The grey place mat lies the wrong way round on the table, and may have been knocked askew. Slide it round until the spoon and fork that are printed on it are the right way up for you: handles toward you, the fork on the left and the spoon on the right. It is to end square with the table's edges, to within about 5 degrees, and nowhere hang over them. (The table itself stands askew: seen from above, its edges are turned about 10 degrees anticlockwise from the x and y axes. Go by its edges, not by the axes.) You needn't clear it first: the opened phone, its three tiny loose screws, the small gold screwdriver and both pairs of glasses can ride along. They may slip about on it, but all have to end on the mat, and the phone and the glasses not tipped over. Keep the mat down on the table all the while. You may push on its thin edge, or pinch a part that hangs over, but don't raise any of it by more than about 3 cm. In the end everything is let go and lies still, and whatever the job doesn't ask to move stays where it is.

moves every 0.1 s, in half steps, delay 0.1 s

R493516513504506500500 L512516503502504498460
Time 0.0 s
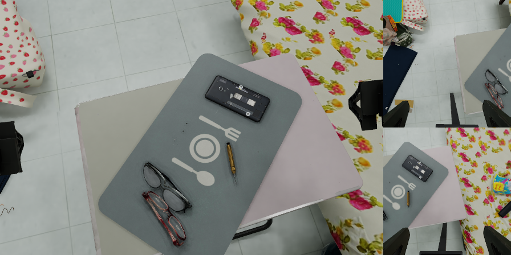C567 R576627315492588547599502513093 L426625296493587549599501512092

R488530523508510501500 L523534506504510496460
R477554540516522503500 L545560510507520491478
R470564549522530502500 L565574511513528489495
R466578551524538504500 L579586509515534485500
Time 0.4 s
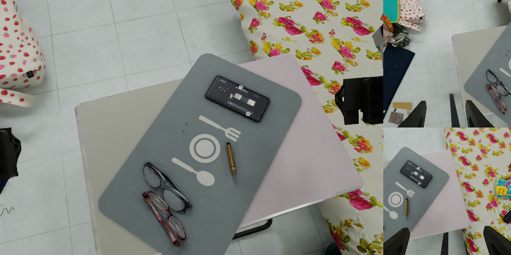C567 R573635321493585552600502509093 L428634297496587550600500508049

R472586553525546506500 L585592509513538483500
R478592550525550506500 L583598511512540481500
R480592550525552506500 L583600511512540481500
R484592550525552506500 L581602507512540481500
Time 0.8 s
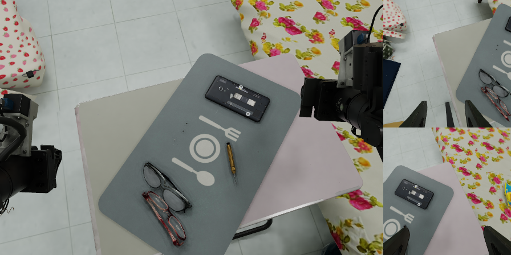C567 R565652332501576565600504494093 L439652300510583555599493492048

R488600551524552504500 L579600505514542481500
R492610545522550504500 L575600504514542481500
R495610539522550502500 L572600502512542481500
R499608532522548502500 L566602500510542481500
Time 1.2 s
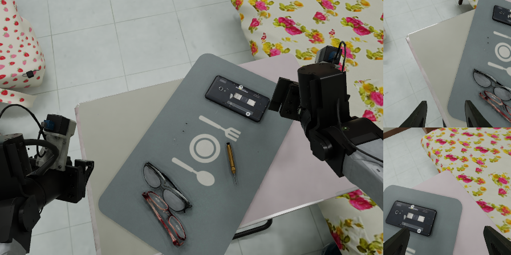C567 R560667341511567573597509476093 L447669302523578558597488477048

R500606528524548502500 L560608497508544481500
R506594518520542500500 L551598492507538483500
R509582507516536501500 L543584490507532485500
R512558503512526499500 L531558491505524490500
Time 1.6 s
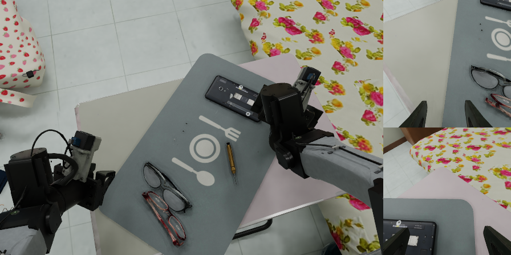C567 R558689347526559577589515458093 L455690304540572557590483459048

R510542501510516499500 L523544492501516492500
R508520499506510499500 L518520494503512494500
R504506498504506498500 L514506497503508494500
R502496500504506500500 L512496497503508494500
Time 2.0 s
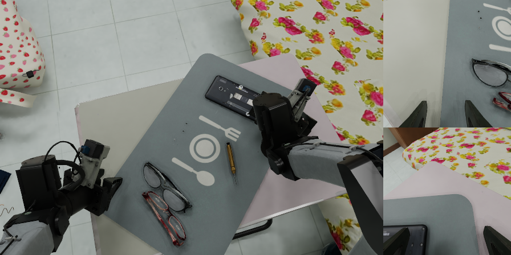C567 R559696347532556576586516452093 L457697303544571555587481454048

R500496500504504500500 L512494499504508496500
R500496502504504500500 L512494499504508496500
L510496499502508496500
L508496499502506496500
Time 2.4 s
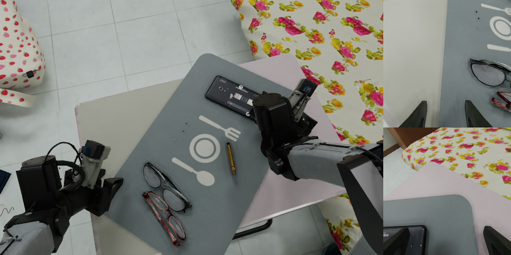C567 R559696347532556576586516451093 L457697303546570555586481453048

L506496499
L504496502
hold
hold
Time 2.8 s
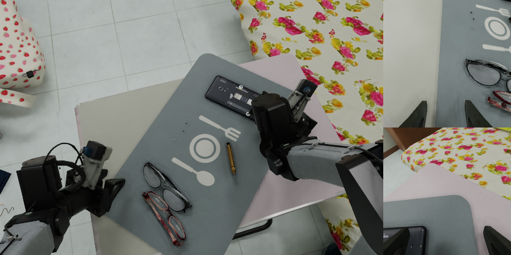C567 R559696347534555576585517451093 L458697302548569554585480451048

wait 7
R502508500 L500508502500502502500
R506516498 L502516500500504502500
R508526495 L500522500
R509534489 L500524498
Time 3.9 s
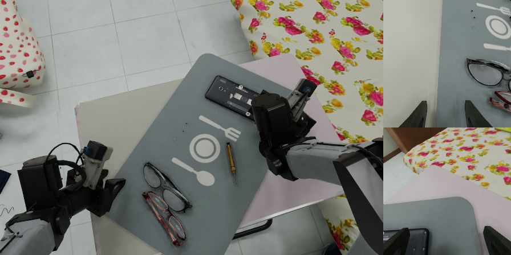C567 R559696348533553578585519451093 L458698303548569554584480450048

R509532487494498497500 L501524492
R509530487494498497500 L503526486496502500500
R509524487492498497500 L502526480492500499500
R509524485490498497500 L502522480492500501500
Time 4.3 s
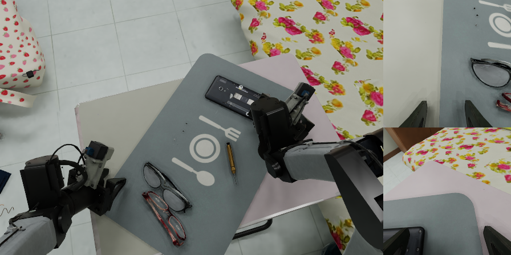C567 R559699348533553578585519451093 L458700303548569554584480450048

R509520485490498497500 L502518480492500501500
R509520485492498497500 L500518482494500501500
R509520487492498497500 L500518482494500501500
R509520485490498497500 L500518482494500501500
R509520485490498497500 L502518482494500501500
R509520487492498497500 L502518482492500501500
R507520487492498499500 L502518482492500499500
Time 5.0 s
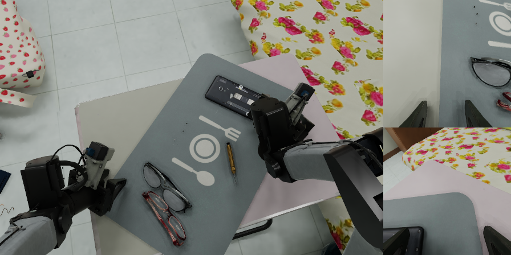C567 R559699348533554578585518451093 L458701303548569554584481449048

R505518488492498499500 L500516482492498499500
R503518488494498501500 L500516482492498499500
R503516488494500501500 L503516484492498499500
R503516490 L503516484492498499500
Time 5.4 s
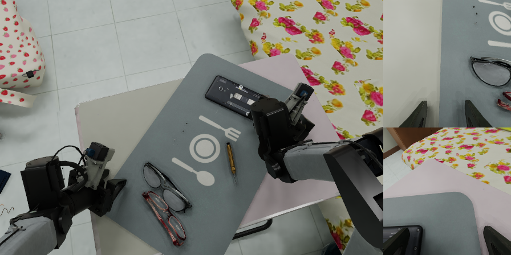C567 R559700348533554578586516452093 L458701303549569554584481449048

R503514490 L501516484492498499500
R503514492 L501516484490498499500
R503514492 L501516484490498499500
R503514492 L501514486492498499500
R503514492 L501514486492498499500
R503514490 L501514486492498499500
R503514490 L501514486492498499500
R503514492 L501514486492498499500
R503514492 L501514484492498499500
R503514492 L501514484492498499500
R503514492 L501514486492498499500
R503514492 L501514486492498499500
R503514492 L501514486492498499500
R498512496 L509512483492498499500
R492510501 L516510481492498499500
R481504508499498506500 L520514472490498497500
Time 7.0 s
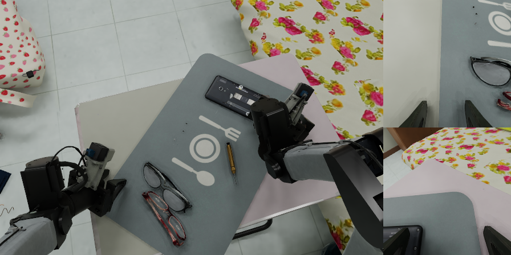C567 R559700348533554577586516452093 L459701303549568554584482448048

R471500514503494510500 L525518466486500495500
R464496521505492514500 L523520466483498493500
R456494526505488514500 L523522464481496494500
R449492532507482515500 L519522462479492494500
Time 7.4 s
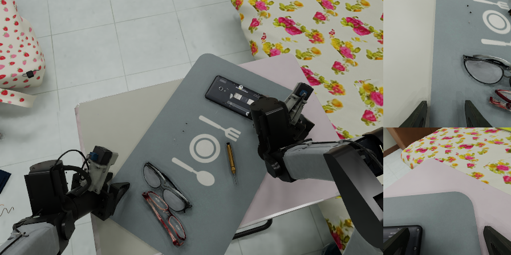C567 R559700348533554577586515452093 L461701301550568554583481448048

R441490539507478517500 L517522462480488496500
R433490542505472516500 L519522458478486496500
R430488546505470516500 L520522454478484496500
R424486551506466518500 L520522452478484496500
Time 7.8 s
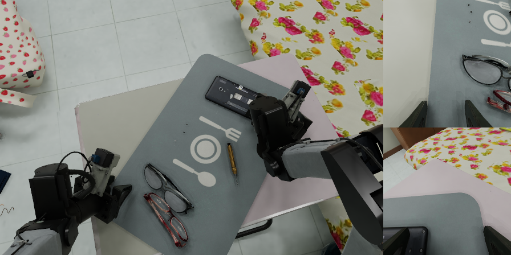C567 R558700349531553579588516454093 L462701300548569554585479451048

R418484553506464522500 L522522452478486496500
R414484551506462522500 L522522454480486496500
R410484552506462522500 L522520454480486496500
R410484550506460522500 L522520454478484496500
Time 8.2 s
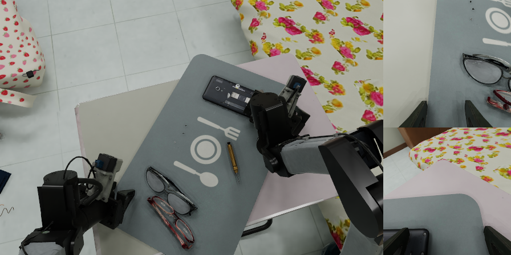C567 R556700353527553580590515460093 L464701296543572555589480458048

R410484548504460522500 L520520454478484496500
R408484546504460522500 L520522454477484494500
R407484544504460522500 L522520456479484494500
R409486540504460520500 L523516460481484494500
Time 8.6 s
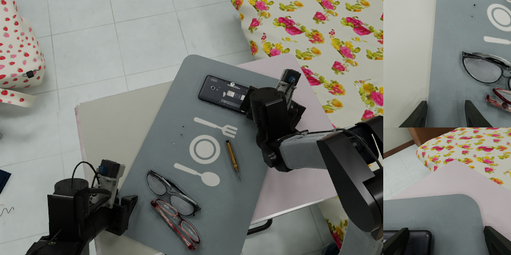C567 R552700357521553582593515467093 L465701293537574556592480466048

R407486540504460520500 L523516460481486494500
R407486538504460520500 L523516460481486494500
R407486536504460520500 L525514462483486493500
R407486536502460520500 L525514462483486491500
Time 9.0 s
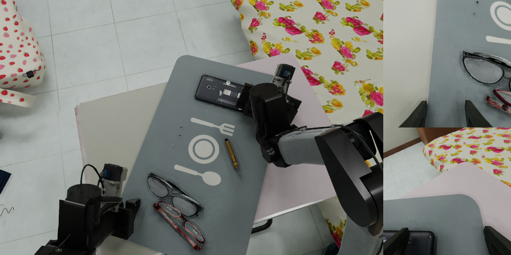C567 R549700360515553583595515474093 L467701290531576557595481473048

R407488534502460518500 L527512462483486489500
R406488532502458518500 L529510463483486489500
R406488530502460518500 L531510465485486489500
R408488528502460518500 L531508467487486487500
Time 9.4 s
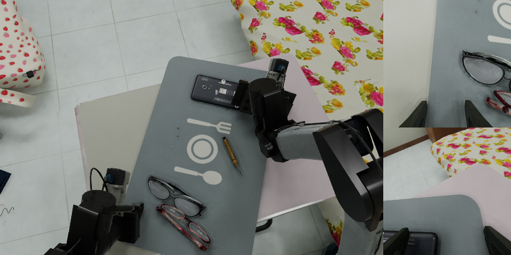C567 R545700363508554584597516481093 L468701288525578557597482481048

R408488526501460516500 L534506469489486485500
R408490524501460516500 L536504471491486485500
R408490524501460516500 L538502471493486485500
R406490522501460516500 L540500473494488482500
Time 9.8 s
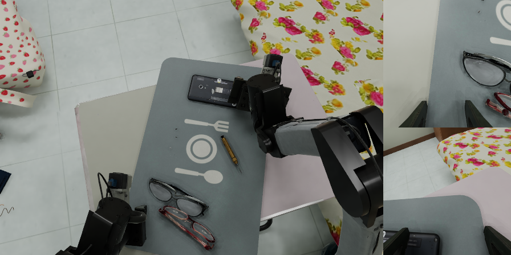C567 R543700365502554584598516487093 L470701286520578559598483489048

R403490520499460516500 L542498474494488480500
R401490518499458516500 L544496476496486478500
R401490516499458516500 L546494478498484478500
R403492514499458516500 L548494480502484478500
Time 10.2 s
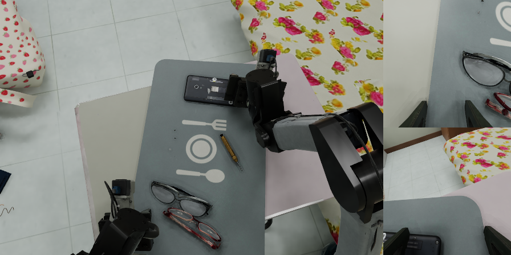C567 R539700369496554584599516495093 L473701283515577562598483498048

R403492512499458516500 L551492484504482478500
R405494510499458516500 L555492483506484475500
R404494508499458516500 L561490483506484471500
R402494506499458516500 L565490480503486470500
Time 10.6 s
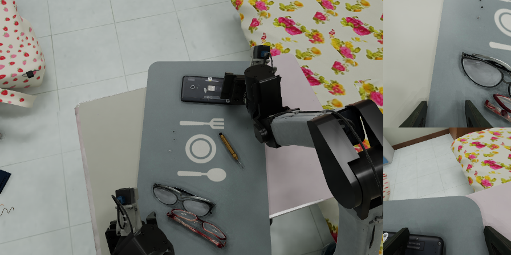C567 R535700371489554583599516502093 L475701281508573568598484506048

R402494504497458514500 L571490480501486468500
R402496502497458514500 L575492480499488468500
R402496500497458514500 L581492479497488466500
R402496498497460516500 L586492477493492464500
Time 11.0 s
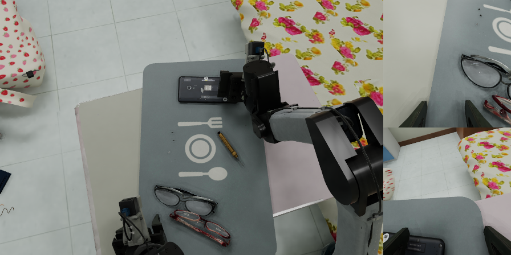C567 R532700373484555582598516509093 L477701280500567575598484514048

R403496496497460514500 L590494476491494463500
R407496496499464514500 L594500474485502463500
R411496493499466514500 L598502474481508463500
R453506494497484508500 L556506479478510476500
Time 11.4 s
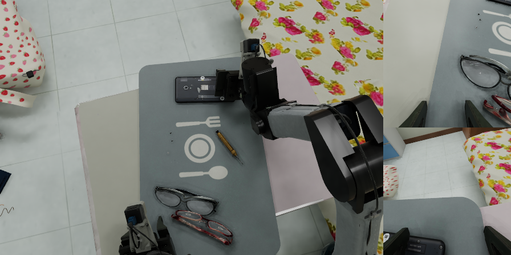C567 R530700374480555581598516514093 L478701279493562578597487519048

R491518493492498503500 L519508484477510486500
R489516493494498504500 L521508484477512484500
R487514493494498504500 L525508486481512486500
R487516493494498504500 L525508488485510489500
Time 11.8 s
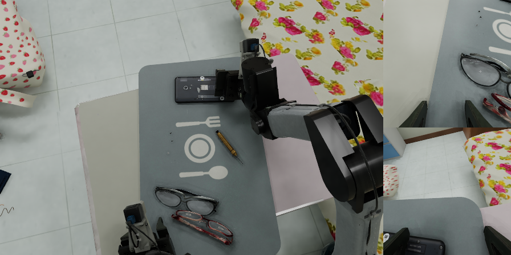C567 R529700374479555581598516514093 L478701278495565576597486518048

R487516493494498504500 L525508488487508489500
R487516493494498504500 L525508488487506487500
R487516493494498504500 L525508488487506487500
R487516493494498504500 L525508488487506487500
R487514493494498504500 L525508488487506487500
R488514495494498504500 L525508488487506487500
R488512495494498504500 L525508490487506487500
R488512495494498504500 L525508490487506487500
R488512495494498504500 L525508488487506487500
R488512495494498504500 L525508488487506487500
R488512495494496504500 L525508488487506487500
R488512495496496504500 L525508488487506487500
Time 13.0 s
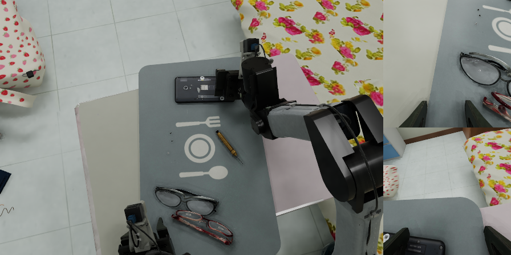C567 R529700374479555581598516514093 L478701278495565576598487517048

R488514495494496504500 L525508488487506487500
R484510495496500504500 L517506489485514483500
R478506496497504506500 L509504489482520479500
R468504497497498508500 L519504488484520479500
R455500496499492510500 L533504487489516483500
R446500497499484508500 L545500488493506483500
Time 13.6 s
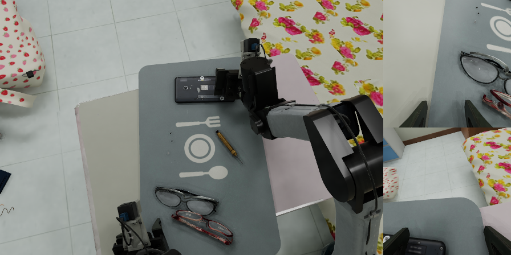C567 R529700374481555581598517512093 L478701277503568573597480514048

R437502495499480508500 L551498488494498478500
R425500496499474510500 L559496485496492476500
R415500495499468510500 L569496482495488470500
R407500492499464510500 L577496481495488468500
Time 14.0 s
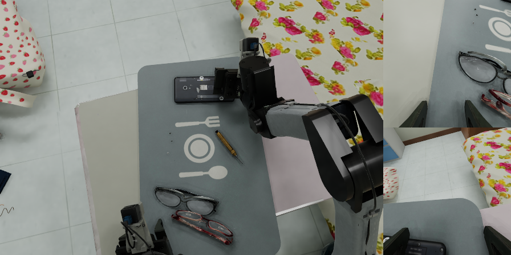C567 R529700375480555581598517512093 L478701277499565576597483516048

R401498490499460510500 L585498479493488462500
R399500487497458510500 L590502476487488461500
R392500483497454512500 L598502474484486457500
R392500481497454512500 L604502473482486455500
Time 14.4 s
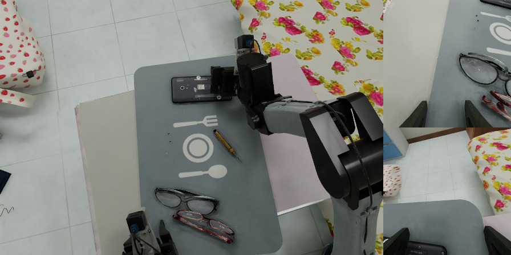C567 R526700377476555580597517517093 L479701276490560580597487523048

R390500477497452512500 L610502473482486451500
R390500475497452512500 L614502474482486449500
R389502473497452512500 L620504474482486449500
R389500471497452512500 L622504474480484448500
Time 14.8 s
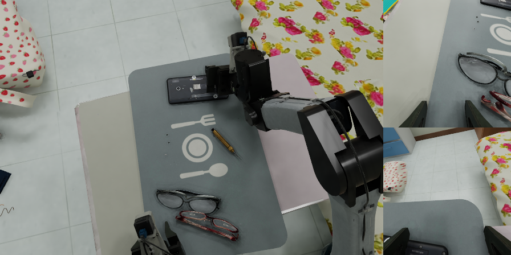C567 R522700378470555578595517524093 L482701275483558580595488529048

R387498469497452512500 L626504473477486446500
R387498467493450517500 L630504475477486444500
R385496466494450519500 L634504475477486444500
R382496460492448523500 L640504474475488442500
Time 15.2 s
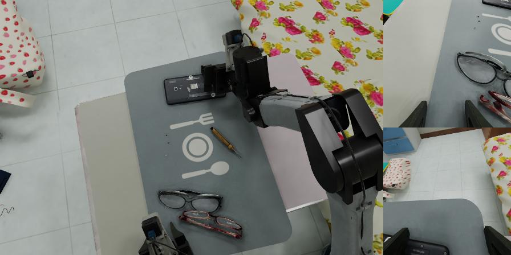C567 R519700379465555576594518531093 L485701274477558578593490535048

R388496457490450523500 L642504474473488440500
R388496453488448523500 L648504473473490436505
R389496451488450523500 L652502475473492436505
R500500500500500500500 L500500500500500500500
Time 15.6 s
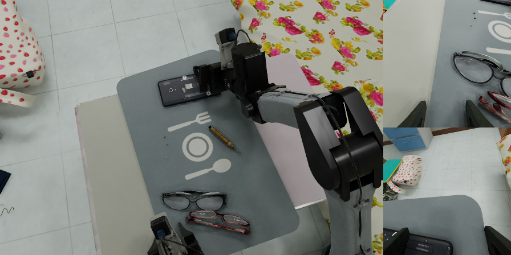C567 R514700378456555571589523538093 L489701274475560576592490539050

R500500500500500500500 L500500500500500500500
R502504498 L484502499
L502502500499500492500
L504502500497500490500
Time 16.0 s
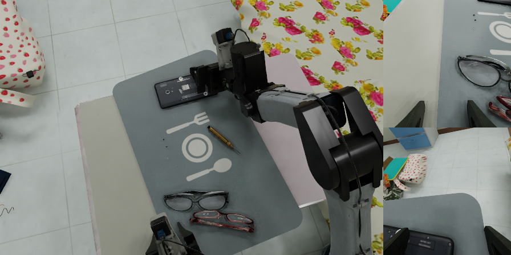C567 R511699377451555568587525543093 L487701274473559576592492538054

L510500497497500490500
L518500496495498488500
L520500496495498486500
L522500498495498486500
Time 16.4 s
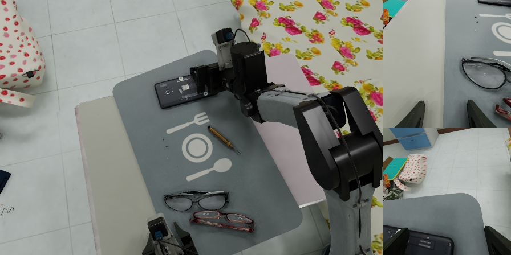C567 R511699377451555568587525543093 L486701274473557577593494537054

R502510498500510496500 L528504498488498471494
R504518498497516492500 L532506497480496456494
R491514493498510496500 L548506498480496452500
R481508490498502500500 L562506495480498458500
R471506484495494506500 L569508490483500463500
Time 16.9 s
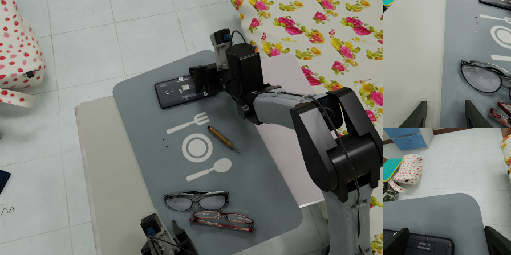C567 R511700378456555570589522539093 L486701275479561576591484539048

R460506479493488511500 L575508488481498461500
R450504478491482513500 L583508483479496460500
R442504475489476517500 L591508480476492458500
R432500474490470519500 L594508478474490458500
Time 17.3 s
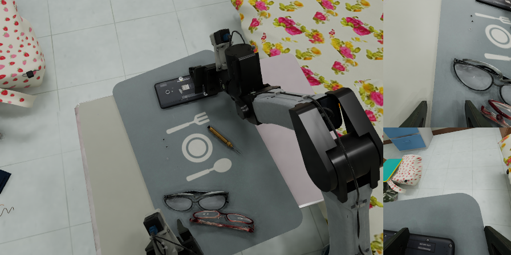C567 R511700378456555571590522538093 L490700276481563576590480539048

R421500471490464519500 L596508476475490460500
R413500467492460519500 L608506475472490454500
R411500465491456517500 L618506474472492452500
R411502463493456515500 L620504474470492452505
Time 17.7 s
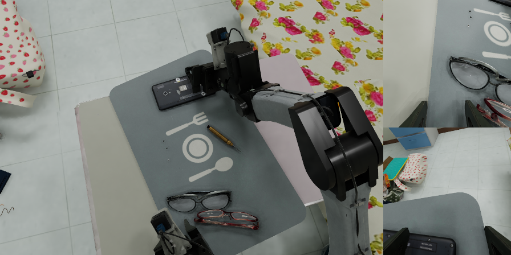C567 R508699378450555567586526543093 L494701275480566572588479543048

R410502459493456513500 L622504476470494452505
R414502459495458510500 L620502474470494454507
R414502459495458510500 L618502476470496456505
R416502459495458510500 L617502478470496456506
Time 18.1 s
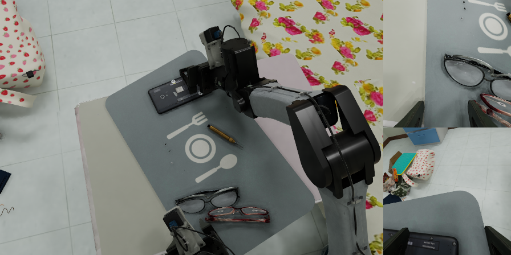C567 R504700377443556561582528550093 L501700275482571568585477547057

R418502459495460510500 L613502478470496458500
R420502457495460510500 L601500479472496458505
R422502458495462510500 L593500482476496458500
R424502458495462510500 L585498483479496460500
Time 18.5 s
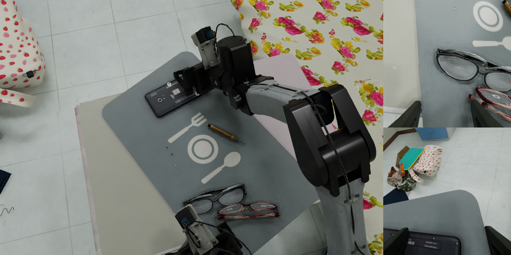C567 R500700376439556556577529557093 L508700274486576564584475548063

R424502456495462510500 L583498481478496458500
R424502454495462510500 L583496481476496458505
R424502452495462510500 L583496481476496456505
R420500451495462512500 L585496479474498454500
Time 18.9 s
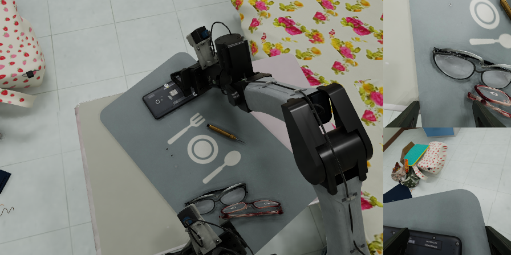C567 R497700375435556551573529562093 L510700274489577563583472549068

R420500451495462512500 L586496477474498452500
R419500449495460510500 L587496479472498456500
R419500449495460510500 L583498481471498460500
R419500447495460512500 L587498483467498461500
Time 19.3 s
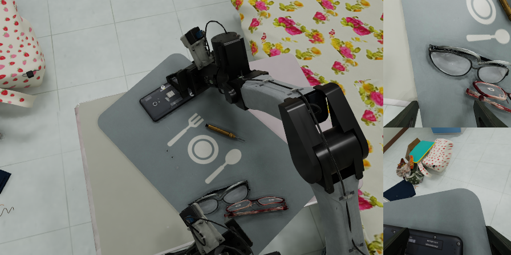C567 R494700374432557546569529566093 L514699274495579561580467550070

R419500445495460512500 L589498484467500461500
R421500446495462512500 L584490495473500464500
R428502450495464510500 L577476508481498469500
R434502453495466510500 L572464518490498471500
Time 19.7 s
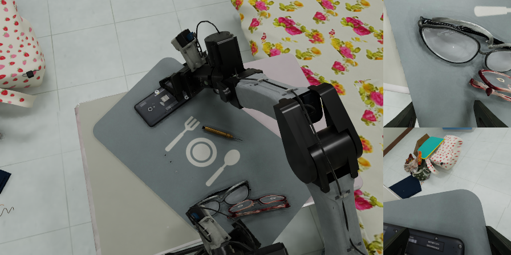C567 R489700371427556538562530573093 L520704270503589545576469557070

R434502453495466510500 L570460526493498470500
R436500455495470510500 L567456530498498472500
R438500457497472510500 L563454533502498476500
R449500462497476510500 L557454531506498479500
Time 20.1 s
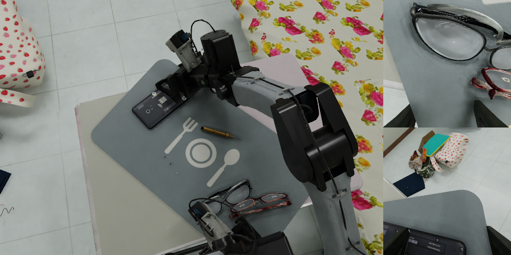C567 R486700370425556534557531576093 L522704270507593537574470561070

R455500466497480508500 L551456530510498481500
R484502499501490506500 L527464508507500489500
R509502531504498502500 L505472484502502496500
R509502529 L507472487
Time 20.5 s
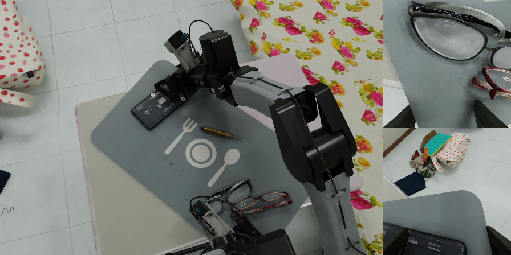C567 R485701370424556533556531577093 L523704270507593536574471561070

R508502525 L515470493503500490500
R506502518 L520470498505500488500
R507502517 L520470498505500490500
R507502517 L520470500503500490500
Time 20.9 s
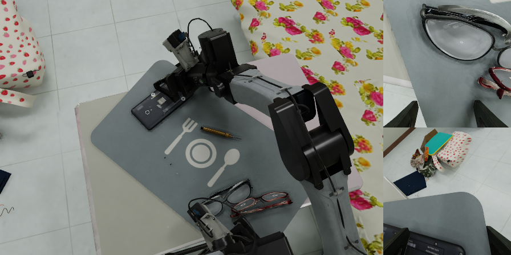C567 R485701371424557532555531577093 L521705269505593536574472561070

R506502518 L522470500505500488500
R505502516 L522472504505500488500
R505500514 L518476504503500490500
R505500510 L512484505503498494500
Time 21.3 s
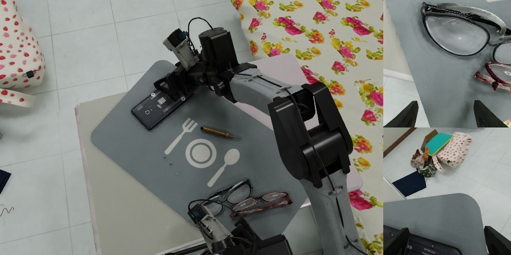C567 R485701372423556532555531578093 L522703268507593536574471561070

R505498508 L510490505
R505498508 L510492505
R504498506 L510492505
R504498506 L508492505
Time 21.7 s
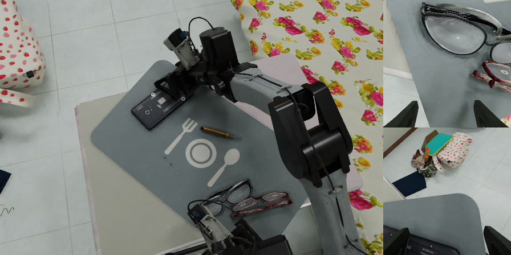C567 R485701372423556531554531578093 L522702268508593536573470561070

R504498506 L508492505
R502498506 L508494505
R502498504 L506494503
L502496504
hold
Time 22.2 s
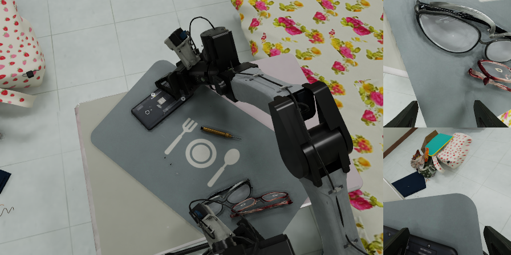C567 R485702372423556532554531578093 L523701268509593537573469561070

hold
R507494507 L493496491500500496500
R513492515 L488494477497500490500
R516486519 L479494470497500492500
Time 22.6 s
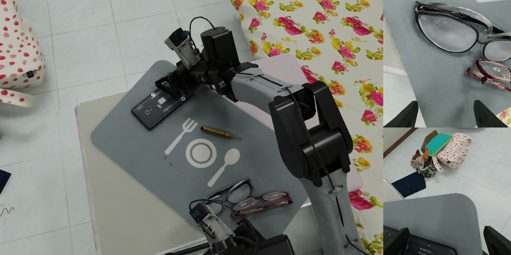C567 R486702373423556532555531578093 L524700268511592538572466561070

R514480519 L467500467
R505458514 L465494471495500506500
R499436510 L464482477493498509500
R493400511506496501500 L471450484495498506500
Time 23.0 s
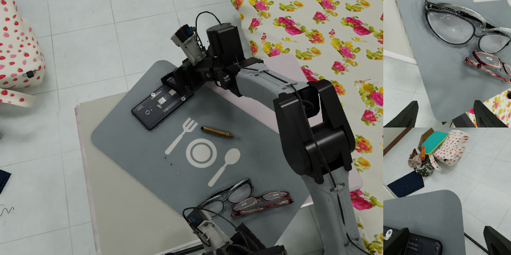C567 R490702375425558531557533575093 L522695265515591538571463560070

R489366511510494503500 L483424491
R494360504517502507500 L492432505502506498500
R500356500525508508500 L489456515504510498500
R521358482525520508460 L461486531507518507473
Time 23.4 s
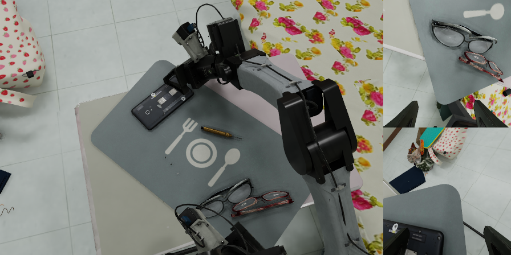C567 R492700373428563528560536572093 L520684264516591538570463560070

R536366469522528504460 L440498547511526513473
R552380453518538502461 L421508561515534515488
R560392447518544500479 L411518564516540519500
R573402440516550499491 L403526568518546525500
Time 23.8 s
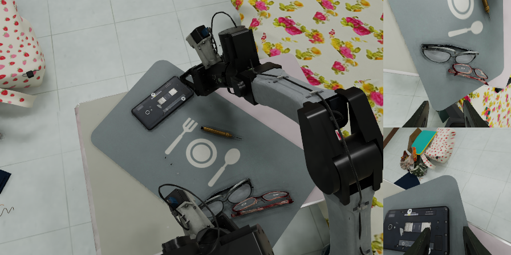C567 R500694366434564540571534562037 L513678273521587545573456551044

R581408433516556499500 L401532567516554527500
R584412429516560499500 L399536567516560527500
R586416424518562496500 L401538565516564527500
R590422424518564496500 L405542562516568527500
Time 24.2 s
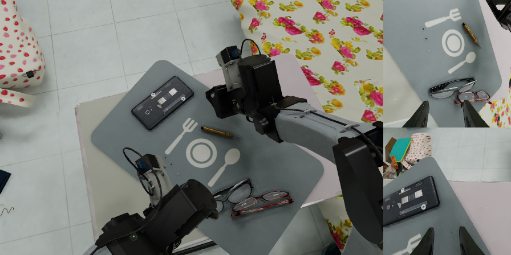C567 R514691353450568554586531542033 L500677288524581553581453536044

R596426424518566496500 L411544560516572527500
R602432423520570496500 L415548557516576525500
R608440419518572496500 L419550559516580521500
R609450416518574496500 L423560557514582519500
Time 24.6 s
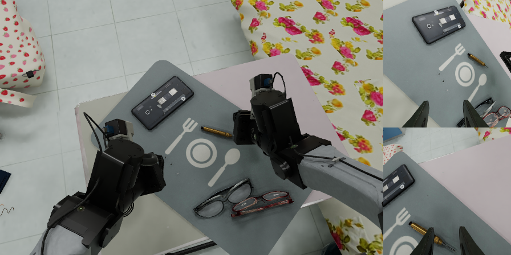C567 R533689335477571566597523508033 L479678307528574560591459508044

R614456418518576496500 L431558558515584517500
R614462418520576496500 L439542567523584510500
R614466420522576498500 L443524583533582505500
R606474425524574498500 L445528581534578503500
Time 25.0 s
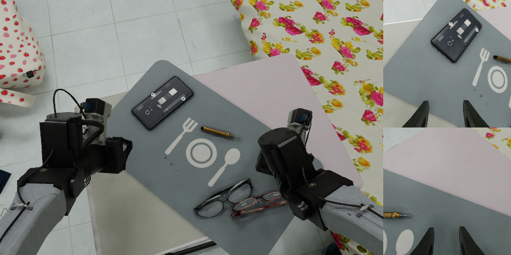C567 R552690317509574566595513472033 L461687320538575555593468480044

R600482427526572500500 L446534575534574501500
R583494443528556502500 L457540562528562500500
R569502456529542506500 L466546549522550498500
R542506476527524506500 L484546527516538495500
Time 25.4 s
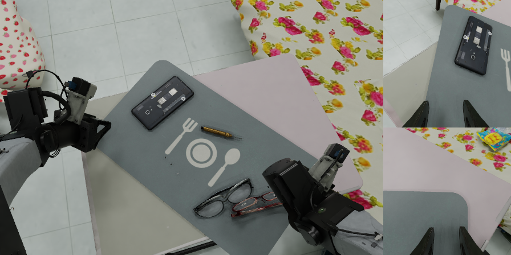C567 R567694303534573560583508444033 L450691334548570552586475455044

R523510490520512504500 L497548512509526493500
R506496503518506504500 L506534498505518490500
R501486508516502503500 L508522495503512490500
R497478512516500503500 L508512495501510490500
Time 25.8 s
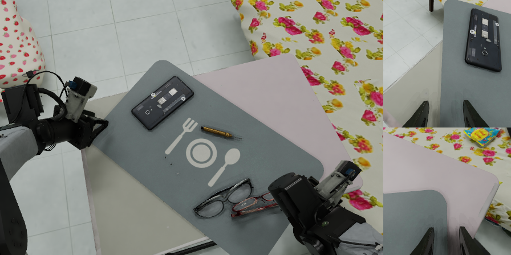C567 R573699298539570559576511436033 L447698338553569550580480443044

R497478512514500501500 L506512496501508490500
R495476514514498501500 L505512494499508490500
R493476515514498501500 L507514491499506488500
R493478513512498501500 L505512492499506490500
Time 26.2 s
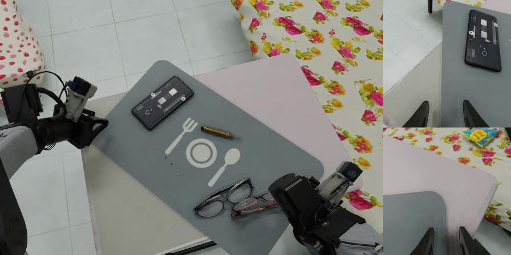C567 R573699298540569560576513436033 L447698338555567550578480441044

R495486508508498499500 L505506494499504492500
R496492504 L506504496
R496496502 L504502498
hold
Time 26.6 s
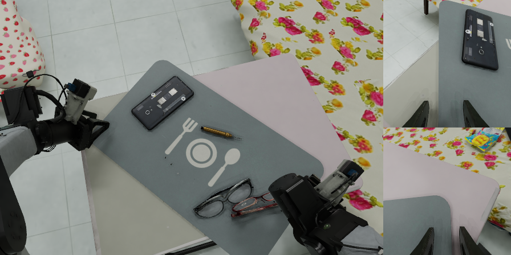C567 R573696299539566563576516437033 L447699338558565548576477440044

hold
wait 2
R505510508498498504500 L500502500499498506500
R511520513498496504500 L502502500499496512500
R512530505494494501500 L502510500499496512500
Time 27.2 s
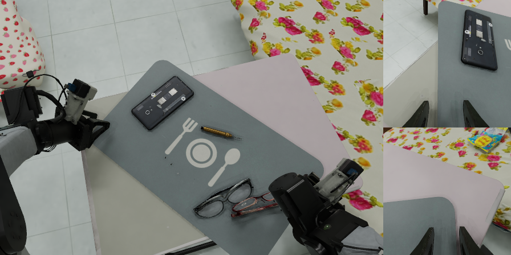C567 R572696301538565566575520437033 L447699338558565549576477440044

R509538493488492497500 L500516498499496510500
R505536488488494497500 L503520492497498506500
R503530488488496499500 L505524488492498505500
R503524488490496499500 L507526483490498503500
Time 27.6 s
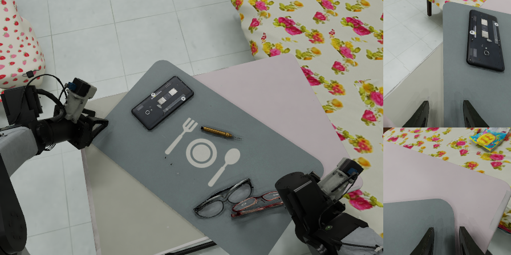C567 R573700302537565566577519439033 L446699339556566551577481440044

R501522490490496501500 L507528483490498503500
R503518490490498501500 L507524483490498503500
R501516492492498501500 L505522486492498505500
R503512492492500501500 L505518486492498505500
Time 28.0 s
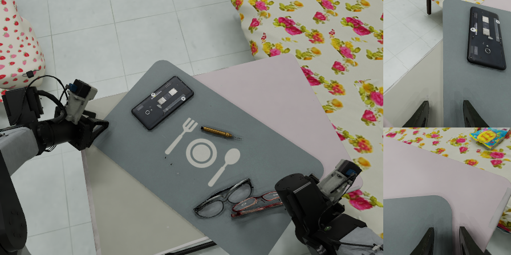C567 R573701301536567565577518439033 L446700339556566550578480440044

R503512492492500501500 L507518485492498505500
R503512492492500501500 L507518487492498503500
R503512492492500501500 L507516485492498503500
R503512494494500501500 L507514487494498502500
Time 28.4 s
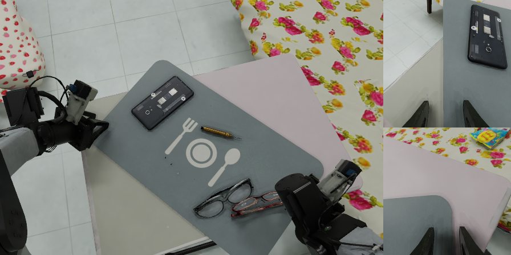C567 R573701301536567565577518439033 L446701339555567550578480440044

R501512494494500501500 L505514488494498502500
R499510494494498501500 L505514488492498503500
R499508494 L503514488492498501500
R499508494 L503512490492498501500
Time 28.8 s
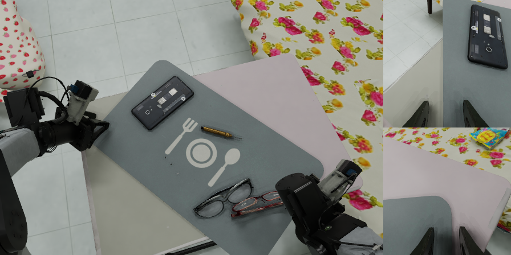C567 R574701301536567565577518439033 L446701339555567550578482440043

R499508494 L503512490492498501500
R499508494 L503510492494498501500
R499508494 L503510492
R500508496 L503510492494498499500
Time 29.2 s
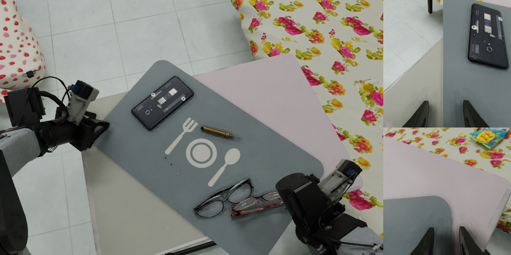C567 R574701301536567565577517439033 L447701339554567550578482440043

R500506496 L503510492494498499500
R500506496 L503510492
R500506496 L501510492
R500506496 L503510492
R500506496 L503510492
R498506496 L501510492
R498506496 L501510492
R498506496 L501510492
R496506498 L505512488
R492506501498502502500 L509512483494500499500
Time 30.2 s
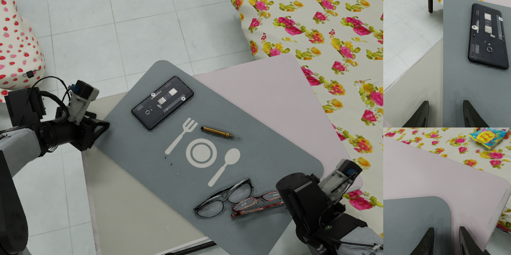C567 R574701301536567565577517439033 L447701339554568550578482441043

R488506503 L512512479494500499500
R484506505 L516512479494498499500
R473500514503498510500 L524516470490500495500
R460494523507494517500 L531520463485504489500
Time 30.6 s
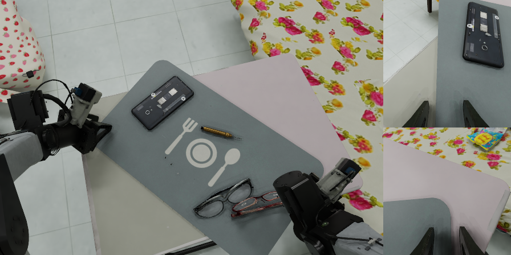C567 R574701302539566564577515437033 L449701337554568550578482440043

R451490532510490523500 L531522461483504487500
R445486537512488525500 L531524459481504486500
R449488536508484523500 L533522457481502486500
R453486538508482521500 L536522453481502484500
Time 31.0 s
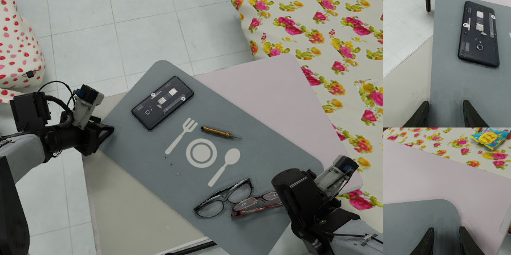C567 R572701304537565566576519438033 L450701336554568550578481440043

R449484542508478521500 L538522449480502482500
R446484545508474521500 L541524444480502482500
R442482547508472523500 L545524442480502480500
R438480549510470523500 L549524438478504478500
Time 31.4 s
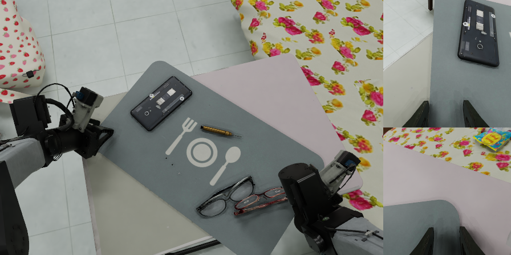C567 R573701307535565567577521440033 L449701334552569551580481444044

R436478550510470523500 L551524439480504476500
R436478548508468521500 L553526437480504476500
R436478548508468521500 L553524437480506476500
R436478548508466521500 L553524437480506476500
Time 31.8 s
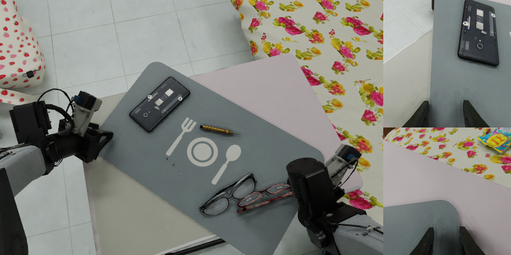C567 R574701310533565569579521442033 L449701332550569552582481446044

R436476548508466521500 L553524439480506476500
R436476548508466521500 L553526439480504476500
R434476548510464519500 L553524439480504478500
R434476550510464519500 L553524439480504478500
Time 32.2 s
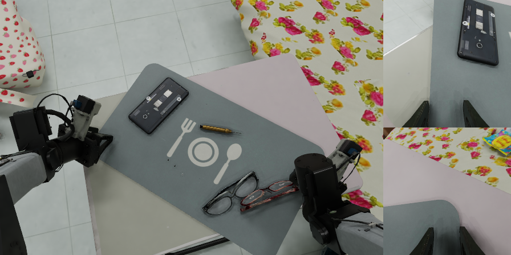C567 R575701313529565570581521446033 L449701329548569554584481450044

R436476548510464519500 L553526439480506478500
R436476548508464519500 L553524441482506477500
R434476548508462519500 L553524441482506477500
R434476548509462517500 L553526441480506478500
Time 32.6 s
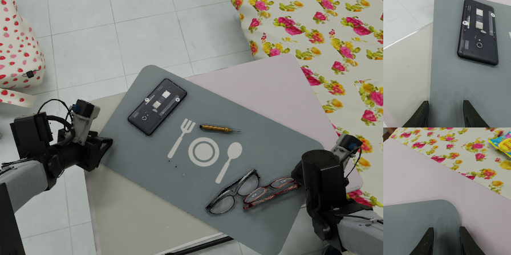C567 R575701315526565571584521450033 L449701327546569556586481453044

R434476548509462517500 L553524441480506478500
R434476548507464517500 L553524441482506477500
R436476546507464517500 L553524439482506477500
R436476548509464517500 L553524441482506477500
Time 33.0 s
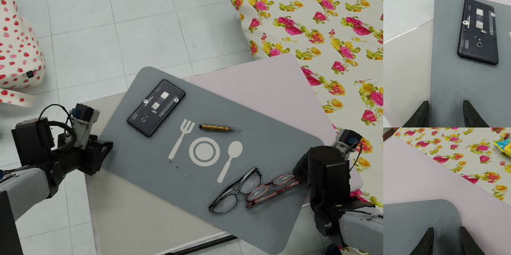C567 R576701318523565572587520455033 L449701325544569558588481457044

R436476548509462517500 L553524441482506477500
R436476546509462517500 L553524443482506477500
R434476546507464517500 L553524441480506478500
R435478544507464517500 L553524441480506478500
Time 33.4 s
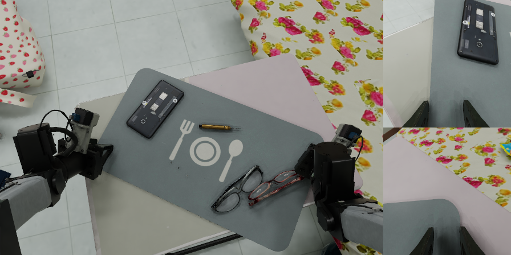C567 R576701320519565574589520459033 L449701323541569560590481460044

R435478544509464517500 L553524441482508477500
R435478542509466517500 L553524443482510477500
R439480537507470515500 L557524443482512477500
R445480535507474515500 L560522445482514477500
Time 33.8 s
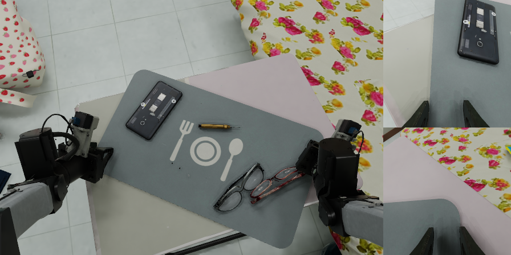C567 R576701323516565574591520463033 L450701321538569561591482463044

R468496503497488508500 L528516476491508487500
R490512471488502499500 L497508506498504496500
R490510475490502501500 L498508504498504496500
R491508483494504501500 L500512500496504494500
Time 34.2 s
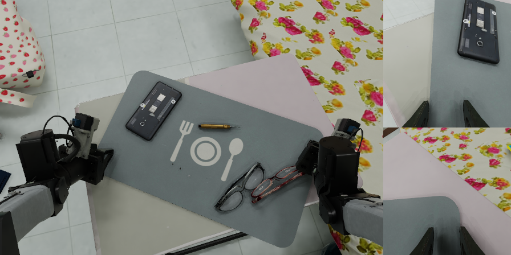C567 R576701323515566573591519464033 L450701320537569561592482464044

R493508489 L502512500496504494500
R493508489 L502512500496504494500
R493508489 L502512498496504496500
R493508491 L502512500496504496500
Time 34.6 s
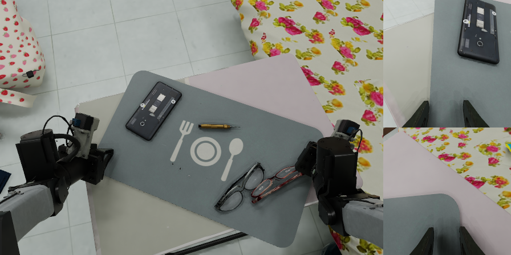C567 R576701322516567572591519462033 L450701320538569561592482464044

R495508490 L502512500496504496500
R495508490 L502512498496504496500
R495508492 L502512500496504496500
R495508492 L500512500496504496500
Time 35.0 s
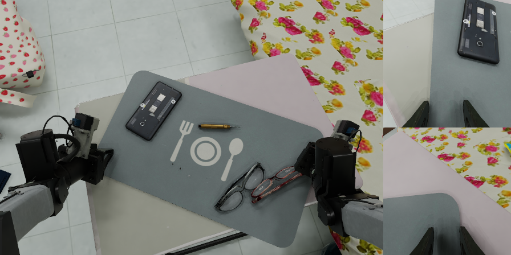C567 R576701321517567572590519461033 L450701320538569561592482464044

R495508492 L502512500496504496500
R496508494 L502512500496504496500
R496508494 L502512498496504496500
R496508494 L500512498496504496500
R496508494 L502512500496504496500
R496508494 L502512500496504494500
R496506494 L502512498496504494500
R496508494 L502512498496504496500
R486502501500490504500 L511516485493504493500
R477496508504484506500 L518518472491504489500
R469492515507480509500 L527520466489506487500
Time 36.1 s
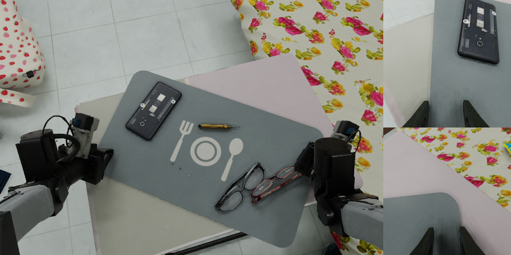C567 R575701321517567572590518461033 L450701320538569562592482464043

R462488521509476511500 L533522461487508483500
R458486528509474513500 L537520459487508483500
R455484534509472513500 L540520454484506481500
R451484538509468515500 L544520452484506481500
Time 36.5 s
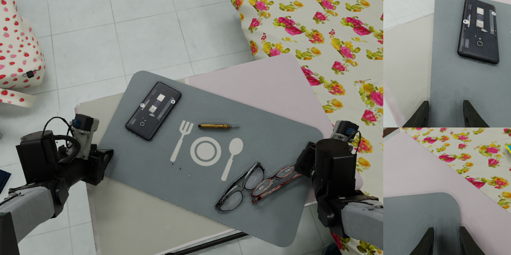C567 R575701322516566573591518463033 L450701320537569562592482465044

R449482542509466515500 L548522450484506479500
R446480545509464515500 L552522447484508477500
R442480545509464517500 L556522445482510477500
R442480545509462517500 L556522445482510475500
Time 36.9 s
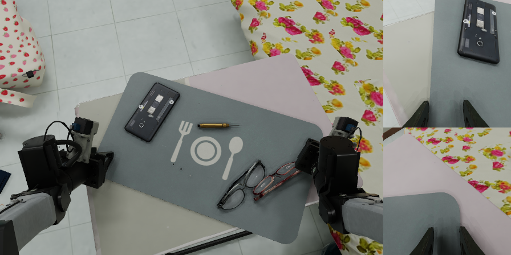C567 R575701324513565575593519467033 L450701318534569563593483468044

R440480545507462517500 L557520443482510475500
R439480543507462515500 L558520445484510475500
R441480541507462515500 L558520445484510477500
R441482539507462515500 L560520447484510475500
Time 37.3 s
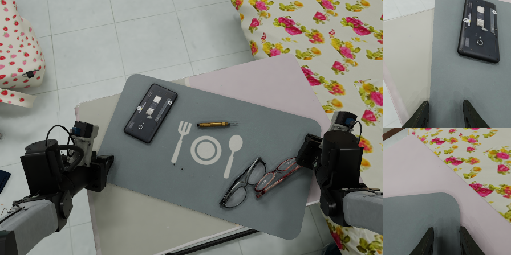C567 R575701327509565575594520471033 L450701316531570564595483472044

R441482539507462515500 L560520447484510475500
R441484539507464515500 L560518447484510475500
R441484537507464515500 L560520445484512475500
R441484535505464516500 L560518447484512475500
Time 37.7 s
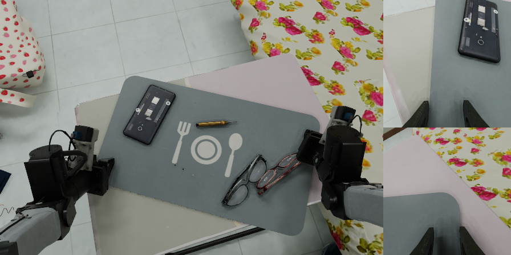C567 R575701330506565576595520476033 L450701314528570566596484477044

R441484535505462516500 L562518449484512475500
R441486535505462514500 L562518449484512475500
R441486535505462514500 L562518449484512473500
R441486533505464514500 L562518449484512473500
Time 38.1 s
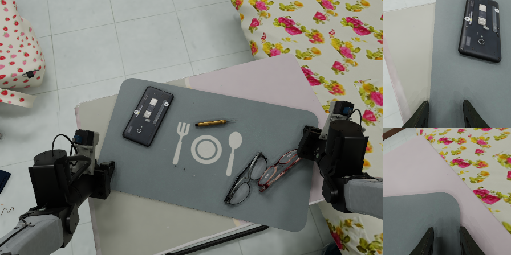C567 R575701333503565576596520480033 L451701312524571566597485481044

R440488531505464516500 L562518449484512473500
R442488531505464516500 L562518451486512473500
R440488531505464516500 L564518450486514473500
R440490529505464514500 L564518450484514473500
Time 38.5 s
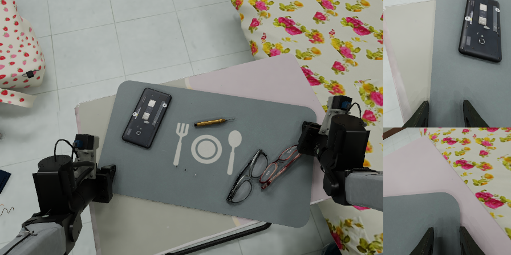C567 R574701336499565576597520484033 L451701309521571567598485485044

R440490529505464514500 L564518450484514473500
R442490527505464514500 L564518452484514473500
R442492527503464514500 L564518452484514473500
R442492525503464514500 L566518452484514473500
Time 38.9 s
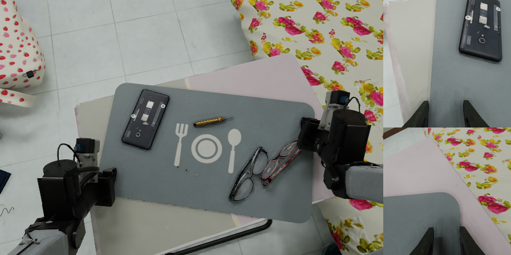C567 R574701339496565576597520488033 L452701307518572568598485490044

R440492527503464514500 L566518452484514473500
R440490525505464514500 L566518452484514473500
R442492525505464514500 L566518454484516471500
R442492523503466514500 L568516454486516471500
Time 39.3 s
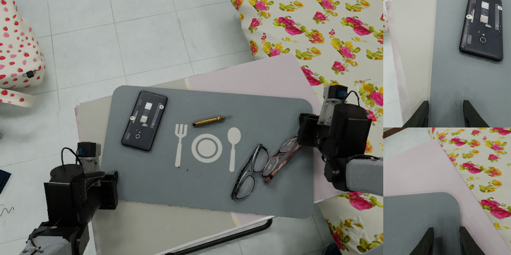C567 R573701342492565575598520492033 L453701305514572568599486495044

R442494521503466514500 L571516456486518471500
R446492521503470514500 L573514458486522471500
R447492518503472514500 L575514462486528471500
R480502500499490506500 L540512479490520479500
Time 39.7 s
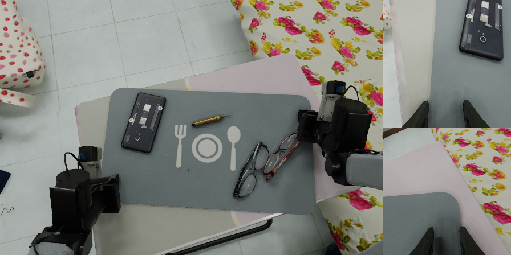C567 R572701344490565575598520496033 L453701303511572568599487498044

R512512481496506496500 L508508497495510488500
R512512481496506498500 L510508497495512488500
R510512481496504498500 L514506497497512488500
R509510489496504498500 L516504497497512490500
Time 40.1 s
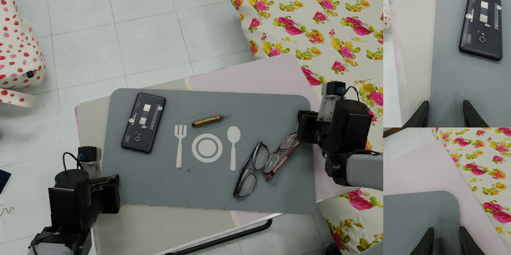C567 R572701343490565575598520496033 L453701303512572568599486498044

R509512489496504498500 L516506495495512490500
R509510489496504498500 L516506495495512490500
R509512489496504498500 L516506497495512490500
R509510489496504498500 L516504497497510490500
R509510491496504498500 L516504497497510490500
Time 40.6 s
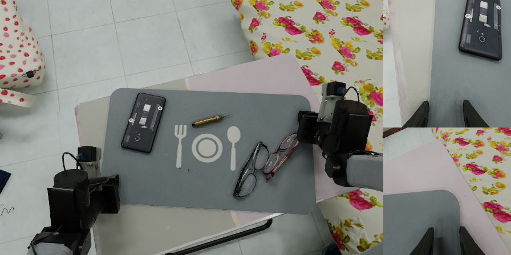C567 R572701343490565575598521495033 L453701303513572568599486497044

R509510491 L514506497495510490500
R509510491 L514506495495510490500
R509510491 L516504497495510490500
R509510491 L516504497497510490500
R509510491 L514504499497510490500
R509510491 L514504497497510490500
R509510491 L516506495495510490500
R492508495498498500500 L515508487493510489500
R472504496500490502500 L516510479491510485500
R464502501500486504500 L524512476491512483500
R456498504503482508500 L534518469486516481500
R451496508503478510500 L535520467484514481500
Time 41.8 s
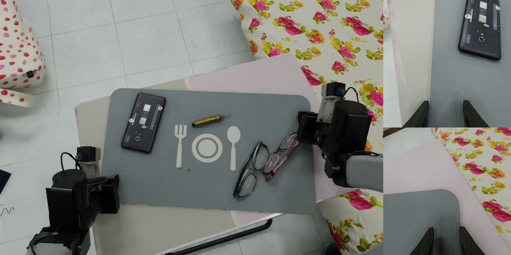C567 R572701343490566575598520495033 L453701303514572568599484497044

R447496513503474510500 L539522463484512481500
R441496517503470512500 L543522460484510479500
R436494523503466512500 L549520458484510479500
R432494526503464514500 L555520457484510477500
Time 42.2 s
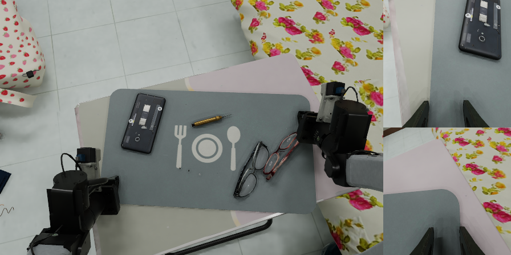C567 R572701343490566575598520496033 L454701302513573568599484498044

R428494526503462516500 L561520457482512475500
R430494524503462516500 L561518459482512473500
R430494522503462516500 L565516460484512473500
R431494520503462516500 L567514460486514473500
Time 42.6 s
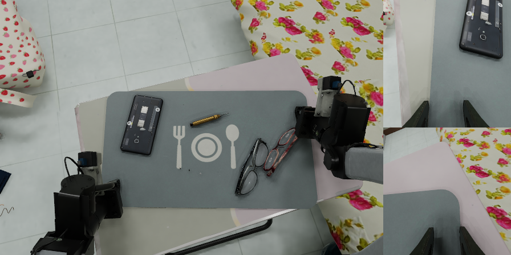C567 R571701347486566574598520501033 L454701300508574567599486503044

R431494520503462516500 L567514462486514471500
R431496518501462516500 L569514462485514469500
R433496518501462516500 L569512466485514469500
R433496518501462516500 L571510466485514469500
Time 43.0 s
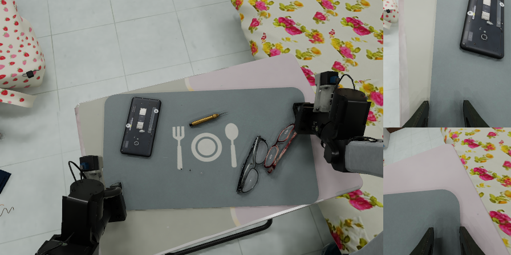C567 R570701349482566573598520505033 L455701298504574567599486509044

R433498516501464514500 L573510466487516469500
R435498516501464514500 L576510468487516467500
R435498516501464514500 L576508468487516467500
R435498516501464514500 L578508469487516467500
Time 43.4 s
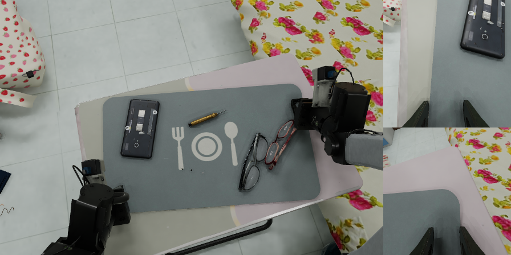C567 R569701352479566572597521510033 L456701296501574567598487513044

R435500514503466514500 L580508469487516465500
R435500514503466514500 L580506473489514465500
R435500512501466514500 L582506473489516465500
R435500512501464514500 L584504473489516463500
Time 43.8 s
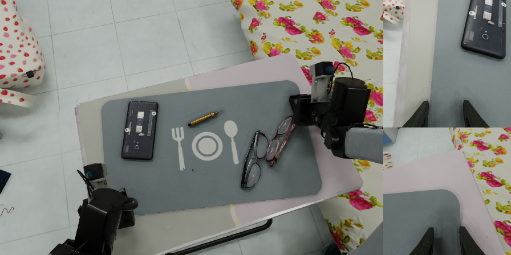C567 R568701355476566571597521514033 L458701294497573568598488518044

R433500512501464516500 L584506473489516463500
R433502514501464514500 L586506473489516461500
R435502512501466514500 L586508475487516461500
R435502510499466514500 L588506476487516461500
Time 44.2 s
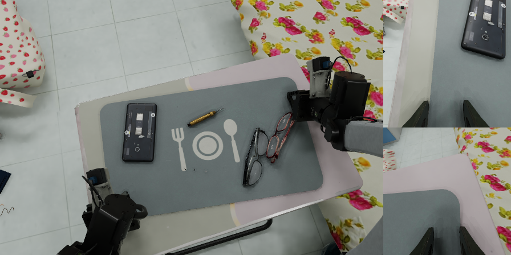C567 R567701357472566570596521518033 L459701292493573569597488523044

R434504508499466514500 L590506476488516459500
R435502510501466514500 L595502480490516459500
R434504508501466514500 L595500482490516459500
R432504506499466514500 L597500484490514457500
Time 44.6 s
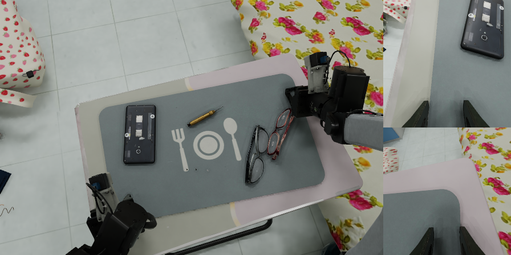C567 R566701360469566569595521522033 L461701290490571570596487526044

R432504506499464514500 L597498486490514457500
R430504506499464516500 L601498485488514455500
R430504506499466516500 L603498487488514455500
R432504504499466514500 L607498489488514455500
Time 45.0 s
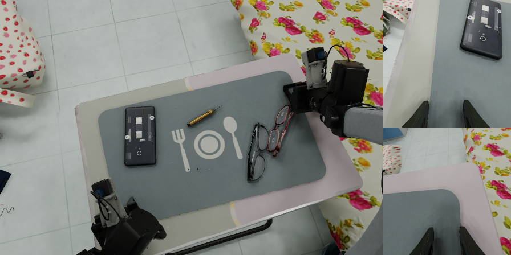C567 R564701363466566567594522526033 L463701288487569572594486530044

R434506504499468514500 L610498491486516453500
R434506502501470514500 L610500491484518453500
R436506499501470514500 L612502491480522454500
R444506499501476512500 L610504491478526456500
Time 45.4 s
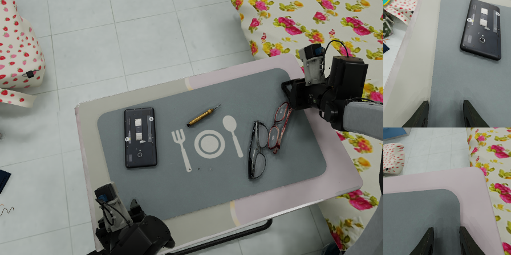C567 R563701364463566565593523529033 L464701287484566573593486533044

R450504498501478512500 L608504491476532456500
R486510495500494502500 L560506493477524470500
R520514494501508494500 L514508497479516486500
R517514493502508496500 L516512495479516486500
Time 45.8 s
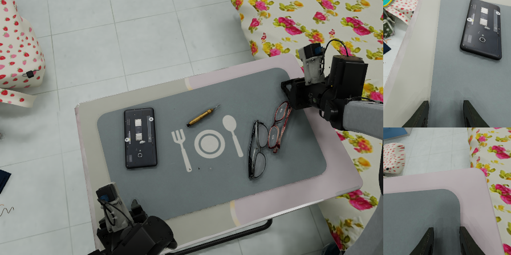C567 R563701365463566565593523530033 L465701287483567573593487534044

R515514493498506496500 L522510496483516487500
R516514495496506496500 L522510496485514489500
R514512497498506496500 L522510496487512489500
R514512497498506496500 L522510496487510487500
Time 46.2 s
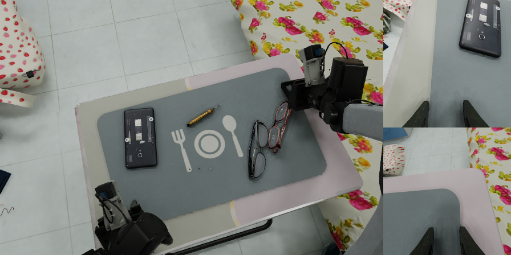C567 R563701364463565567593522530033 L465701287487570570594486531043

R514514497498506496500 L522510496489510487500
R516514497496506496500 L522510498489510487500
R516514497496506496500 L522510496487510487500
R514512497498506496500 L520512494487510489500
R514514497498506496500 L522510496489508487500
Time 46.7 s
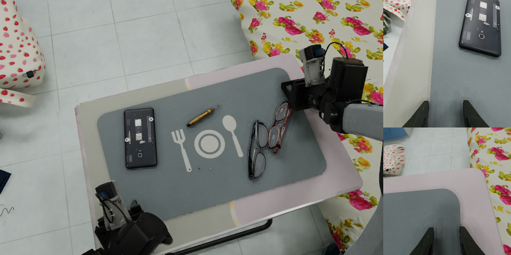C567 R563701364463565567593522530033 L465701287487570570594487531043

R516514497498506496500 L522510496489508487500
R514514497496506496500 L522510496489508487500
R514514497496506496500 L522510496489508487500
R510504499498502498500 L508504497494504495500
R504496502500500502500 L494496497498500500500
R508488503 L490490495
R512482505 L488482497
R517464509 L494464502
R519446514 L501446508503500494500
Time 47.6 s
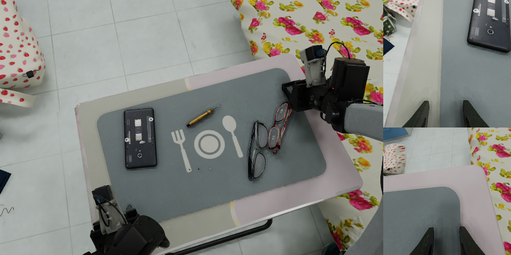C567 R564701363462566565592524529033 L461701284483572567595492532043

R520420520508500497518 L510418519509500489506
R519392531514500497518 L521392532513502485506
R532358545522500494540 L517360539516502481540
R548322566532500493540 L505344534517502483540
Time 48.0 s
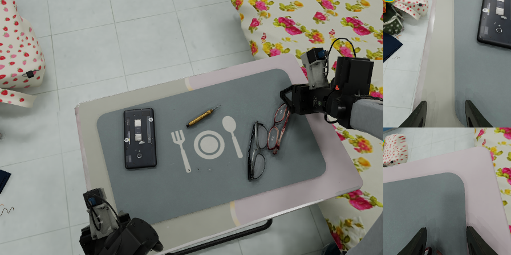C567 R563700357459574554591531526059 L457695280480575564594497533059

R557302579541500490525 L499348530517504485522
R553302578545498490506 L498358528517506485500
R540334565541496490500 L502386524515506487500
R533362555537496491500 L506408520513508489500
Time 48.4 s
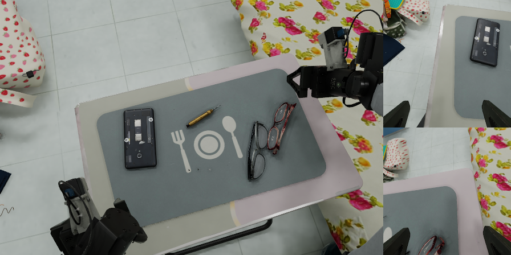C567 R569684360460573555592532524092 L454678281481573565594493534091

R526386550535496489500 L510430519513506489500
R524398546535498489500 L512440521513506489500
R522402544535498489500 L514446521513504489500
R522404544533498489500 L512446521513504489500
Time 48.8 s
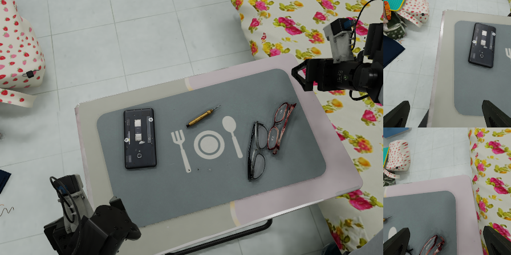C567 R570680361459573555591532525092 L453675281482574565594493533091

R522404544533498489500 L512446521513504489500
R522404546535498491500 L512448521513504489500
R517416537529498491500 L511456517513504491500
R510446523520500494500 L507474509507502493500
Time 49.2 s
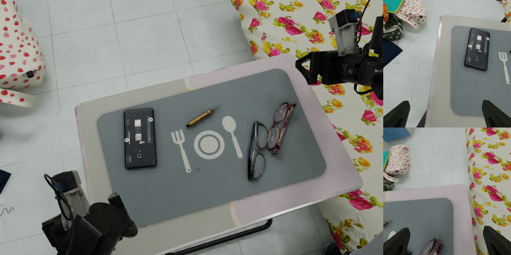C567 R572673365461569561592527528092 L454671283485572568594490532091

R503478512508500497500 L504486506
R502500504 L502492504
R502504502 L502496502
R500506502
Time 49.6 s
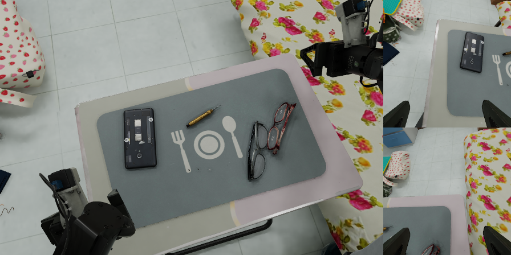C567 R572668367462565565592524530092 L455668283487571569594487531091

R502506502
R500506500
R500506500
R500506500
R500508500
R500506500
R502506500
R502506500
R500506500
R500506500
R500506500
R500506500
R500506500
R500506500
R500504500
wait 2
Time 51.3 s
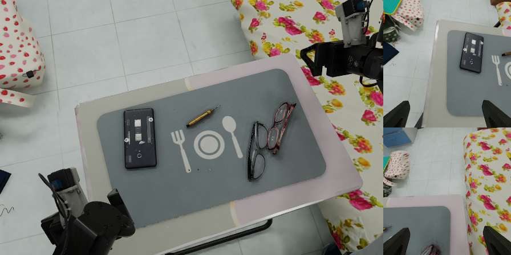C567 R573668367462565565592524530092 L455668283487571569594487531091

done
